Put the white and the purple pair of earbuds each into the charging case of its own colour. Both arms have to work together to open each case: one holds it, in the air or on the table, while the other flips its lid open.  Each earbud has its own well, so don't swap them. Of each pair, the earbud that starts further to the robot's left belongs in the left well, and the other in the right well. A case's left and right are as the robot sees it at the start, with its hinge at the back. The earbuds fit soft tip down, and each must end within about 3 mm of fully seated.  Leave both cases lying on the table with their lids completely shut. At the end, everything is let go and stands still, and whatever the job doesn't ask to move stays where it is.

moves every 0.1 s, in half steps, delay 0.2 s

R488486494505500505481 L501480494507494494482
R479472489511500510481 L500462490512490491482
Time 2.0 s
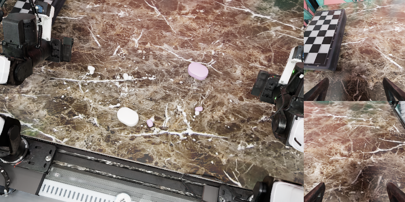C565 R582665343524560576596499471094 L427667378510560580598508482094

R438476480506498527490 L522462464510484481490
R401490470498494544500 L544476444506482474500
R370510463484490555500 L566502423495482470500
R362522456471490560500 L567518417489482470500
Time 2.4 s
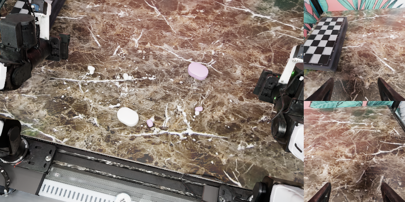C565 R577660342520557580596506472075 L431661376511554584599503485076

R360520457460492559500 L564520415487482472500
R362508463456496556500 L557518417488482474500
R364502464447500547500 L550516416491484479500
R368508461438502541500 L544516416492484483500
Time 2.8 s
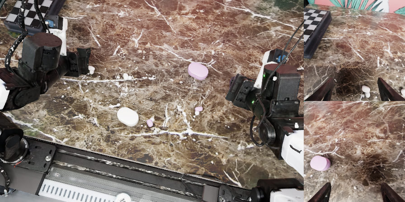C565 R554661336496568573594528479075 L447661362521554581598487483076

R373514456429506531500 L538514417495486487500
R374512452427510523500 L532510418500488490500
R375512449427514513500 L531502421504492491500
R379512448425518505500 L531494423510494491500
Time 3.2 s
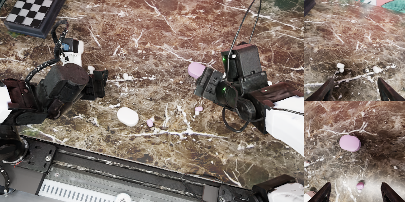C565 R531660333479583551589538474075 L459664346529557577596478480076

R383512449429522496500 L531490423517498494500
R385512449432526489500 L529490421521500495500
R390512450441526483500 L530494419528504498500
R396512452446526480500 L532494418533506499500
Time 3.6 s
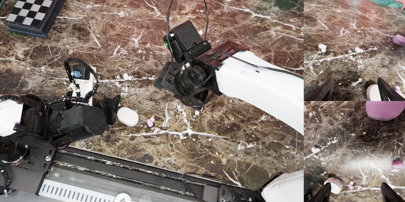C565 R508661330478595523586530460075 L468666329537555575593475472076

R414516458459518483500 L531504429534508504500
R425518462470510485500 L528508442532510507500
R456528463476504485500 L516518480528500514500
R474536467480498484500 L510524506525494519500
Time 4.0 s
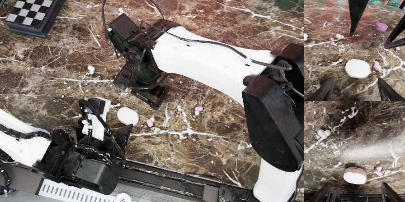C565 R486662327483598505584518449075 L476669312544548576589480460076

R498530472485500487500 L500514518520492516500
R509520477487500489500 L492500518517494510500
R512506481490500492500 L488490517514496507500
R510504483490500494500 L489488515514496507500
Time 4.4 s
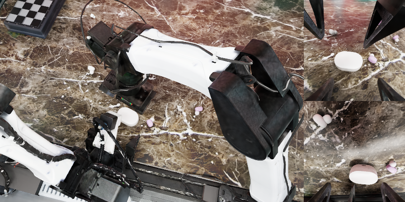C565 R480666325486599500585512449075 L480674309542546578590488458076

R510504483492500494500 L489488515514496507500
R510504483492500494500 L489488515514498507500
R510504483492500494500 L487490515514498507500
R510504483492500494500 L485490516516498507500
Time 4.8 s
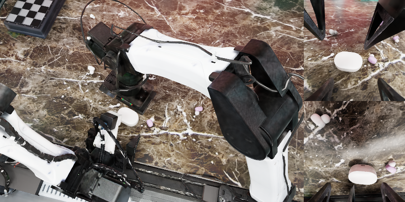C565 R480666325487599500585511449075 L480674309542546578590487459076

R510504483492500494500 L486490518514498507500
R509504486492500494500 L485490516514498507500
R506504488493500496500 L485490516514498507500
R503504493 L485490516514498507500
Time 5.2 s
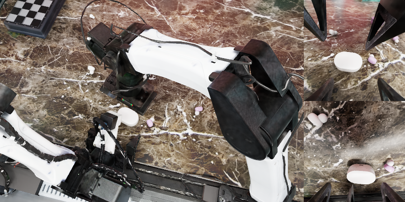C565 R481666324488599499585510448075 L480673309542546578590487459076

R500504498 L487490515514498507500
L487490515514498507500
L485490516514498507500
L485490516514498507500
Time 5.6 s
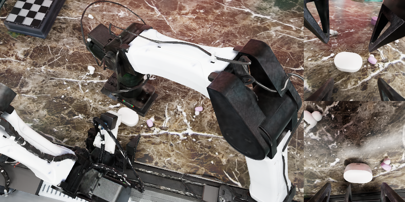C565 R482667323489599497585507448075 L480673309542546578590487459076

L485490516514498507500
L487490515514498507500
L485490516514498507500
L487492513514498507500
L487494513512498507500
L487496513512498507500
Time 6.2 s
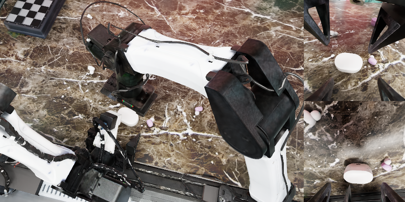C565 R481667323490599496585507448075 L480673310542545579590487459076

L488496511510498508500
L488496511510498508500
L488496511510498508500
L490496511510498508500
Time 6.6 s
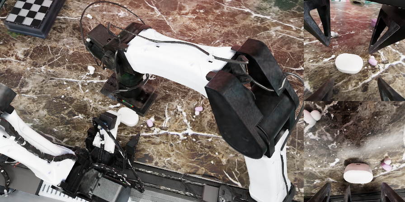C565 R481667323490599496585507448075 L480673310542544579591488459076

L490496511510498506500
L492496508507500504500
L494496508507500504500
L494496508507500504500
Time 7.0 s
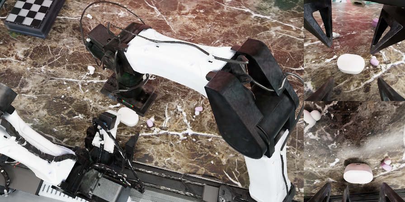C565 R481667323490599496585507448075 L479673310541544580591490459076

R500504498 L494496508507498504500
R499508494500498498500 L495496505507498504500
R498512492 L495496505505498505500
R496514491 L497498505505498503500
R495516489497496497500 L497498505505496503500
R495518489 L497498505505496503500
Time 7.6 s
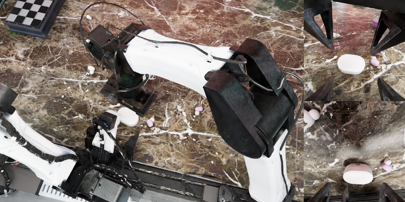C565 R481668323490599496585506448075 L479673310540543581591491460076

R495518489 L497498505505498505500
R495514489500498498500 L493498506505498505500
R496514491500498498500 L493498506505498505500
R498518492497498497500 L493498506505498505500
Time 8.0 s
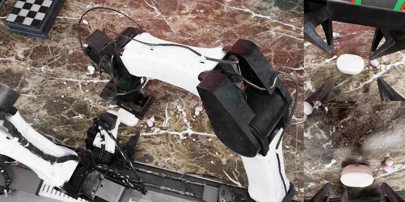C565 R481670321492600494586504449075 L479673310540543581591490461076

R499522494 L495498505505500505500
R499522494497498497500 L495498505505500505500
R497518495497498497500 L495498505505500505500
R495516495 L495498505505500505500
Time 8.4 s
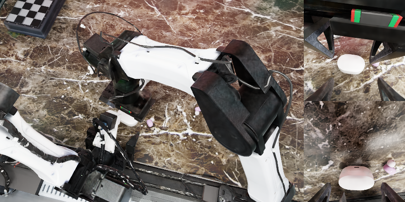C565 R481672320494600493587502450075 L479673310539544581592490461076

R495510497500498498491 L495498505505500505500
R495504497500498500491 L495498505505500505500
R496500499500498502495 L495498505505500505500
R496500499 L495498505505500505500
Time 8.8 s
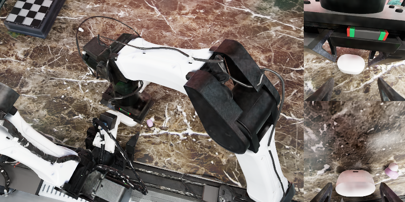C565 R481675320496600491587499450069 L479673310539544581592490461076

L495498505505500503500
L497498505505500503500
L497500503
hold
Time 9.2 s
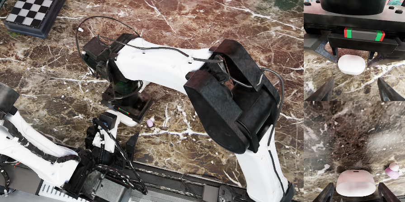C565 R481675320496600491587499450067 L479672311539543581592491461076

hold
hold
hold
hold
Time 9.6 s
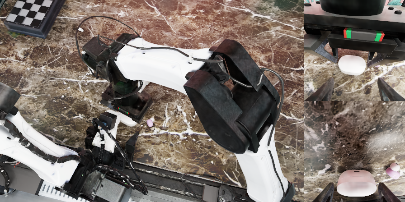C565 R480675320495600491587500450067 L479672311539543582592491461076

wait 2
R501500498500500498495
R501500498500500498495
R501500498500500498495
R502500500500500498495
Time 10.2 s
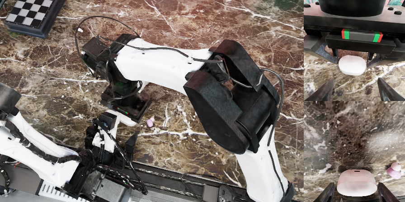C565 R480675320495600491587500451064 L479672311538542582592492461076

R502500500500500498495
R502500500500500498495
R502500500500500500495
R502500500500500500495
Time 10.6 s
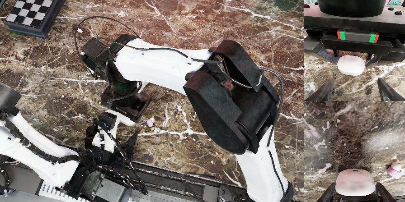C565 R480675320495600491587500451059 L479672311538542582592492461076

R502494501489490505508
R505488503479480509500
R503488505470472513500
R508490506464468515500
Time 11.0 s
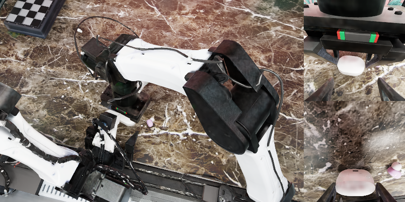C565 R479674319494599490588500453059 L479672311538542582592492461076

R510498500460466513500 L502504508500496502500
R510504491458462512500 L504510518501492504500
R510502483467472508500 L505514523503488505500
R511498479476482504500 L508512525501488504500
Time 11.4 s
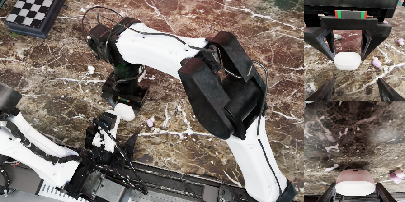C565 R479674323490596475594501465059 L478673312537542583592493462076

R513500478486490501500 L511508520500488502500
R512500483489494498500 L510506518500490500500
R509500488491498498500 L511504510500494500500
R509500488491500498500 L507504511500494500500
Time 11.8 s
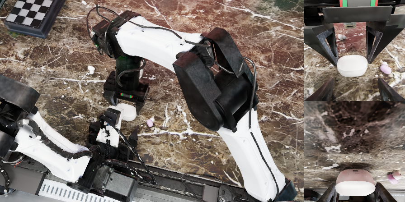C565 R479674323489593466597501474059 L479675316530542586595498468076

R510500489491500498500 L507504513500494498500
R508500490491500498500 L509504512500492498500
R508500490491500498500 L509506512500492498500
R508500490493500497500 L511506512500492498500
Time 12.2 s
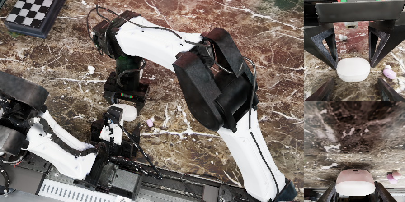C565 R480674322490593465597501475059 L479676318527542587596499471076

R508500492493500497500 L509504510500494498500
R508500492493500497500 L506502507
R508500492493500497500 L505498503
R508500492493500497500 L506498501
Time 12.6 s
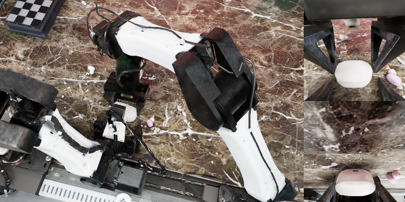C565 R480674322490593465597501475059 L480678320523542588597500474076

R508500492493500497500 L506498501
R506500492494500499500 L506498501
R505500495 L506498501
R501500496 L506498501
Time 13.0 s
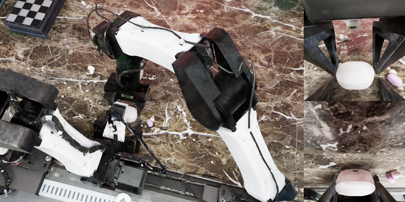C565 R480674321490593463597500475059 L480678320523542588597501474076

R501500498 L506498501
L504500501
hold
hold
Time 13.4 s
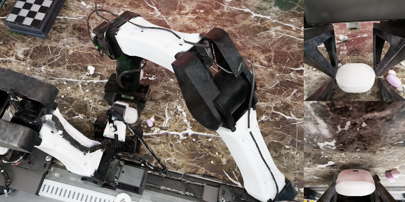C565 R480674321491592462597500476059 L480677320523542588597500474076

hold
L502500500500498498460
L502500500500498498460
L500500500500500498460
L500500500500500498460
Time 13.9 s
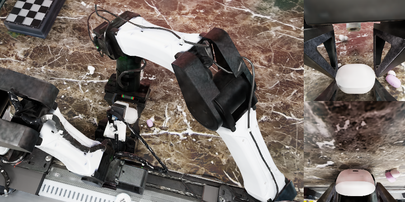C565 R480674321491592462597500476059 L480677320523542588597500475057

L500500500500500498460
L493514496493500504490
L488530491485500508490
R501494504502502501500 L480544484478500511490
R502488508502504501500 L475558479471500517490
R503482512505506503500 L475558479471500517490
R504476518505506505500 L475556479473500517490
R505468521508506506500 L475554479473500517490
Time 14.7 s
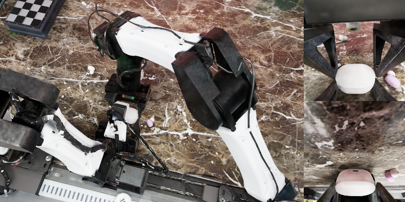C565 R481674321491592462597500476059 L480677320523542588597500475057

R506462525510508508500 L475554479473500515490
R507456529512508507500 L475554479471500515490
R508452533514510507500 L475554479471500515490
R509448539514510509500 L475554479471500515490
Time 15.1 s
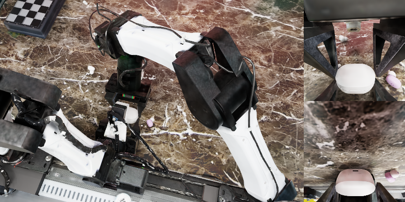C565 R480674321490592461597501476059 L480678320523541588597500475057

R510446543516512508500 L475554479471500515490
R511446547518512508500 L475554479470500513490
R512446553518514508500 L475554479470498513490
R512446551520512506500 L475554479470498513490
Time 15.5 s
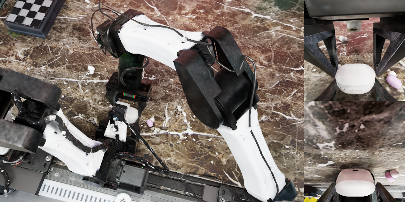C565 R481673321488591460597502475059 L480678320523541588597502474057

R513450555520512506500 L475554479470498513490
R511452557521512503500 L475554479470498511490
R512456561521514503500 L475554479470498511490
R513460563521514503500 L475554479470498511490
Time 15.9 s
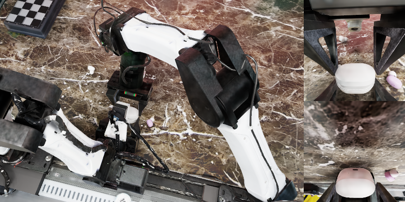C565 R481673322486590459596503473059 L480678320523541588597502474057

R514462558521512501500 L476554477470498511490
R513464555521512501500 L476554477470500511490
R512466551521510501500 L476554477470500511490
R511468547521508501500 L476554477470500511490
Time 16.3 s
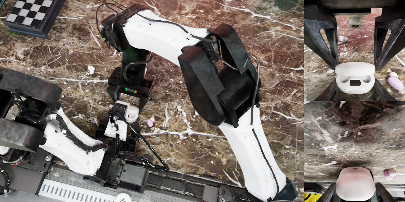C565 R481672324484590460596504471059 L480678321522541589597502475057

R510468545521508501500 L476554477470500511490
R510470543519506502500 L476554477470500511490
R510470543519506502500 L476554477470498511490
R510470543518506500500 L476554477470498511490
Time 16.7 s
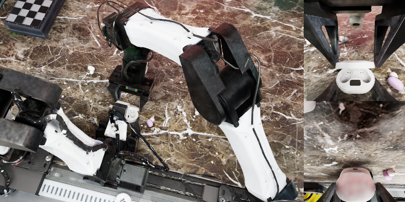C565 R481672325484590460595504470059 L480678321522541589597502475057

R510470543520506499500 L476554477470498511490
R510470541518506500500 L476554477470498511490
R510470541519506502500 L476554477470498511490
R508470541519506502500 L476554477470498511490
R510470541519506502500 L476554477470498511490
R510470541518506500500 L476554477470498511490
R510470541519506502522 L476554477470498511505
R508470541519506502522 L476554477470498511500
R506472534517504502512 L476554477470500513500
R499472521515502501500 L476554477470500513500
R498472517515502501500 L476554477470500513500
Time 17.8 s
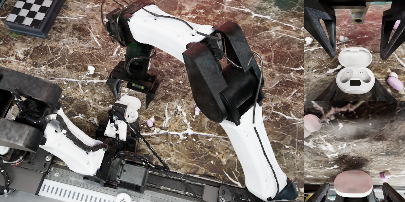C565 R483671328483591463595504468080 L480678321522541589597501475057

R495472515513500503500 L476554477470500513500
R497462513515500505500 L482540484478500509500
R496450511516500507500 L489524488484500504500
R494432512521500510500 L494510493492500500500
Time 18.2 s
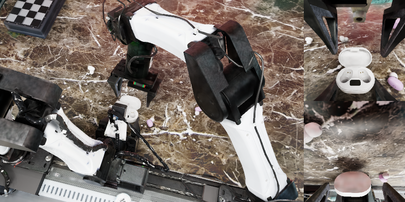C565 R483671329484592464594504467080 L480678321522541589597501475057

R496418509523500511500 L500496498497498495500
R506410517531498511495 L500498498497498495517
R518412523535496510495 L499498496497500497517
R556438544537502502500 L498494484495506495511
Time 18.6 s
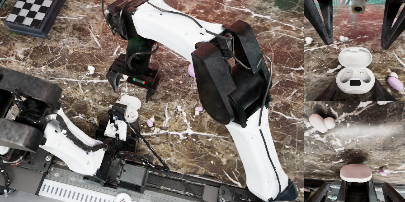C565 R483665330480593469594509467079 L480678321522541589597501475060

R587460566536508496500 L496488472495512495500
R618484583535514490500 L492468457492518485500
R633496592534518486500 L491452445491524479500
R632500590535516484500 L496446456484522475500
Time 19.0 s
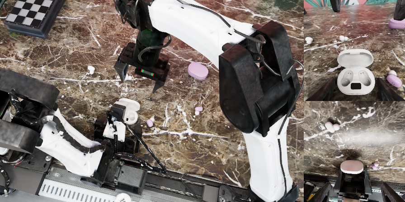C565 R490658335478596480593514466075 L480677319525541588596500472073

R627498587535514484500 L500452473480516476500
R620498583533512482500 L505450485474516475500
R615498578531512483500 L512450481469520472500
R600502567525512484500 L528432489466526467500
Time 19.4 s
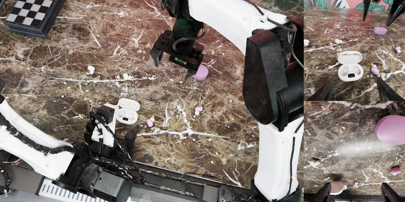C565 R512661347484598491589510455075 L479667313540541582592486462073

R587506556519512485500 L547416499466528461500
R556516536510506489500 L578426525477526472500
R531530517502502491500 L606440541491526486500
R514528509500498492500 L627464552502530501500
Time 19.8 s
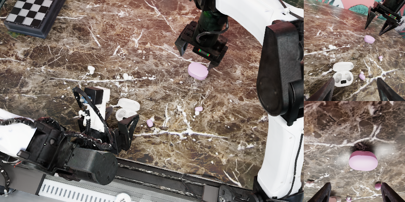C565 R527663355489599498585508448075 L482654316552542574585464461073

R508520506501498494500 L644464553509536502500
R506506509505498495500 L650464553516544500500
R506500509507498494500 L652458555522548497500
R504500509507496494500 L651470555528552498500
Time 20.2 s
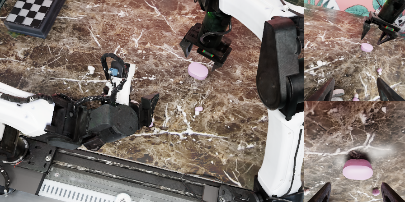C565 R530667356490599496584506446075 L495653329552545573586471457073

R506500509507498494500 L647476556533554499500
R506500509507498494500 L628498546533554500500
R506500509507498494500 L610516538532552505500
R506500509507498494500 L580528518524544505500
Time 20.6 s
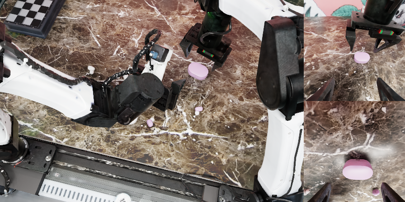C565 R530667356490599496584506446075 L511658342557544569580486442073

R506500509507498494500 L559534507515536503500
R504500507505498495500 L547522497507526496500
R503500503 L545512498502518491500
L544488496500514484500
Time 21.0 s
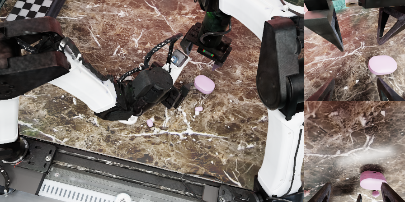C565 R530667357492600497584506446075 L517672348560548564572503431073

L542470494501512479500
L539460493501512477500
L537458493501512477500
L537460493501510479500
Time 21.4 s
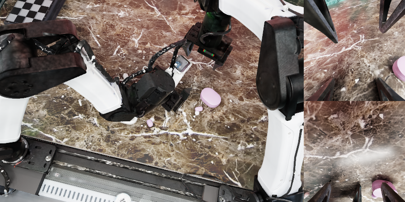C565 R531667357493600498584505447075 L517677348559550563570506429073

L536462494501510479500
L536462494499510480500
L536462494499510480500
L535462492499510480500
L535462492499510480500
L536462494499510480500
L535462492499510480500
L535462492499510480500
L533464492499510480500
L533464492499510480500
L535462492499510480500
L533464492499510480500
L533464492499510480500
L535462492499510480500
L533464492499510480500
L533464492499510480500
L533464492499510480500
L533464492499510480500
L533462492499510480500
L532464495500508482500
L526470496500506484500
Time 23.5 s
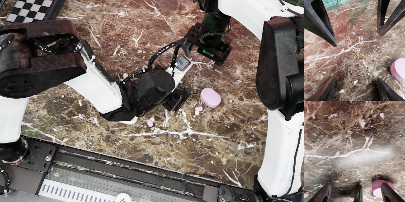C565 R530667357493600498585505447075 L519676348561549562569505428073

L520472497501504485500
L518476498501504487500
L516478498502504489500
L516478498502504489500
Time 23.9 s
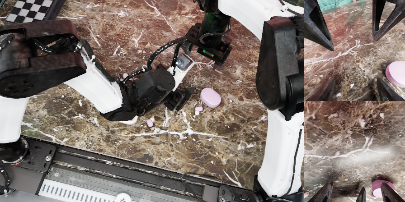C565 R530667357493600498585505447075 L520675348564547561568503427073

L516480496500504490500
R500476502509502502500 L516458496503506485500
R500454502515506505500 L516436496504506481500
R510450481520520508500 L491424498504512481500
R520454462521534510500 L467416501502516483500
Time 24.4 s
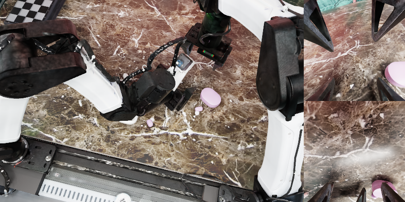C565 R530667357493600499585505447075 L521674348564547561568502426073

R531480437514544509500 L440430508502530489500
R535498428509548510500 L431450512501542494500
R534514435504540507500 L484472500501554496500
R529522442499532506500 L544482486504564493500
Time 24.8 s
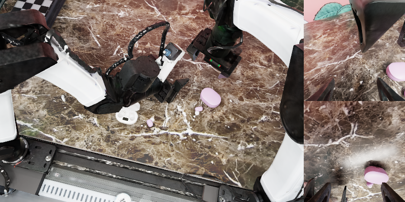C565 R533661346491599507578511438075 L513666351569544558564500423073

R511530467495518503500 L575500476503556493500
R500536484490508500500 L573520477499544496500
R494526501492504502500 L543532484498526500500
R497522503494504501500 L525530492498514500500
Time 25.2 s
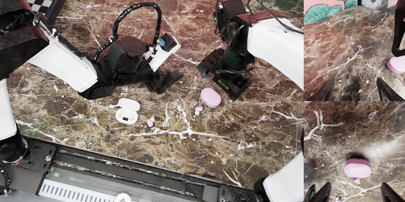C565 R538664335491599506570510429075 L514667354579546542547500412073

R499518502494504501500 L518510496500508498500
R499514502494504501500 L516492498501506494500
R499514502494504501500 L516482498502506491500
R499514502494504501500 L514480499502506491500
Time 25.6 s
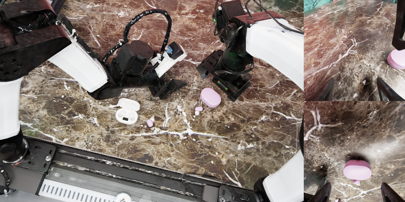C565 R538665335491600505569510429075 L516674352579550536542499409073

R499514502494504501500 L514482497502506491500
R499514502494504501500 L514482497502506491500
R499514502494504501500 L514482497502506491500
R499510502 L514482497502506491500
R497502505 L514482497502506491500
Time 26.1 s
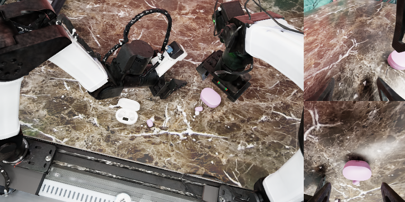C565 R538666335492600503569508428075 L516674353579550536542499409073

R497496507 L514484497503504493500
R497496507 L510486500503504493500
R497496507 L506490499
R497496507 L504494499
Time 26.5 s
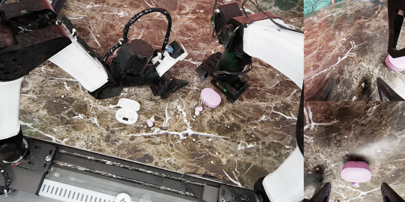C565 R538668335491600501569507428075 L517673352580548535541499409073

R499496506
R499496506
R499496506
R499498504
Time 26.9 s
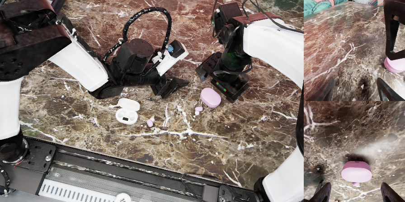C565 R538667335491600502569507428075 L518672352581547534540498408073

R499498504
R499498502
R499498502
R499498502
R499498504
R499498504
R499498504
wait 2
R500506500498500500500 L500502498
R498514499496500499500
R497520497493498497500
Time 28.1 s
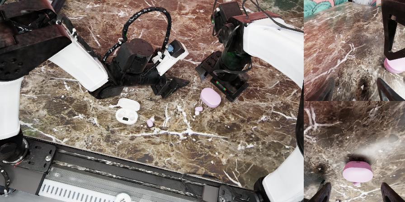C565 R538667335491600502568508427075 L518672352582546534540498408073

R497522497491498498500
R499518496493498497500
R497516497493498497500 L499502496
R497514497495498497500 L499502496
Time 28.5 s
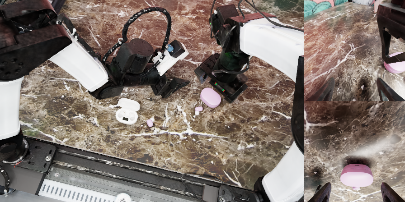C565 R538670335492600498568505427075 L518672352582546534540498408073

R497514495493498497500 L499502496
R497516495493498497500 L500502498
R497516495493498497500 L500504498
R498510492496498499491 L498504499
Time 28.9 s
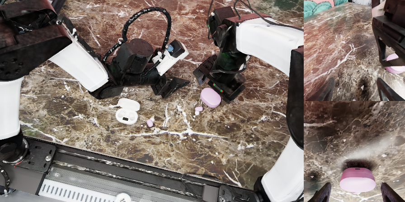C565 R537673335492600496569502427075 L518672352582546535540499408073

R499504494498498499491 L498504499
R499500496498498499495
R499500494
R499500494
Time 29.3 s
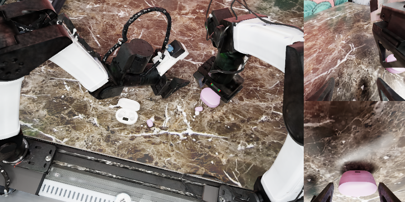C565 R537674335493600494569501428067 L518672352582546535540499408073

R500502492
R500502492
R500502492
R500502492
R500502492
R500502492
R500502492
R501500494
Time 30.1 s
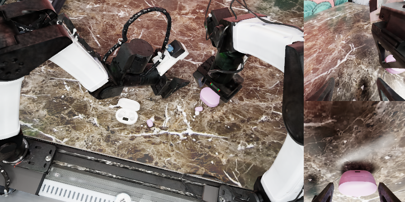C565 R537674335493600494569501428067 L518672352582546535540499408073

R503500493
R503500493
R501500496
R501500496
R501500496
R501500496
R501500496
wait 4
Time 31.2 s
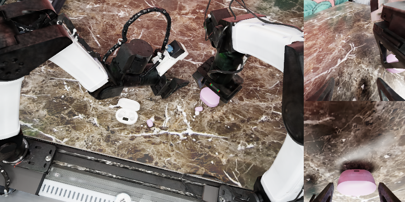C565 R537674335493600493569500428067 L518672352582546535540499408073

R500500500500500500495
R500500500500500500495
R500500500500500500495
R500500500500500500495
R500500500500500500495
R500500500502500501495
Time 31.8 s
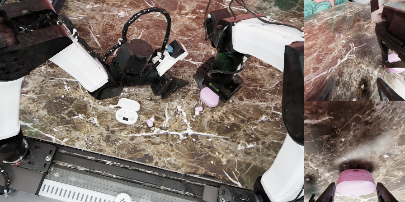C565 R537674335493600493569499428060 L518672352582546535540499408073

R500500500502500501495
R500500500502500500495
R502494518496512507508
R504490536491526512500
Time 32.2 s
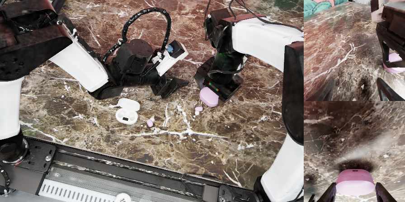C565 R537674335493599493569499428058 L518672352582546535540499408073

R506490552486536520500
R510492553483542523500
R509494545482542527500
R503496540482542529500
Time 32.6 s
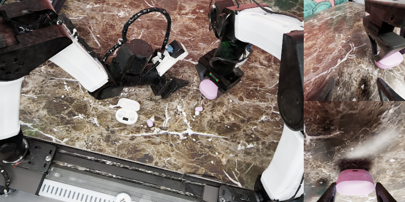C565 R537674341487599491561501421058 L518672352582546535540499408073

R501498539483542531500 L514502499
R499502539483544531500 L530504495500504500500
R496502526487532524500 L542504496
R494500510491518514500 L554500494501506496500
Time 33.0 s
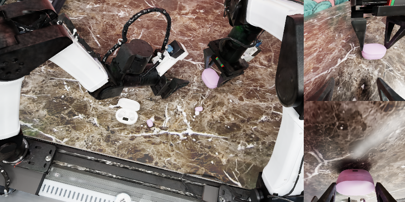C565 R539674350473595488543501410058 L518673352581547535540499408073

R494500499496508507500 L556500493501508496500
R496502499497506505500 L553504492501508496500
R496502499497504505500 L553502492501506496500
R498502499497504505500 L551498490501508496500
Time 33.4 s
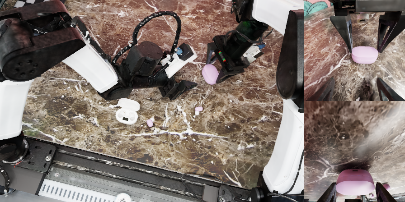C565 R539674352466593488534500406058 L525674352583546533537499407073

L541494492501506496500
L534496498
L529500501
L525500500
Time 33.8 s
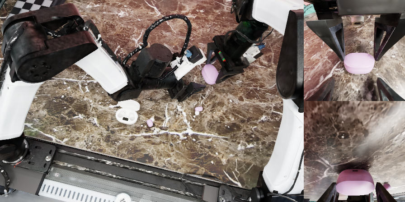C565 R539674352465593487533500406058 L530676351584544531535499406073

L522502499
L524502498
L524502498
L524504498
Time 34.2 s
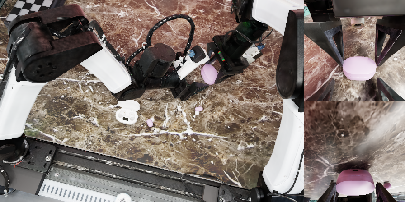C565 R538674352464592487533500406058 L533676352584544531535499406073

L523504501
L523504501
L518502500
L514500497
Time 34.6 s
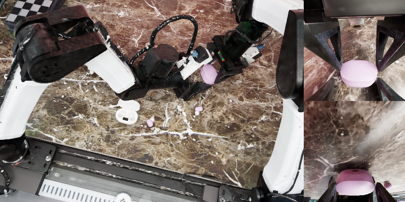C565 R538674352463592487533500406058 L535677352585543531534499406073

L511500495
L509502496
L507502496
L503504497
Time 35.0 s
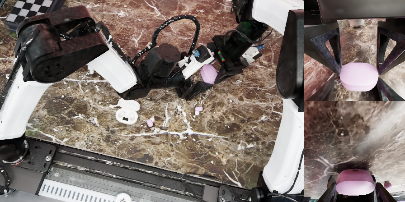C565 R538674352463592487533500406058 L536677353585543531534499406073

L501504498
hold
hold
hold
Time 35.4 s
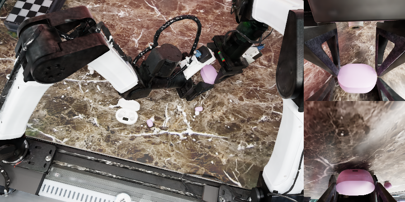C565 R538674352463592487533500406058 L537677352585543530534499406073

hold
L502500500500500500460
L500500500500500500460
L500502500500500500460
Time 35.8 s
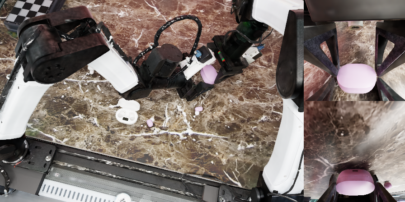C565 R538674352463592487533500405058 L537677352585544530534499406065

L500500502502500500460
L499502502502500500460
L487528497496500509490
L475556489492500518490
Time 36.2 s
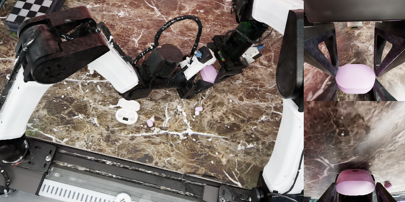C565 R538674352463592487533500405059 L537677352585544530533498406057

R504494501502500500500 L459582485488500527490
R507490503504502499500 L448602479485500534490
R509490502 L447606477483500535490
R512482506506504499500 L448604479483500535490
R516476507508504498500 L446604478483500535490
R520468508510506500500 L446604478484498537490
R523462511512506499500 L446604478484498537490
R527456512514508499500 L444604478484498537490
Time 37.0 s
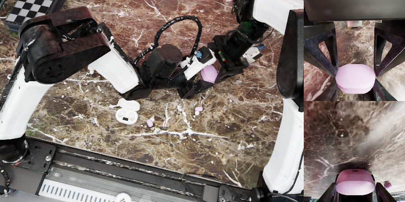C565 R538674352462592487532500405059 L537677352585543529533498406057

R528450516516508498500 L444604478484500537490
R531448517518510496500 L442604479484498537490
R536446520519510495500 L442604481484498537490
R538444524519512493500 L440604481484498537490
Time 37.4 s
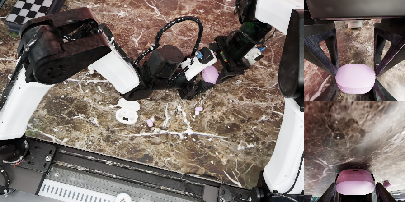C565 R539674352461591487531500405059 L538677351586543529532498405057

R542444529521512493500 L439604484484496539490
R540446530521512493500 L436606482484496539490
R542450531521512493500 L435608484484496539490
R545452535521512491500 L435608484484496539490
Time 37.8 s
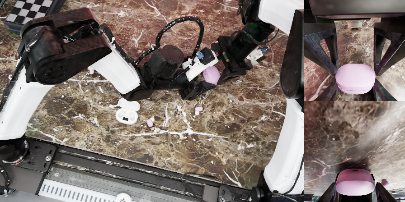C565 R540673351459590487530500405059 L539677350586542528531498405057

R549456536521514491500 L435608484484496539490
R552460537520514489500 L436608482484496539490
R550460538522512489500 L434606483484496539490
R546462539522510487500 L435606484484496539490
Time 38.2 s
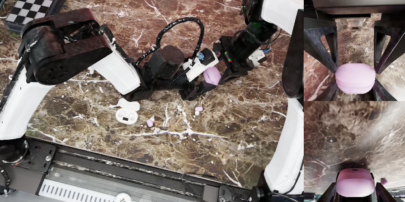C565 R541673351458590487528499404059 L539677350587542527531498405057

R542462539522510487500 L435604484484496539490
R538464538521508485500 L435604484484496539490
R535464537521506485500 L435604484484496539490
R533466535521506485500 L435604484484496539490
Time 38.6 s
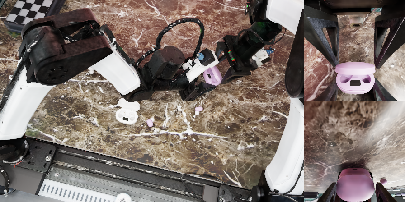C565 R543672351457589488526499403059 L539677350586542527531498405057

R533466535522506487500 L435604484484496539490
R533466535522506487500 L437602484484496539490
R533466535522506487500 L437600486484496537490
R533466535522506487500 L437600486484496537490
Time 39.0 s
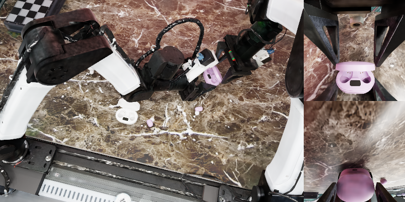C565 R543672351457589488525499403059 L539677350587542527531498405057

R531466536522506487500 L437600486484496537490
R531466534522504487500 L437602486484496539490
R526468531518504490500 L437602484484496539490
R519468528517504494500 L437602486484496539490
R515468529518502496500 L439600486484496537490
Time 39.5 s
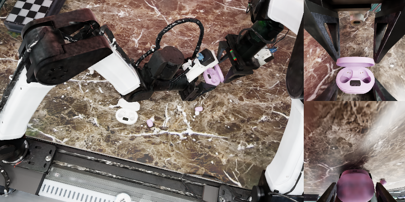C565 R545672352460591489525499403059 L539677350587542527531498405057

R513468528518502498500 L439600486484496537490
R508466527518502498500 L439600486484496537490
R506466527516500500500 L439600486484496537490
R504466526516500500500 L439602484482496537490
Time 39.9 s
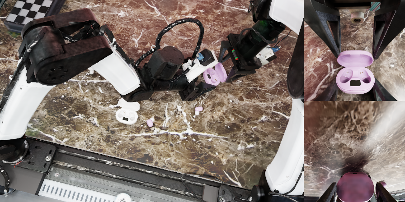C565 R546672353462592490524500403058 L539677350586542528531498405057

R504466524516500500500 L439602484482496537490
R502466524515500501500 L439602484482496537490
R499466523515500503500 L439602484482496537490
R499466523515500503500 L439602484482496537490
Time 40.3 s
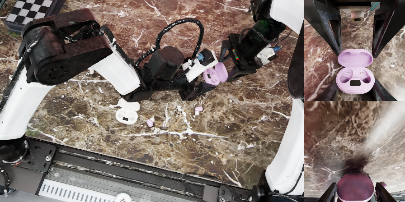C565 R547672353463592491524500403058 L539677350586542528531499405057

R499466523515500503500 L439602484482496537490
R499464523515500503500 L439602484482496537490
R497464523515500503500 L439600484484498537490
R497464521515500503500 L439600484484498537490
R495464522515498505500 L439600484484498537490
R482472512510496508500 L441600483484498537490
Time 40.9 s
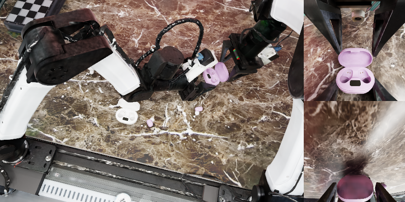C565 R549672354465593493523501403057 L538677350586542528532498405057

R474484504504496509500 L441600483484498537490
R474486502502496510500 L441600483484498537490
R474486502502496510500 L443600483482498537490
R474486502502494510524 L443598485482498537505
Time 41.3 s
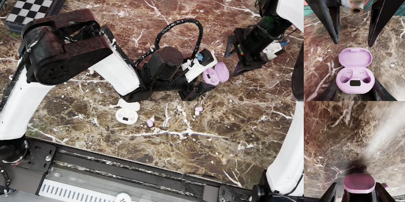C565 R551670356466594497521504402057 L538677350586542528532498405057

R473486500502494510524 L443598485484498537500
R473488500502494510513 L443600485484498539500
R473488498502496510500 L443600485484498539500
R473488498502496510500 L443600485482498537500
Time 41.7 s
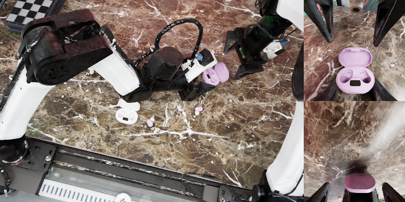C565 R551669356467594497521505402080 L538677350586542528532498405057

R473488498502494510500 L443600485482498537500
R470478497504494509500 L456572490488498527500
R469466497509494510500 L470546497492498518500
R469448497512494509500 L482520502496498511500
R468434495516494508500 L494496508500498502500
R470450493512494509500 L494498508499498504517
R469472489505494511500 L494498508499498504517
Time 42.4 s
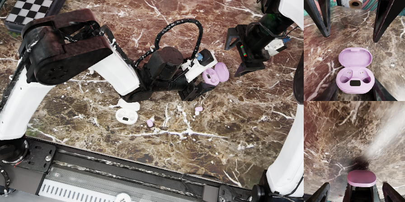C565 R551665357467594502521509403080 L538677350586542528532498405057

R470494485498494511500 L494496508500498502511
R467502483496492511500 L494496508
R467502483496492511500 L494496508
R468502485496492511500 L494496508
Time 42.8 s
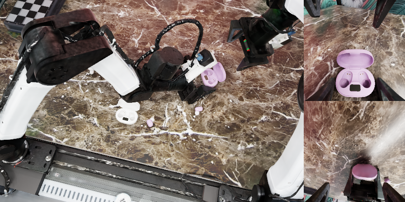C565 R551660358468594507521515403080 L538678350586542528532499405073

R470500486496494511500 L482490504
R470500486496494511500 L471486501499498504500
R468500487496494511500 L455466494499498502500
R468500485496492511500 L448446490500498498500
R468500485496492511500 L453442491497496503495
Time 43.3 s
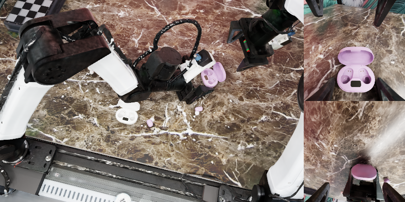C565 R551660358468594507521514403080 L536678350585544528532499405073

R468500487496494511500 L469436497493494506495
R468500487496494511500 L452442505485488516490
R468500485496494511500 L424456508479482525490
R468500487496492511500 L388470512474474537490
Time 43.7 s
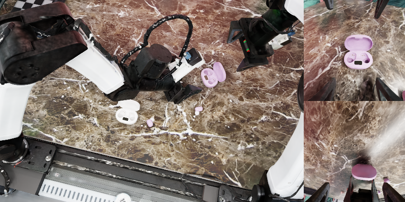C565 R551660358468594507521514403080 L527675348581551529535498406067

R468500487496492511500 L369484510469470544490
R468500487496494511500 L358492507466466549490
R468500487496494511500 L352496502463464552490
R468500487496494511500 L350496500461462552490
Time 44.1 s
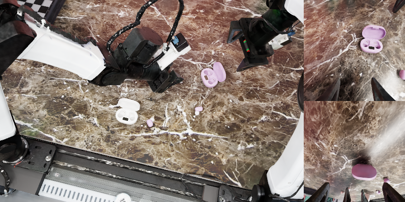C565 R551660358468594507521514403080 L511669351566568532548495412052

R468500487496492511500 L354490501461462552490
R468500487496492511500 L359480504461460554491
R468500487496494511500 L360476500459460555495
R468500487496494511500 L359476496454458560500
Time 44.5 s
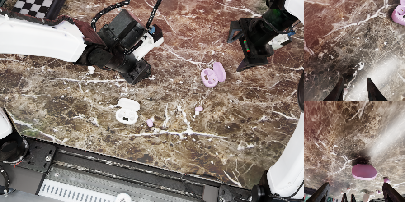C565 R551660358468594507521514403080 L489669353538588527566495425037

R470500486496494511500 L355480493451456563500
R470500486496494511500 L363490495447458564500
R468500487496492511500 L369500494445458564500
R468500485496492511500 L392508495450464551500
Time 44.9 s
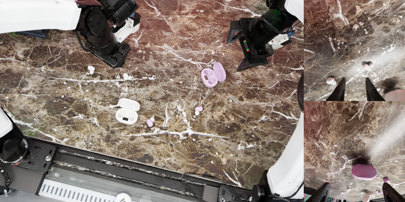C565 R551660358468594507521514403080 L470665357508599514581501442034

R468500485496492511500 L412512500460470538500
R468500487496494511500 L443522493470482528500
R468500487496494511500 L471530492478490520500
R468500487496494511500 L489520490486496511500
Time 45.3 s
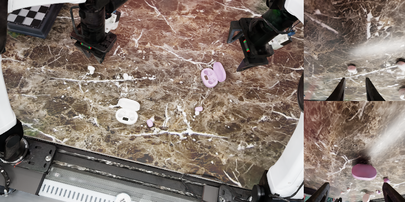C565 R551660358468594507521514403080 L456669361485599492590510457034

R468500487496492511500 L495506489491498506500
R468500487496492511500 L498492492495498503500
R472500486496494511500 L498490492
R472500486496494511500 L498490492
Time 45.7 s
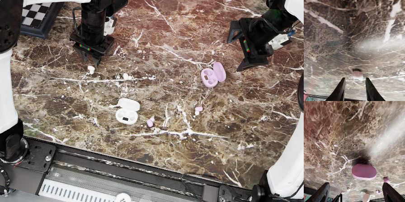C565 R551660358468594507521514403080 L453673361480597485590513459034

R472500486496494511500 L496490491495498503500
R473500488498494511500 L496490491495498503500
R473500488498494511500 L496490491495498503500
R477498491498494509500 L495492489495498503500
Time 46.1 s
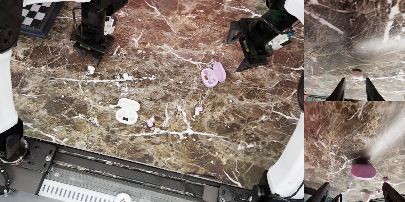C565 R551661358467594506521514403080 L453673361480597486590513459034

R481494496499496506500 L497492488495498503500
R483494496499496506500 L498494490
R483494496501496506500 L498494492
R483494496501496506500 L498494492
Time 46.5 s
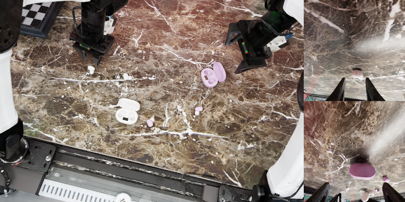C565 R550661357466594505522513403080 L453673361479597485590513459034

R483494498501496506500 L498494492
R483494498501496506500 L498494492
R483494498501496506500 L498494492
R483494498501496506500 L498494492
R483494498501496506500 L499496494
R485494497501496506500 L501498496
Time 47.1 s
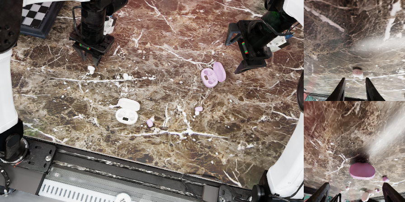C565 R550661357466594505522513403080 L453672361479597485590513459034

R489496498
R495496497
R497496497
R498498499
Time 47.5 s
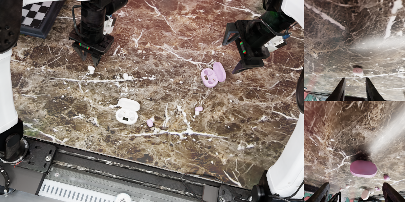C565 R548661357464593505522514403080 L453672361479596484591513460034

hold
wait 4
R499478494507492496460 L500504498498502500500
R498460490517486492460 L499508496
R490466474519462483472 L499512496497502503500
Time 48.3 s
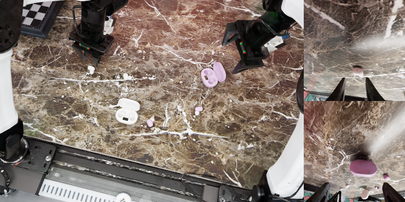C565 R548661356463593505523514404071 L453672360478596484590514460034

R485484460518442473493 L499516494495502503500
R476512448512422464500 L499518496495502503500
R473530438509412459500 L500516498495500503500
R475534436506404457500 L500512500
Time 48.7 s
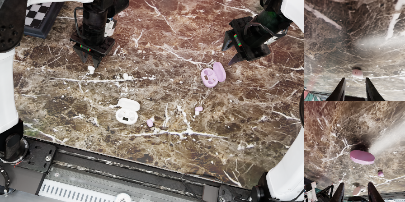C565 R544655352468594508542522412034 L453674360477596482590514459034

R480532439507402459500 L500512500497500503500
R481530447505400460500 L498512500
R482530449503400460500 L498514500497500503500
R482532451500404463500 L498510499
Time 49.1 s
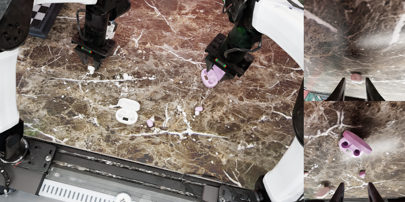C565 R536659340483598498582513444034 L453676360475595480590515459034

R485532452498408464500 L498504500
R488538458493426469500
R489542462490440474500
R501552477484466477500
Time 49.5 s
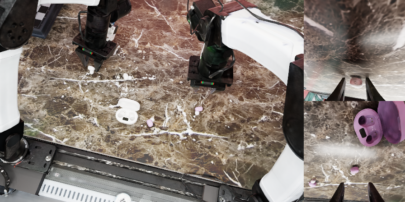C565 R529664331499600494600501490034 L452677359474594478590515458034

R509564488479484480500
R518554496482496484500
R515534501491500488500
R512514507498500490500
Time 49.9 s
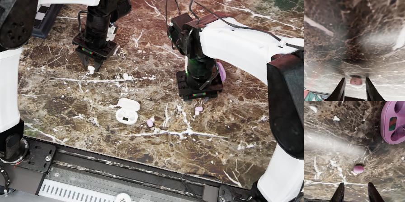C565 R527670326508599488599493510034 L452677359474594478590515458034

R510510508498500492500
R512510507498500492500
R512510507498500492500
R510510508498502492500
R510510508498502492500
R510510508498502492500
R510510508498502492500
R510510508498502492500
R510510508498502492500
R510508506498502492500
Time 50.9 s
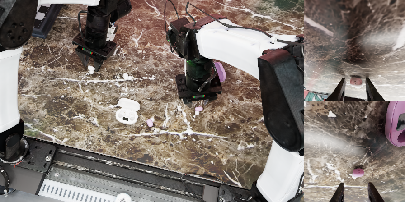C565 R527672326509599486599492511034 L452677359474594478590515458034

R509506504499502494500
R508502500
R506500501
R504500501
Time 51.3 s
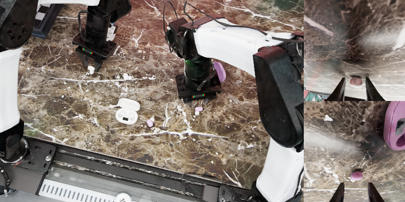C565 R528673327512598486599490512034 L452677359474594478590515458034

R504500499
R504500499
R504500499
R504500499
R504500499
R504500499
R504500499
R504500499
R504502499
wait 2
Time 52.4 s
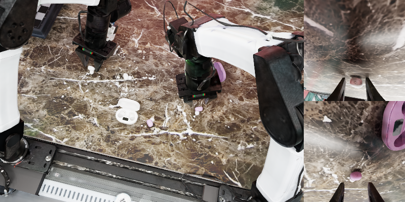C565 R528673327512598486599489511034 L452677359474594478590515458034

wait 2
L500500500500500500495
L500500500500500500495
L500500500500500500494
L500500500500500500494
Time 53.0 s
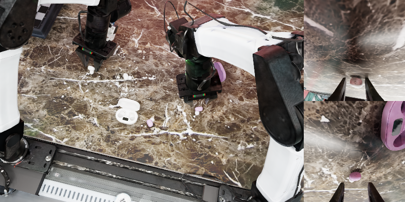C565 R528673327512598485599489511034 L452677359474594478590515458031

L500500500500500500494
L500500500500500500494
L500500500500500500494
L500500500500500500494
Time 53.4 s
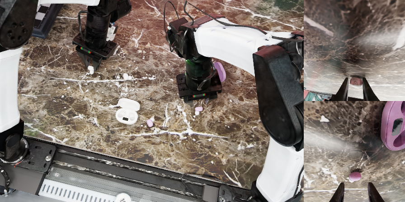C565 R528673327513598485599489511034 L452677359474594478590515458023

L500500500500500500494
L500500500500500500495
L500500500500500500495
R503504495498500499500 L513480501507506488507
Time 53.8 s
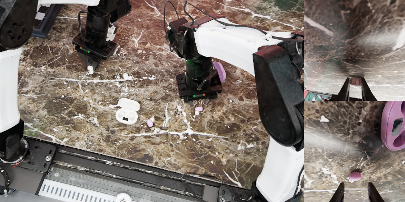C565 R528673327513598485599489511034 L452677359474594478590515458019

R506510490495500497500 L525460500514512474500
R506516490493500497500 L542450488521528448500
R506520490493500496500 L562442477528544426500
R504522493493500496500 L571448463533560412500
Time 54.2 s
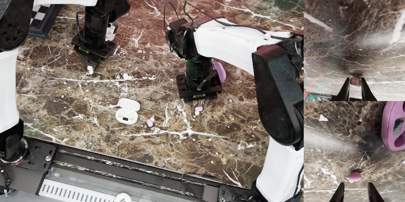C565 R529674327513598484599489511034 L453675358479596481589511457019

R503522493493500496500 L580454457538572407500
R501520496493500497500 L582458456542578408500
R500518500493500497500 L585456458548582409500
R499510502 L585454458556584413500
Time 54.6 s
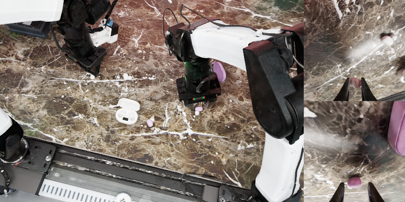C565 R529677325515597480598487511034 L457668349512599494576487436019

R497504505 L585450458562586414500
R499502502 L586446455567588417500
R499502502 L584442456571588416500
R499502502 L581440450572588420500
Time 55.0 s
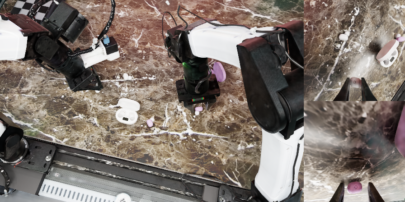C565 R530678325517596477598486512034 L462666337547588502540481411019

R499502502 L576440447572586421500
R499502502 L573448444559578435500
R499502502 L567458443547570446500
R499502502 L556480466523548468500
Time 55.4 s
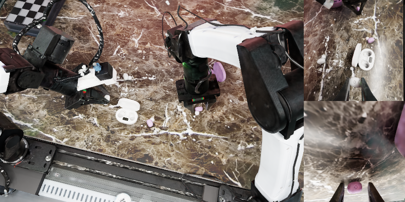C565 R530678325517596477598486512034 L469664327572570499499499400019

R499502502 L541502490505528486500
R499502502 L530500505500514492500
R499502502 L529484510505510486500
L532462513511508479500
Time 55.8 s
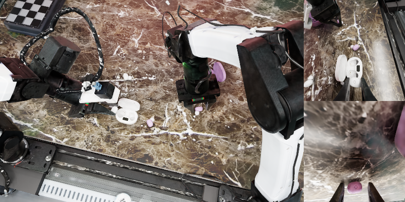C565 R530678325517596477598486512034 L473667320575565486479504402019

L532458515513508478500
L532460513513508478500
L532460513513508478500
L530460514511508479500
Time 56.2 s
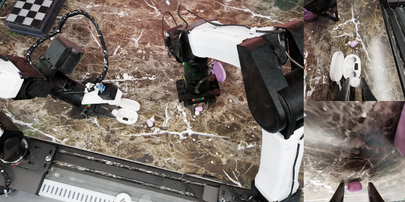C565 R530679325516596477598486511034 L473669320573566485479501402019

L529462512511508479500
L529462512512508481500
L529462512512508481500
L529462512512508481500
L529462512512508481500
L529462512512508481500
L529462512512508481500
L525466511510506481500
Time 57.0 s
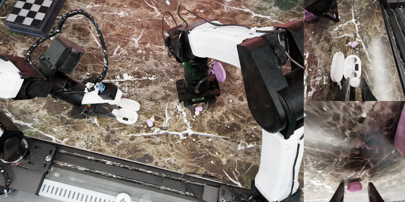C565 R530679325516596477598486511034 L473668320574566485478502402019

L518476508507504486500
L509488502504502493500
L504494501
L502496501
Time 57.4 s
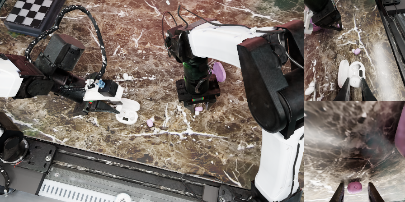C565 R530679325516596477598486511034 L476665322578561486476507403019

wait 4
R497498505502500501500 L502502501498500500500
R497496507 L504508501497502503500
R497496507 L504514501493502506500
R497496505 L504518501493500506500
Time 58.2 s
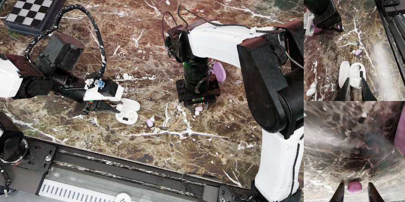C565 R530679325516596477598486511034 L477664322578560486476508403019

R497498505 L502518501493500506500
R495502505 L502518500493500506500
R495500505 L502518500492500508500
R497500505 L502518500492500508500
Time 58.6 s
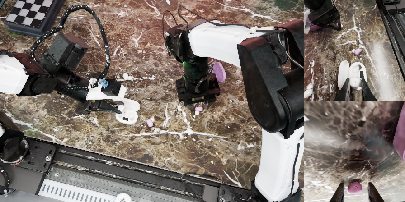C565 R529679326516596477598486511034 L477666322577562483475505403019

R497500505 L500518498492500508500
R497500505 L497522497490500509500
R497500505 L497524495490500509500
R497500505 L497524495490500509500
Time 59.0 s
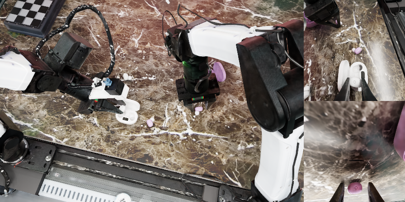C565 R529679326516596477598486511034 L478668323575564482475501403019

R497500505 L497522495492500508500
R497500503 L497520497492500508500
R497500503 L497516497493500506500
L497512497495500505500
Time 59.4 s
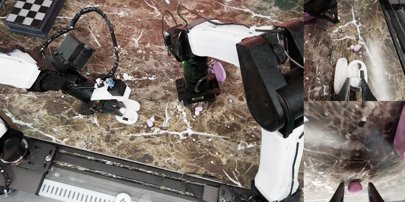C565 R529678326516596477598486511034 L477671322573565479475497403019

R497500503 L497508495
R497500503 L497508497
R497500503 L497508497
R497500503 L497508495
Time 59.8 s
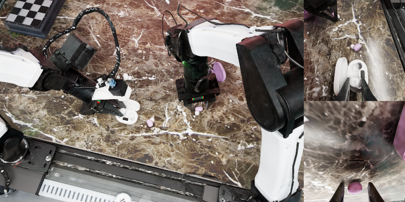C565 R529678326516596477598486511034 L478672322572566478475496403019

R497500503 L495508495
R497500503 L495508495
L495508495
R499500502 L495508495
R497500503 L495508495
R497500503 L495508495
R497500503 L495508495
R497500503 L495506495
R497500503 L497504495
R497500503 L497504495
L497504497
R497500503 L497504497
R497500503 L497504497
R499500502 L495504497
R497500503 L495504497
R497500503 L497504497
R497500503 L497504497
R497500503 L497504497
R497500503 L497504497
R497500503502500501495 L497504497499500502514
R497500503502500501495 L497504497498500500507
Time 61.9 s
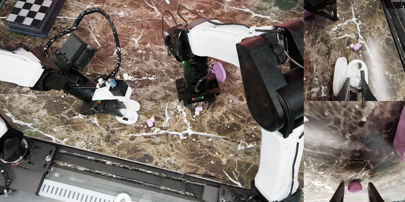C565 R529678326516596477598486511034 L478673322572566478475495403019

R499500502502500500494 L497504497
R500500502502500500494 L497502497
R500500502502498500494 L497502497
R502500501501498498494 L497502497
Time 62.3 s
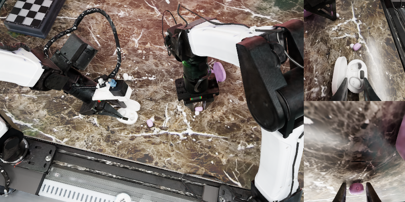C565 R529679326515596477599487511027 L478673322572566478475495403027

R504498501501498498494 L497502497
R506498501501498496494 L497502497
R506498501501498496494 L497502497
R506498499501498496495 L497502497
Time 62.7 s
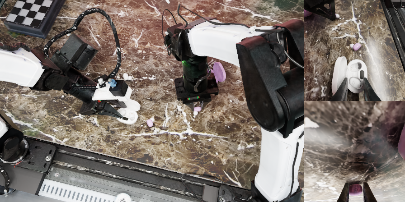C565 R528679327514597478599488511020 L478673322572566478475495403027

R506498499501498496495 L497502497
R501478512515498503507 L495490497503498497500
R495460524529496512500 L493478496508498492500
R491446541553492526500 L488458493517498484505
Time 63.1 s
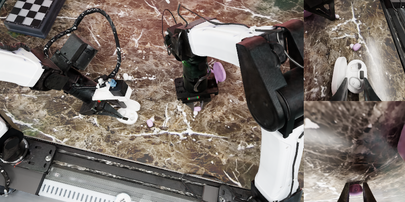C565 R528679327514597478599488511019 L478673322572566478475495403027

R490436554573490538500 L486446491522498478505
R496428554586486543500 L479456499515484492500
R495426559594484544500 L475472506504470507500
R495430559595482539500 L459496528488446527500
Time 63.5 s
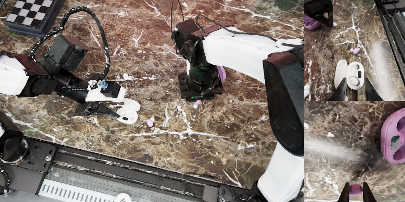C565 R528675331502600502599497511019 L477665321578561484475506403031

R492426563597482537500 L443516546475424543500
R493424565596480531500 L432526561467408553500
R492420563595480527500 L427518575468400557500
R492416563593482521500 L427510583471396558500
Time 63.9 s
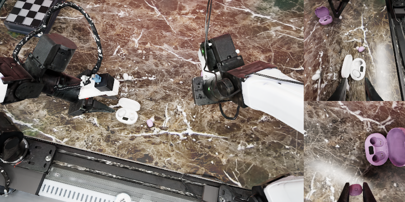C565 R531669335485590541598509517019 L472662323575566497495502400031

R494412561592482517500 L423510582473394560500
R495416559585484511500 L424512577478400563500
R498418554578486506500 L423510574482404562500
R502430553561490504500 L431504574490418552500
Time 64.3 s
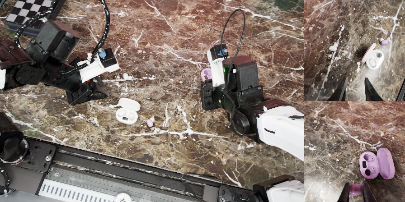C565 R534667340475569568596509526019 L465662333553584514538491408031

R510448551546496502500 L440500569495432542500
R513476538525500500500 L445500564499448529500
R512498524510502500500 L448500559500458518500
R503494514506500501500 L459498543505472513500
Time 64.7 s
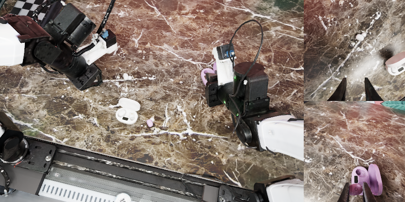C565 R537665347474554580596503529019 L459663343527594519568495427031

R496480511511498502500 L471496527505482511500
R493466514515496503500 L481494517506488509500
R493464514515496503500 L483494516506490509500
R493466512513496503500 L485494514506490509500
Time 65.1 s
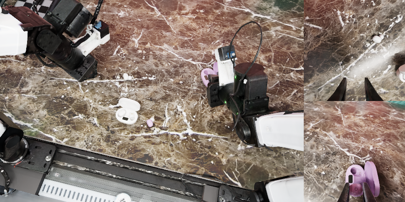C565 R538668347476557579596503527019 L455664347522595520576496435031

R491466512513496503500 L485494514506492509500
R491466512514496505500 L485494514506492509500
R491466512513496503500 L483494514506492509500
R491466512513496503500 L483494514506492509500
R491466512513496503500 L485494516506492509500
R491466512513496503500 L485494514506492509500
R491466512513496503500 L485494514506492509500
R491466512513496503500 L485494514506492509500
R491466512513496503500 L485494514506492509500
R493468512513498503500 L485494516506492509500
R493470512513498503500 L487496513506492507500
R494476510511498502500 L490498509503494505500
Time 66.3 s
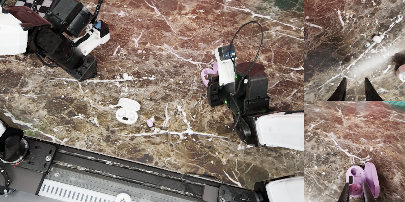C565 R538668348475556579596503528019 L455663348521596520577497436031

R496482507507498503500 L491500506503496503500
R497486505 L493500504
R497486505 L493500504
R499486504 L493500504
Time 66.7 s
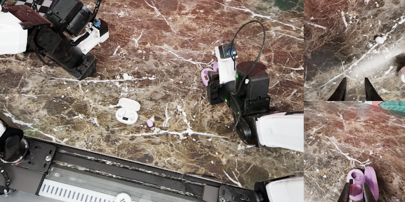C565 R538666349475553581596503528019 L455663348520596522578498437031

R499486504 L493500504
R499486504 L493500504
R499488504 L493500504
R499488504 L495500503
R499488504 L495500503
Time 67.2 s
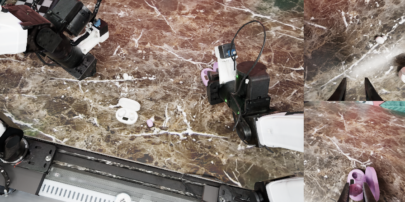C565 R538666349474553581596503529019 L455663348520596522578499437031

R499488504 L496500501
R499488504
R499490504
R499492504
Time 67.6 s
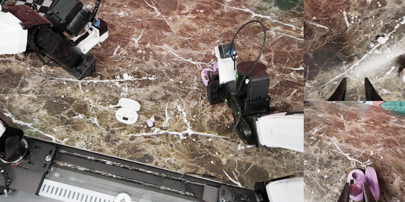C565 R537665349474553581596503529019 L454663349519596523578500437031

R500494502
hold
hold
hold
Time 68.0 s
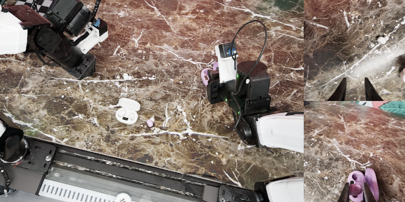C565 R537664349474552582596503529019 L454663349519596523578500438031

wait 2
R502506500498502499500
R502512500
R504518499494502499500
R506524499491502498500
R508530498489504498500
R507532496489502498500
R505534497489502498500
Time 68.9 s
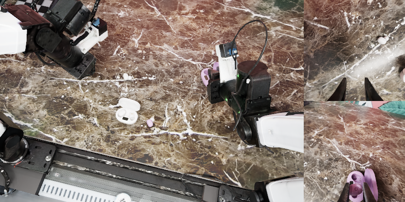C565 R538665349474552582596503529019 L454663349519595523578500438031

R503532497489502498500
R500530498489502498500
R500526500491500498500
R500528498491502498500
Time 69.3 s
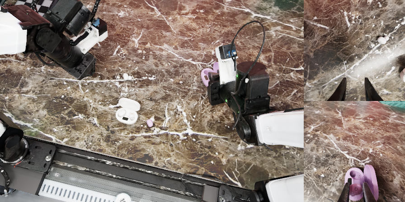C565 R539668349475555580596503528019 L454663349519595523578500438031

R501532496489502498500
R501532496489502498500
R501530498489502498500
R500524498491502498500
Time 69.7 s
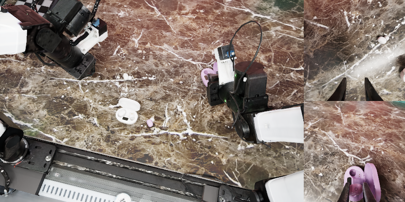C565 R539671349475557578596503528019 L454663349519595523578500438031

R501518498493502497500
R501516496493502497500
R503518495493502497500
R503518495493502497500
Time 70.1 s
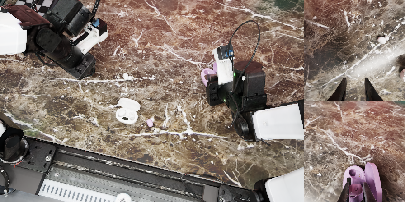C565 R538672349475558577596504528019 L454663349519596523578500438031

R503518495493502497500
R503520493493502497500
R503518493493502497500
R505518495493502497500
R505516495
R503516495
R503516493
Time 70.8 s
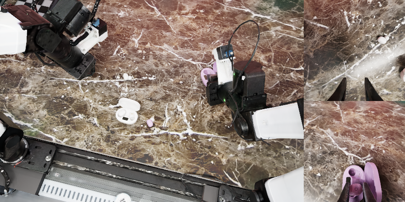C565 R539672349476559577596504528019 L454663349519596523578500438031

R503516493
R503516493
R503516493
R503516493
R505516495
R505516495
R503516493
R501514494
R503514493
R505514495
R505514495
R503514493
R503514493
R503518493493502497500
R505522495493502497500
R505522495493502497500
R505520495493502497500
R501512496
R501510498
R501510498
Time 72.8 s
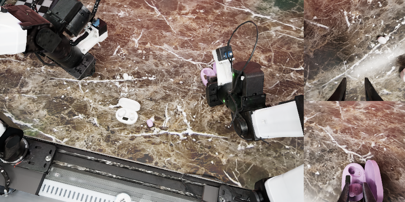C565 R539673349476560576596504527019 L454663349519596523578500438031

R503510497
R503512495
R503512495
R503512495
R503512495
R503512495
R503512495
R503512497
R505512495
R503510495
R503510495
R503510495
R503510497
R503510495
R501510496
R501510496
R501510496
R503510495
R503510495
R503510495
R503510495
R503510495
R503510495
R501510496
R501510496496500499514
R501508496498500500507
R501504498
R500504498
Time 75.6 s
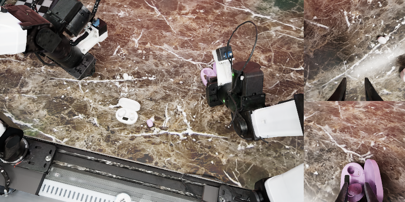C565 R539674349477561576596503527026 L454663349518596523578500438031

R499504496
R499504496
R499504496
R497492495502500501500
R496480493507498503500
R493460487513498503506
R492442481519496504506
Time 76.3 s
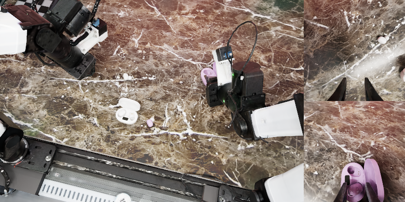C565 R539674349477561576596503527026 L454663349518596523578500438031

R493452469506510515500
R497472460487522526500
R473504437459530534500
R451528415440532541500
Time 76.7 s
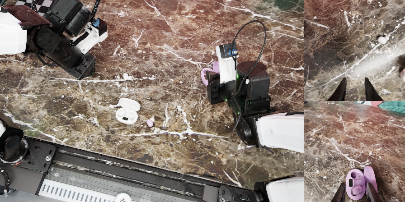C565 R538664348475552582596505527032 L454663349518596523578500438031

R427536400424534536500
R422536395417540530500
R424534395412546512500
R430534393413550496500
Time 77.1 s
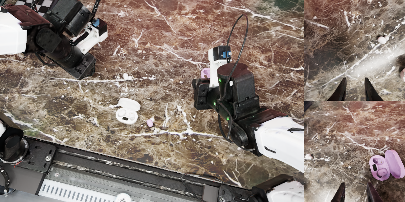C565 R525662338470564571595527515032 L454663349518596523578500438031

R436540402421550477500
R443540407432548463500
R455544422449536459500
R462542435464524461500
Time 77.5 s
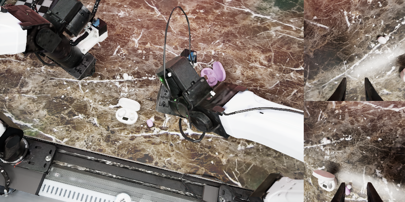C565 R504663326476585546594532492032 L454663349518596523578500438031

R494550456475516465500
R513554474483508469500
R527540485490506476500
R528522487493504481500
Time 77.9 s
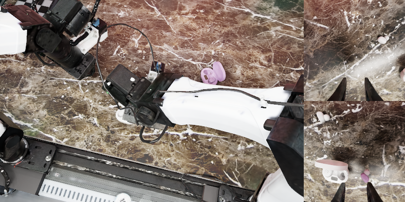C565 R492669318490594532597517481032 L454663349518596523578500438031

R527506492497504486500
R525504494497504488500
R527506492497504488500
R525506492497504488500
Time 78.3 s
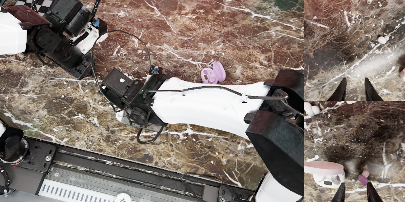C565 R492672318494595530597512480032 L454663349518596523578500438031

R525506492497504488500
R525506492497504488500
R525506492497504488500
R525506492497504488500
R525506492497502488500
R525506492497502488500
R523506493497502488500
R521504493498502490500
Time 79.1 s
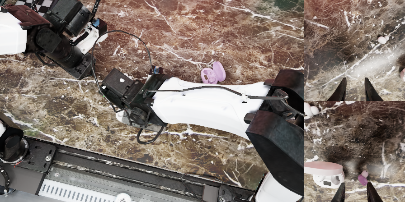C565 R493672318495595530597512479032 L454663349518596523578500438031

R521504493498502490500
R519504493498502490500
R519504492498502490500
R519504493498502490500
R517504494498502492500
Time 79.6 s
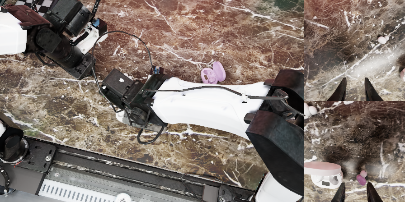C565 R493672318496595530597511479032 L454663349518596523578500438031

R517504494498502492500
R517504494498502492500
R517504494498502492500
R517504494498502492500
R517504494498502492500
R515504494498502492500
R513504495499500494500
R509504496
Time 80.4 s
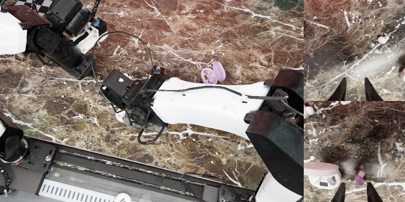C565 R494672317498595530597509478032 L454663349518596523578500438031

R505504497
R505504497
R505510497497500495500
R503516495496500493500
R503522495494500493500
R499522496494498493500
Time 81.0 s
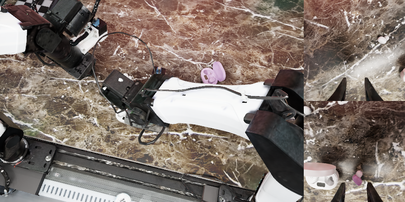C565 R495673317499596529597507478032 L454663349518596523578500438031

R500518498497498495500
R498518499497498495500
R498516499497498495500
R498516499497498495500
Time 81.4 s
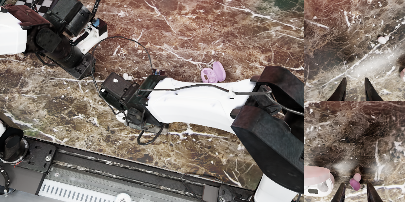C565 R496676317503596527597503477032 L454663349518596523578500438031

R498516499
R500516498497498495500
R498512499
R498508499
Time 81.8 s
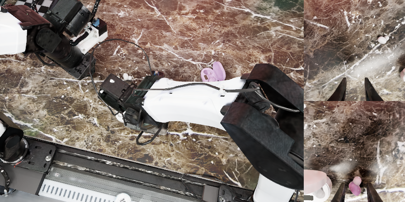C565 R496678317505597526597501477032 L454663349518596523578500438031

R498504499
hold
hold
hold
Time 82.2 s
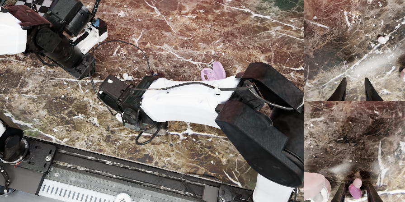C565 R496679317506597525597500477032 L454663349518596523578500438031

R500502498500498498495
R500502498500498498495
R500502498500498500494
R500502498500500500494
R500502498500500500494
R500502498500500500494
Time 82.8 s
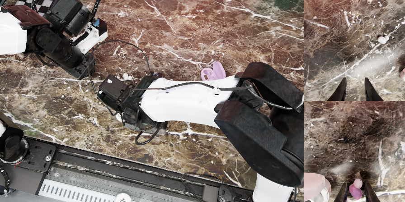C565 R496679317506597525597500477025 L454663349518596523578500438031

R500502498500498500494
R500502498500498500494
R500502498500498500494
R500502498498500500495
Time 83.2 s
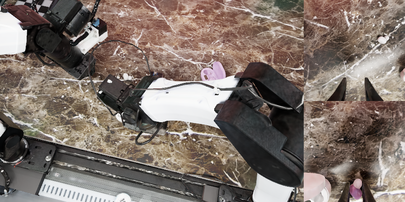C565 R496679317506597525597500477018 L454663349518596523578500438031

R500500498498500500495
R497492497498482500507
R493482496497462503500
R492480494492436502500
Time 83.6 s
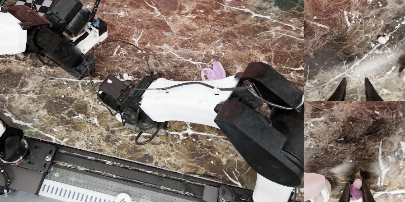C565 R496679317506597525598500478017 L454663349518596523578500438031

R490478492488416503500
R491478490489400505500
R494482491491390504500
R493482489493384506500
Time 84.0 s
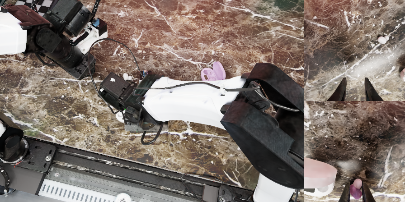C565 R494678316501597523600498506017 L454663349518596523578500438031

R489480490496380509500
R488480491501380512500
R488478491505380513500
R488478491510382516500
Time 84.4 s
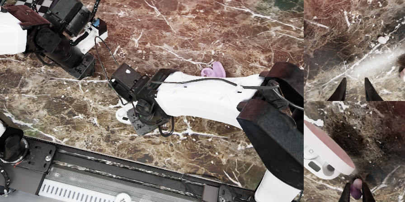C565 R495677316491598516584499555017 L454663349518596523578500438031

R486478491510384518500
R486480491512396518500
R486482491512408518500
R488494491506434515500
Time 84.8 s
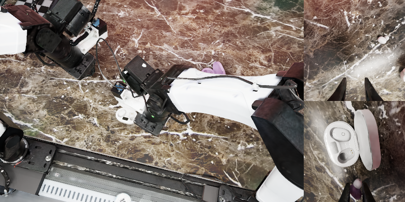C565 R496675317481598511545499589017 L454663349518596523578500438031

R488506491498458511500
R488510493496476507500
R489514490493484506500
R490514492493490506500
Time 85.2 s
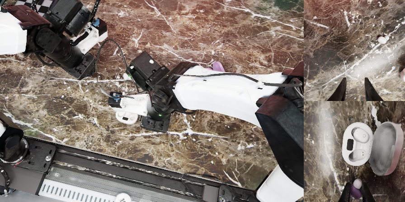C565 R495675317476597508517496598017 L454663349518596523578500438031

R488510494493494506500
R488510494493496506500
R488512494491496506500
R487506497494496508500
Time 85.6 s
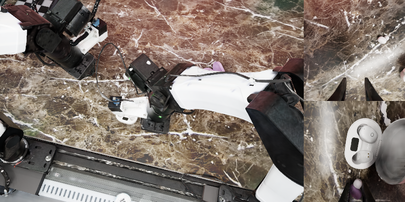C565 R496678316478597505513498599017 L454663349518596523578500438031

R485500497494496508500
R489500496494496508500
R489498496494496508500
R490500494494496508500
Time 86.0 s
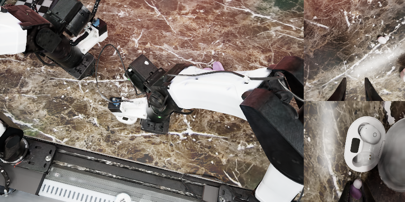C565 R496679316479598504513498599017 L454663349518596523578500438031

R490500494494496508500
R490500494494496508500
R490500494494496508500
R490498494494498508500
R490498494494498508500
R492500494496498507500
R493500496495498505500
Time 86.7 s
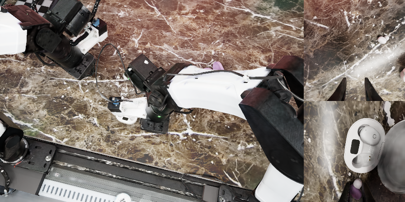C565 R495679317478597504513499599017 L454663349518596523578500438031

R493500496497498505500
R495500495497498505500
R495500495497498505500
R495500495497498505500
R495500495497498505500
R495500495497498505500
R497500495
R497500497
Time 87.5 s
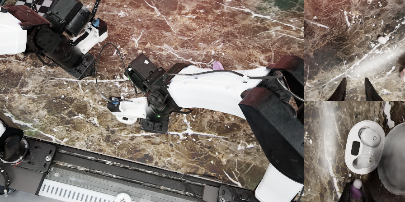C565 R495679316477597503512500599017 L454663349518596523578500438031

hold
hold
hold
hold
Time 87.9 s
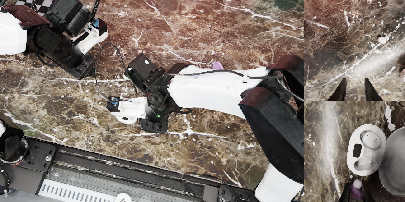C565 R494679316475597502512500599017 L454663349518596523578500438031

hold
R503502497498500500514
R503502497498500500513
R501502498498500500508
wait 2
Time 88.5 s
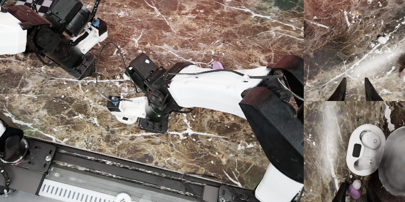C565 R494679316475597502512501599030 L454663349518596523578500438031

R503502497
R501490498502500501500 L510474508512502489500
R501480498505500503500 L522450515524506480500
R501470498508500506500 L544442522541518464500
R502458500510500508500 L565448530553530453500
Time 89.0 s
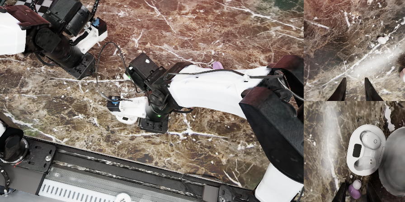C565 R494679316475597502512501599030 L454661349520595525578500438031

R494444518526516516500 L574466526556542450500
R486438536542534523500 L584470525560548449500
R487436540553556533500 L590468526563552452500
R482430545561572543500 L592462526565554454500
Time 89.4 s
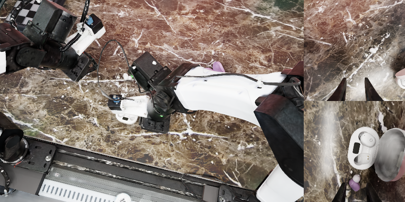C565 R494675316471595508514496599030 L458658350539583540571500430031

R483420543561584560500 L590458526566554458500
R484410545561594576500 L588458525565552460500
R491418539552596589500 L582468518558550468500
R493426532545596594500 L575472515555548471500
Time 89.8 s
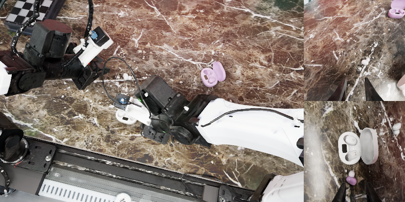C565 R495671316463585538542478588030 L467662351561566545555506417031

R496452528534584584500 L566488511538540479500
R493468522526574576500 L560504509525532486500
R495496522517552545500 L545510506513522493500
R497514515509532521500 L532516507505514497500
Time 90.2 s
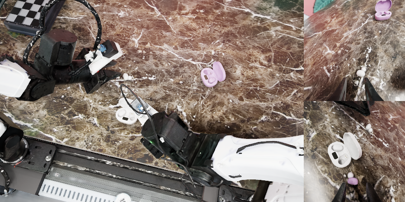C565 R495670315460565565575483564030 L474667352572557540539515409031

R496498517507520513500 L529494508507510494500
R492482516509514512500 L529478512510510489500
R488468517512512516500 L529468512511510487500
R488468517512510516500 L529470510512510489500
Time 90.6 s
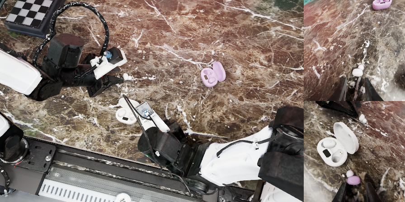C565 R496677315465563569583487553030 L474674351571561536536514408031

R487470515511510514500 L527470510512508489500
R489472515509510512500 L527472508512508489500
R491472514509508512500 L527472508510508489500
R491472514509508512500 L525472509510508489500
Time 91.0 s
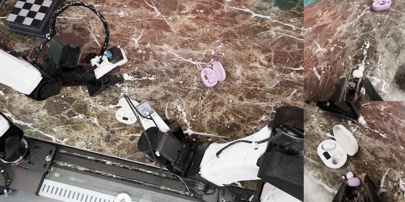C565 R496676315465562570584488553030 L475674351571560536535514408031

R491472514509508512500 L525474509510508489500
R491472512511508512500 L525474509510508489500
R491472512511508512500 L525474509510508489500
R491472514509508512500 L525474509510508489500
R491474514509508510500 L525474509510508489500
R491474514509508510500 L522476507510508491500
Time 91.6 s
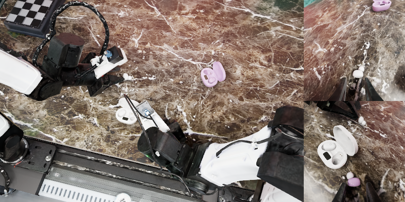C565 R496676315465562570584488553030 L475673352571560536535514408031

R491474514509508510500 L517484502507506494500
R491474512509508510500 L510490500503504497500
R491474512509508510500 L506496499
R491474512509508510500 L504498499
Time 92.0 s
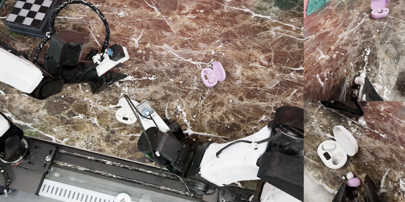C565 R496676315465562570584488552030 L477671353574556537534516407031

R491474512509508510500 L504498499
R491474512509506510500 L504498499
R490476511509506510500 L504498499
R490476511509506510500
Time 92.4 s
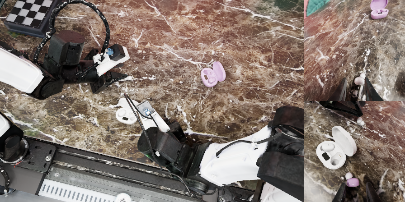C565 R496676316466561571585488552030 L477671353575556537533517407031

R490476511509506510500
R490478511508506508500
R490478509508506508500
R490478509506506509500
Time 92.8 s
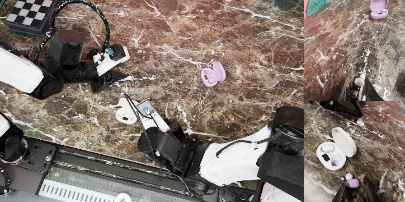C565 R496675316465561571585488551030 L478670353575555537533517407031

R490478509506506509500
R492478510506506509500
R492478510506506509500
R493490506503502505500 L500506500492502500500
R495500503500500500500 L501512498484502500500
R491498504 L501520498477502499500
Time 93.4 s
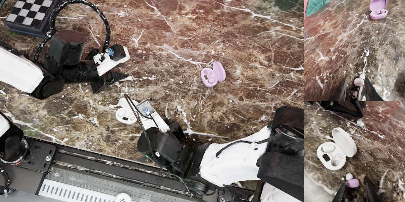C565 R496675316465561572585488551030 L478670353575555536533516407031

R487496507 L496528493469502501500
R487496507 L490532492472500504500
R487502507502502500500 L489530490477498505500
R491500504 L489524488482498504500
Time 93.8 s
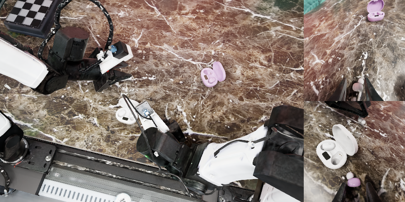C565 R495677315466562571585488552030 L480671353577556530530511405031

R489498507 L488526491485496506500
R492502508502502500500 L488526493485496506500
R494502508 L488522494487496505500
R495500505 L489522496487496505500
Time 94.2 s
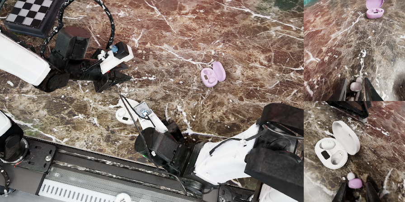C565 R495678316467563570584487552030 L480674352577558527529507404031

L489522496487496505500
L489522496487494505500
L486518495489494505500
L486514495489494505500
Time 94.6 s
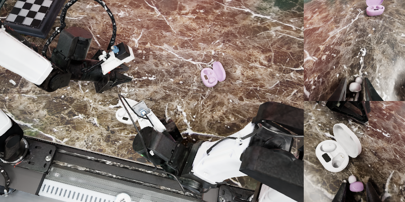C565 R494678316467563570585487552030 L480675352576560525528505404031

L487512497491496504500
L487512497491496504500
L487512497490496502500
L489512496490496502500
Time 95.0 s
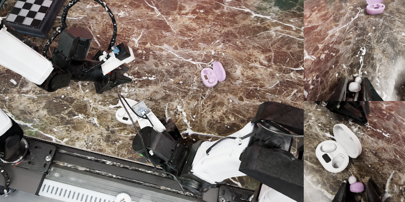C565 R494678316467563571585487552030 L480676352576560525528504404031

L488512494491494504500
L488512494491496504500
L489510496491494504500
L487510497491494504500
L489510496493496504500
L487510497493494504500
L489510496493496504500
L489510496493496504500
L489510496493496504500
L489510496493496504500
L489510496493496504500
L489508496492496502500
L491506498494496501500
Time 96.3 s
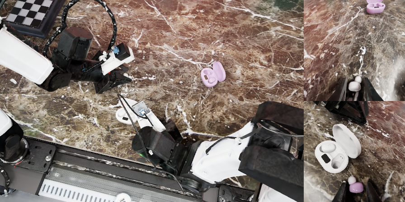C565 R494678316467563571585486551030 L480676352575561524528503404031

L494504499
L497504497
L497504497
L497502497
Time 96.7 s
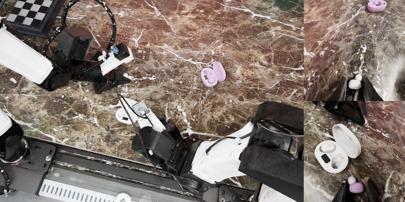C565 R494678317467563571585486551030 L479677352575562524530502405031

L497502497
R500502500500500500495 L495502497
R500502500500500500495 L495502497
R500502500500500500494 L497502497
R502500500500500500494 L497502497
R502500500500500500494 L498502499
R500500500500500500494 L497502497
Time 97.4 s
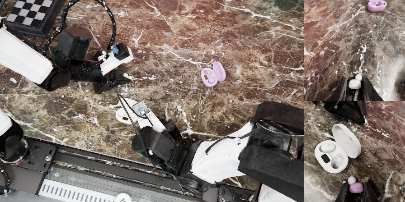C565 R494678317467563571585486551023 L479677352575562524530502405031

R500500498500500500494 L497502497
R500500498500500500495 L497502497
R500500500500500500495 L497502497
R510488498498498500507 L497502497
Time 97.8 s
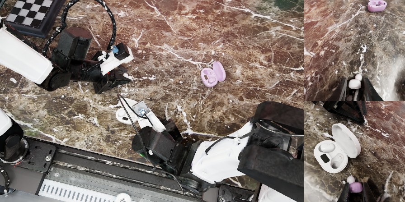C565 R494678317468563571585486551019 L479677352575562524530502405031

R518474496 L498502499
R540472505485498489500 L497502497
R553474514475498479500 L497502497
R562476527463502472500 L498502499
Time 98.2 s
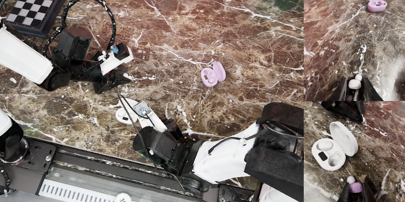C565 R497677316470564571585485551019 L479677352575562524530501405031

R558476528455500467500 L498502499
R560476527445500468500 L498502499
R563476522439502467500 L498502499
R564476518430504471500 L498502499
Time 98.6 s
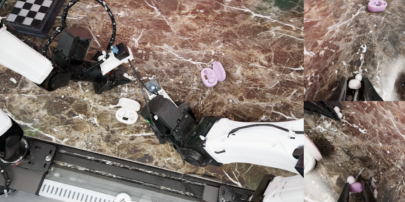C565 R507672324484577562586481547019 L479677352575562524530501405031

R562482512422504473500 L498502499
R565486507415506479500 L498502499
R563482504412508484500 L498502499
R558476503412510494500 L498502499
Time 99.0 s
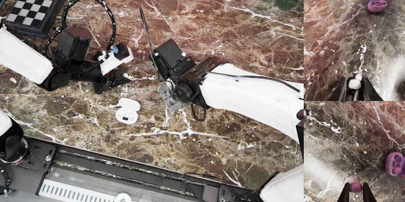C565 R517666335501593537588482544019 L479677352575562524530501405031

R552472502414512502500
R548474505422512508500
R543476506427514513500
R539484509444514515500
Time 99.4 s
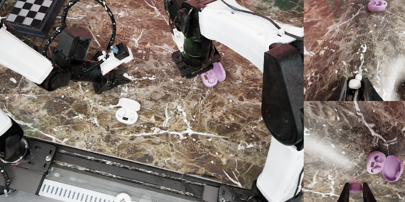C565 R526663346508600502592492538019 L479677352575562524530501405031

R536490514459514516500
R527504502470512511500
R516518496478508509500
R502516483481504508500
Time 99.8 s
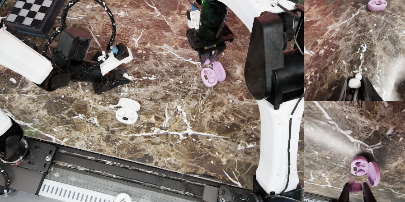C565 R535663355503598481596502529019 L479677352574562524530501405031

R493506481485500508500
R488492484492498508500
R486488485494498508500
R488488484494500508500
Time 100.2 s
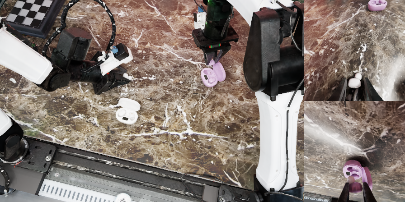C565 R538667356503597475597504526019 L479677352574562524530501405031

R488488484494500508500
R488488484494500508500
R488488484494500508500
R488488484494500508500
R489490486494500508500
R491490490495498505500
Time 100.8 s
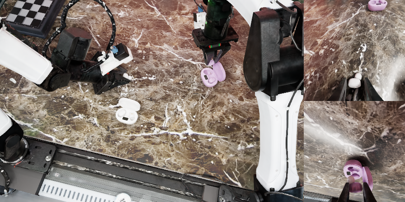C565 R537667355502597474597505525019 L479677352574562524530501405031

R495492495
R496492499
R496494499
R498496499
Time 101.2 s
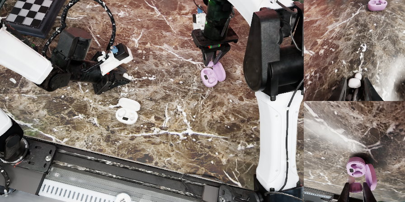C565 R537666354500596472596507525019 L479677352574562524530501405031

R498498499
hold
hold
hold
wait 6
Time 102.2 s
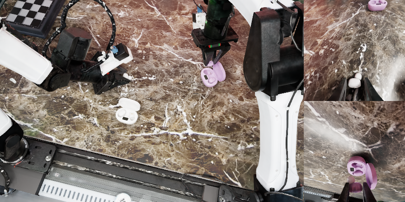C565 R536665354500596472596508526019 L479677352574562524530501405031

L500500500500500500495
L500500500500500500495
L500500500500500500494
L500500500500500500494
L500500500500500500494
L500500500500500500494
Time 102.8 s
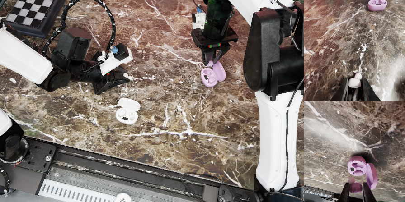C565 R536665354500596472596508526019 L479677352574562524530501405024

L500500500500500500494
L500500500500500500494
L500500500500500500495
L500500500500500500495
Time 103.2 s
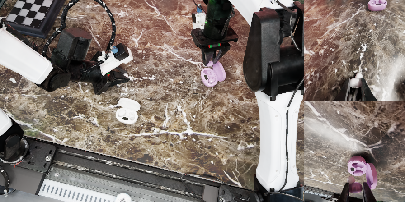C565 R536665354500596472596508526019 L479677352574562524530501405019

R500506498 L495486495502498501507
R501510498498502500500 L488470493504498501500
R501516496496502499500 L483456490505496511500
R503520495494502499500 L479452490503494522500
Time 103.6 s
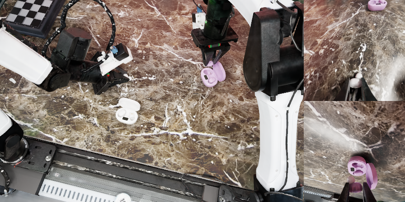C565 R536665354500596472596508526019 L478677351574562524530501405019

R505524495493502497500 L480454478500496533500
R504526493491502498500 L484452467497502542500
R505526495493502497500 L485462444493510551500
R505524497494502499500 L479474429491516560500
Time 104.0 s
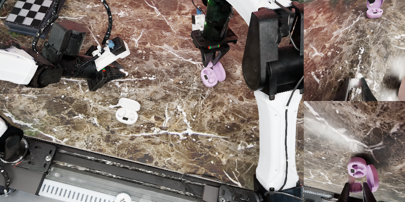C565 R536667354500595470596508526019 L477666349571565527531505405019

R505524497494502499500 L474494416486522571500
R504524499494502499500 L469504411484526580500
R504526499494502499500 L465506414486532588500
R504524499 L463508414487536595500
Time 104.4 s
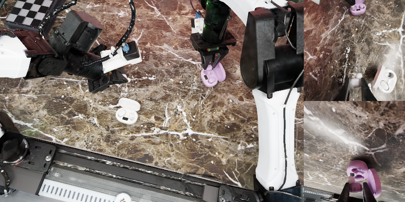C565 R536669353500595468596509526019 L480658339558580517518507402019

R504522499496502499500 L467510419492540596500
R504522501496500499500 L471506427498544595500
R504520501 L478518441501538582500
R504516501 L485526452501534567500
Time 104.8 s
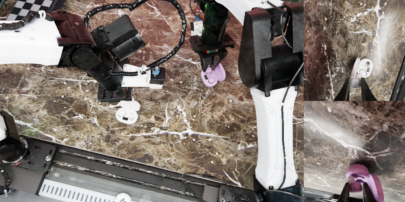C565 R536672353501594465596509525019 L483657325526597501495503400019

R504512501 L480536478502520551500
R504510501 L482538500501510539500
R504510501 L478524509502504526500
R504510501 L479508509504504518500
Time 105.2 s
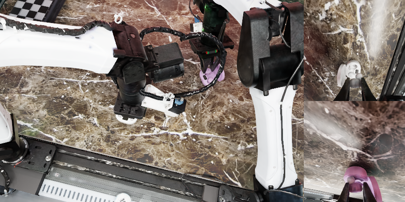C565 R536673353501593464596509525019 L486663318499600497479497402019

R504510501 L481496507505504513500
R504510501 L481494507505504511500
R504510501 L481494507505504511500
R504510501 L481494507505504511500
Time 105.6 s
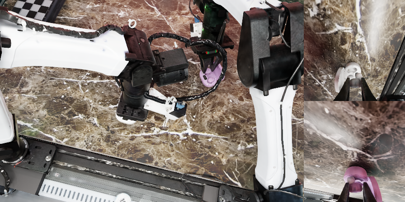C565 R536673353501593464596509525019 L486665318495600496479495402019

R502506501 L481494507505504511500
R502504501 L481494507505504511500
L485494506505504511500
L489496505504502507500
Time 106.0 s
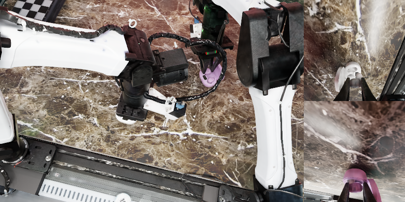C565 R536674353501593464596509525019 L486665318494600497479496402019

L492500502501502506500
L494502499
L493504497
L496504499
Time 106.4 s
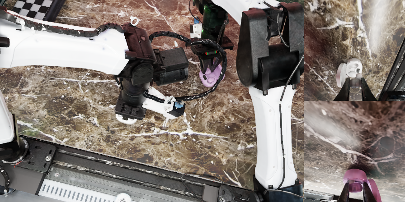C565 R536674353501593464596509525019 L485664319491600499478497403019

L496504499
L496504499
L496504499
L498504499
L496504499
L498504499
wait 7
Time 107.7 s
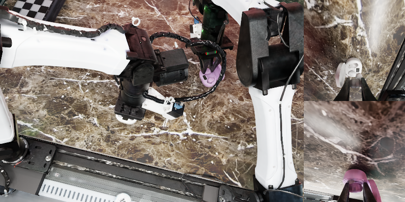C565 R536674353501593464596509525019 L484665319490599499477496403019

hold
R500500500500500498514
R500500500500500498507
hold
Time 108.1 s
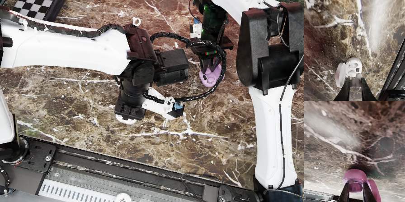C565 R536674353501593464596509525021 L484665319490599499477496403019

hold
R499500496
R499500496
R501500496
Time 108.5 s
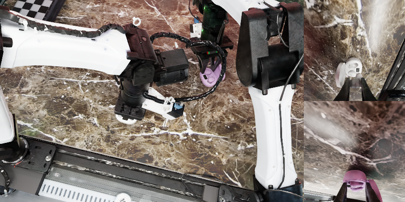C565 R536674353501593464596508526027 L484665319490599499477496403019

R499488496502502501500 L499504502
R497476495504500501500 L499508502499498504500
R492458494509498502506 L497512503
R490444492511498504506 L497514503499498504500
R490438494513498503500 L497510503
R491444496513498503500 L497512505499496504500
R492460492509500502500 L497514507499496504500
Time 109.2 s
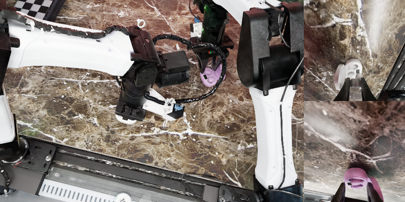C565 R536672353501594466596508526032 L484666319487599498477495403019

R495474489 L497518507499496506500
R498478490 L497516505499498504500
R497476495 L499514504499498504500
R497476495 L500514502499498504500
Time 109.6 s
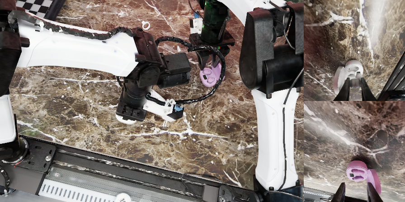C565 R536669353501595468596508527032 L483669319484599497478494403019

R497476495 L501516504499498504500
R497476495 L500516502499498504500
R497476495 L499516502499498504500
R497476495 L500516502499498504500
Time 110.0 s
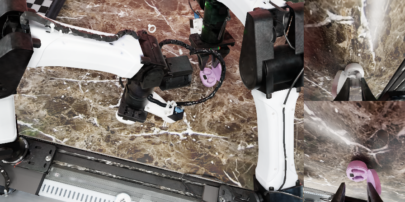C565 R536669353501595468596508527032 L483671319481598496478492403019

R495478497 L500512502
R496484499 L500508502
R498494499
hold
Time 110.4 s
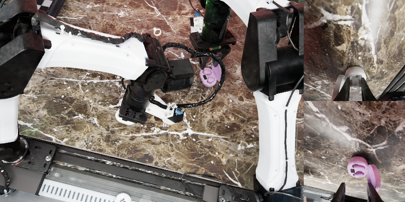C565 R536667353500595470596508527032 L483673319479598496479491403019

hold
hold
hold
L500502502500498500514
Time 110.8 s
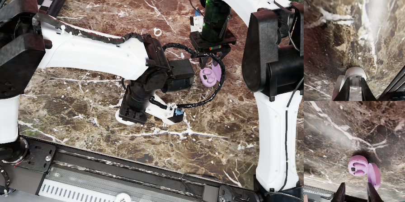C565 R535666352500595470596508527032 L483673319479598496479491403019

L500502502500498500507
hold
hold
hold
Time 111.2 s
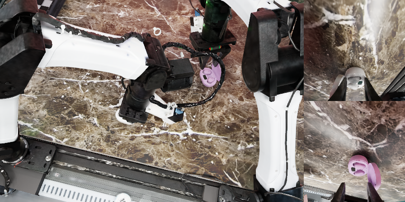C565 R536666352500595470596508527032 L483673320479598496479491403028

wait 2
L500488498501500496500
L501476496502502491500
L498456492505502485505
L497438486506504480505
L503418495512504471540
L512412506517502465540
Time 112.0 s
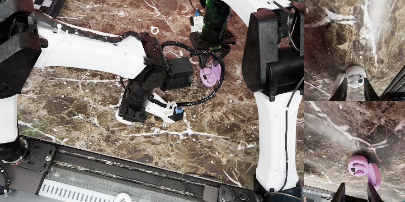C565 R535667352500595470596508527032 L483671320482598497479493402029

L512424516539506454539
L516438523559508445519
L507458521576508439509
L511466522587506432500
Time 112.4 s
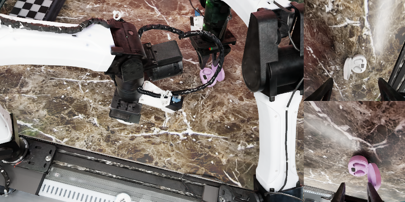C565 R535667352500595470596508527032 L484659321500600508478508403082

L510488518578504441500
L511500512568502449500
L517516510541502472500
L514528507521500493500
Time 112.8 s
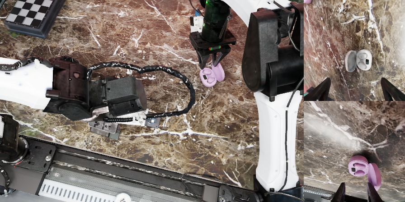C565 R535666352500595470596508527032 L478660320523589540475545414087

L520512508509498496500
L517504504507498494500
L517488504506498488500
L519484504505500486500
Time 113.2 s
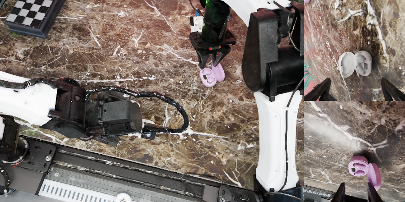C565 R535666352500595470596508527032 L477666320524584548473553420087

L517484504506500488500
L515486505506500488500
L515486503506500488500
L515486503506500490500
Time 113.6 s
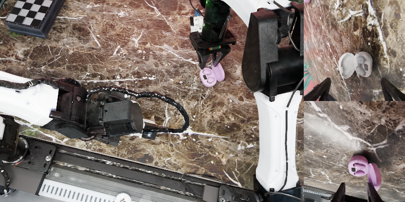C565 R535666352500595470596508527032 L477666320524584549474554420087

L513486503506500490500
L513486503506500490500
L513486503504500491500
L513486503504500491500
L513486501504500491500
L513486501504500491500
L513486503504500491500
L513486503504500491500
L513486503504500491500
L513486501504500491500
L513486501504500491500
L513488501504500491500
L513488501504500491500
L513488501504500491500
L513488501504500491500
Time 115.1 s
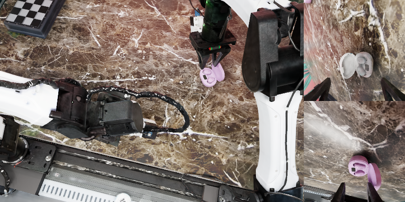C565 R535666352500595470596508527032 L478666320524584549474554420087

L513488501504500491500
L510490500503500493500
L508490500503500493500
L508490498503500493500
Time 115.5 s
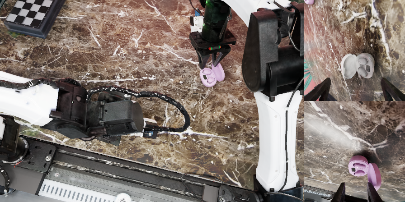C565 R535666352500595470596508527032 L478666320525583550475555421087

R505488511512498491500 L507502503500500500500
R511474520525498482500 L506514507500498508500
R515468527545496465500 L508520508498496511500
R518468533558496449500 L514522507498498511500
R514476523570496438540 L512518509500496508500
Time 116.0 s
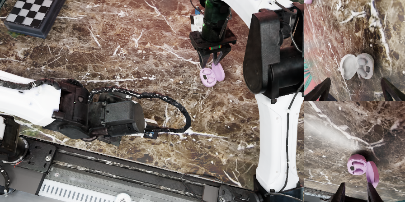C565 R536665353504597476596503528032 L478667321523583550474555421087

R512484524577498435540 L513516511499496506500
R511498514570498440537 L512510507
R510500516564500448517 L510502506
R511516520543500463509 L509496502
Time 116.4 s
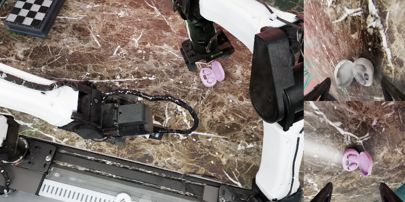C565 R536661349530595503591471531075 L479671322517585550471553420087

R510528516523500474500 L509494502
R509520521514502482500 L509496502
R509514521511502487500 L509496502
R510514518507502488500 L507496503
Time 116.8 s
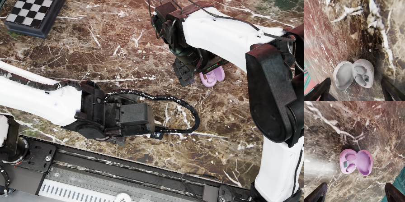C565 R535664347544588519584453528087 L480671322516585550471553420087

R509516514506502490500 L507496503
R509516512504502491500 L507496503
R509516512504502491500 L507496503
R507514513504502491500 L507496503
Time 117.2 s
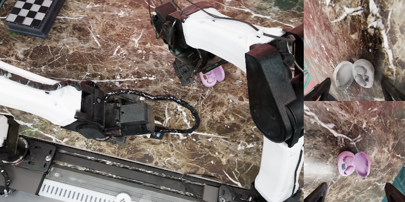C565 R536664348545587521583451526087 L480671322516585550471553420087

R507514513504502491500 L507496503
R509514512504502491500 L507496503
R509514512504500489500 L504498501
R509514512504500489500
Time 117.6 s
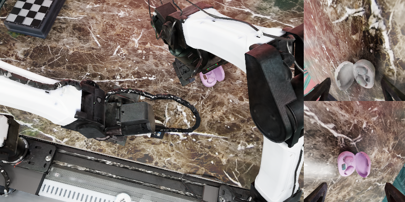C565 R536664348545587521583451526087 L480671322517585550472553420087

R509514512502500489500
R507514513502500491500
R507514511502500491500
R507514511502500491500
R507514511502500491500
R507514511502500491500
R507514511502500491500
R507514511502500491500
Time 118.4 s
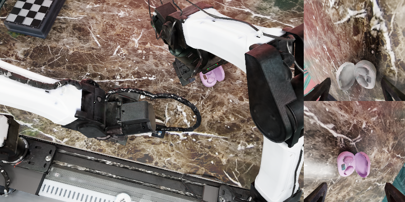C565 R536664348545587521583451525087 L481671322517585550472553420087

R506512509501502494500
R503506505
R501500506
R501498506
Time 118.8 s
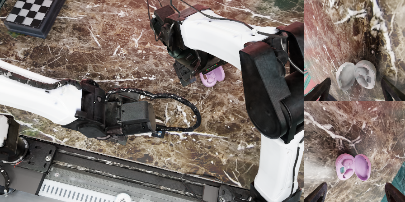C565 R537665349548585521582448526087 L481671322517585550472553420087

R501500506
R499498506
R504508507500502498500 L500502502
R508518508497504497500 L499502502
R511526510497504495500 L499504502500500502495
R511528512495504495500 L499506502499500504495
R511524514497506495500 L498506500499500504494
R514522517497506497500 L498506500499500504494
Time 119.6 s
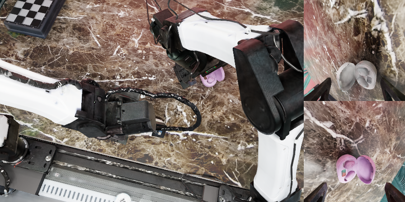C565 R537669349550585518580447527087 L481671323517585550473553420084

R508512517500504498495 L498504499499500504494
R505506513500504498495 L496504499499500504494
R501500512502502500494 L495504497499502504494
R498500511502502500494 L493504496499502504494
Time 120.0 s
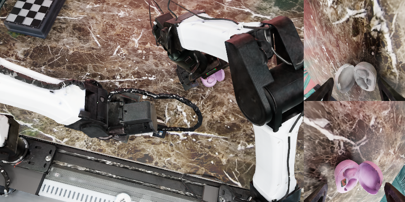C565 R539673349552584514580446527085 L481672323516585550472553420076

R500500508501502498494 L492506494499504504494
R500502508500502498494 L492508492499504504494
R497502507500500498494 L491508490499504506494
R495502505500500500494 L489510490499504506494
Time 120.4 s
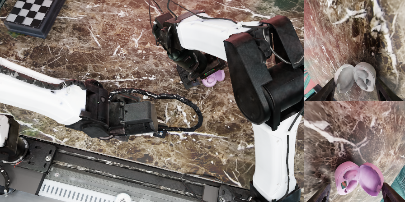C565 R539673350552584514580446527076 L481672323516585550472553420067

R495502503500500500494 L489512488497504507494
R495502503500500500494 L487516487498506509494
R492504502498498500494 L486516485498506509494
R492506500498498500494 L486516483498506509494
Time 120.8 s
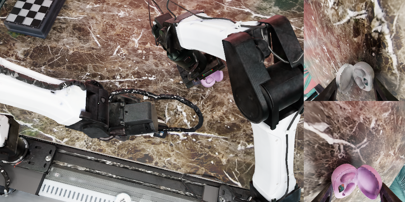C565 R539674350553584514579445527068 L481672323516584551472553420059

R490508500498498500494 L486516483498506509494
R487510499498498500494 L484516483498506509494
R487510499496498501494 L482516486498506509494
R487510499496498501494 L482516486498506509494
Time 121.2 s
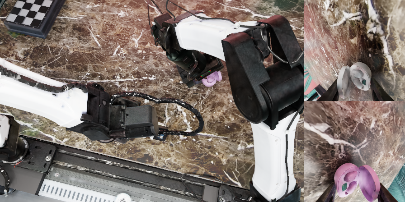C565 R539674350553583515579445527059 L481672322516585551470553421051

R487508499496498501494 L480518484498506509494
R486508501498498500494 L479518482496506509494
R486508501498498500494 L477522481496508511494
R485508499496498501494 L477526479497508513494
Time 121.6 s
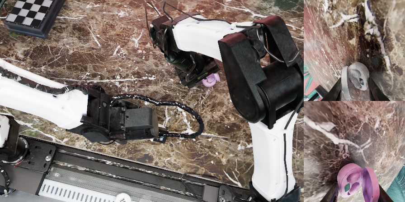C565 R538675350554583515578444529051 L482672321517584551469553421043

R485510499497498503494 L477528479497508515494
R483510498497498503494 L475530479495508515500
R481514496497498503494 L476524485497506513500
R481518496494498501494 L479518489496504509500
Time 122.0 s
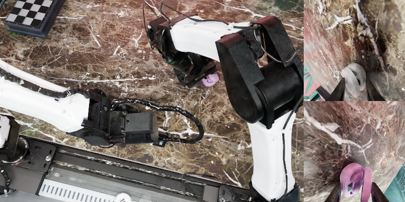C565 R537675350554583515577444530043 L481674319516585551466553422034

R481520496494498501495 L479516489496504509500
R483516498 L479516489496504509500
R483516498495500505500 L479516489496504509500
R483516498495500505500 L479516489496504509500
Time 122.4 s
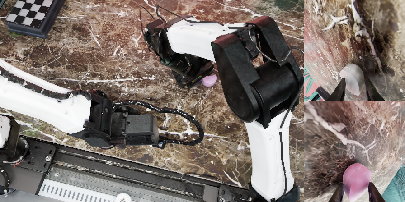C565 R537676349556582516575442531036 L481674319516585550465552422034

R483516498496500507500 L479516489496504509500
R485516497496500507500 L479516490496504509500
R485516497496500507500 L479514490496502509500
R485516497496500507500 L480514492496502509500
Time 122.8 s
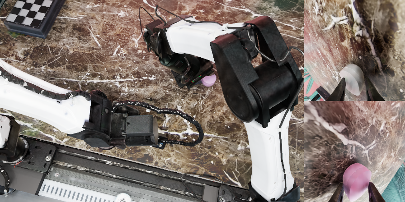C565 R536676349556581516575442532036 L481674319516585551465553423034

R485516497496500507500 L480514492496502509500
R485516497496500507500 L480514492496502509500
R485516497496500507500 L480514492496502509500
R491500498500502508512 L490500494495502503514
R497486497504502509512 L499486496495500497514
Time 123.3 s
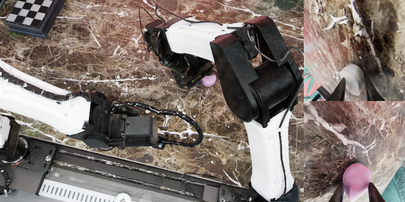C565 R536676349556581515575442532036 L481674319516584552465554423034

R486466495509500512507 L497464488495504487508
R478446493513496513500 L498442482497508478500
R480422494518496516500 L501422485499506467500
R489402498524496515500 L506412492502504463500
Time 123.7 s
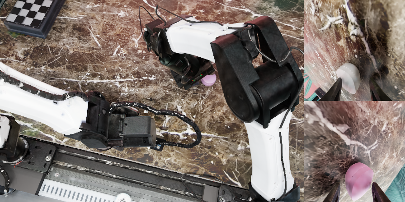C565 R535676349553583516577445532047 L480674317518586548465551422047

R504416501521500510500 L505440503502500473500
R511442502515500505500 L503466503503500485500
R514468499508502498500 L501486506
R514480497 L503492505
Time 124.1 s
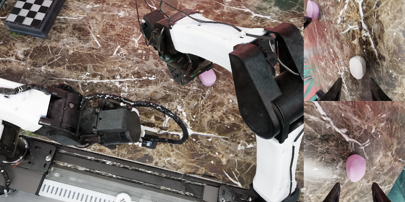C565 R531666349546586524581449529047 L480663315533582547472556422047

R514476497 L505490505
R514476497 L505488505
R514476497 L505488505
R514476499 L505490505
R514476497 L505488505
R514478497 L505488505
R514478497 L505488505
R514478499 L505488505
R512476499 L505488505
R512476499 L505490505
R512476499 L505490505
R512476499 L505490505
R512476499 L505490505
R512478499 L505490505
R510484500 L505490505
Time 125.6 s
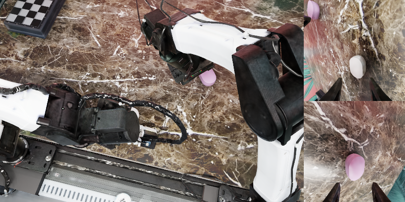C565 R531666349546586524581449528047 L480663315533582547471556422047

R508492500 L503492505
R506498501 L503494503
R506498501 L503494503
R506500501 L503496503
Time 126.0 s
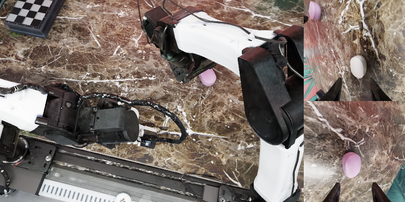C565 R532663349546585526581448527047 L480662315534582547472556422047

R504500501 L503496503
R504500501 L503496503
R504500501 L503496503
R504498501 L503496503
R504500501 L503496503
R504500501 L502496501
R504500501 L502498501
L504498501
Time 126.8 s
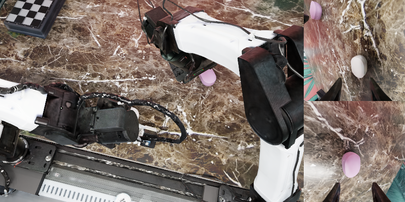C565 R532663348546585526581448527047 L480662315534581547472557423047

L504498501
hold
hold
L504498499
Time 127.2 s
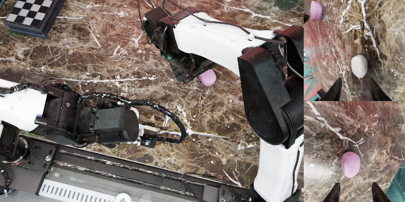C565 R532663348547585526581447527047 L480662316534581548472557423047

done
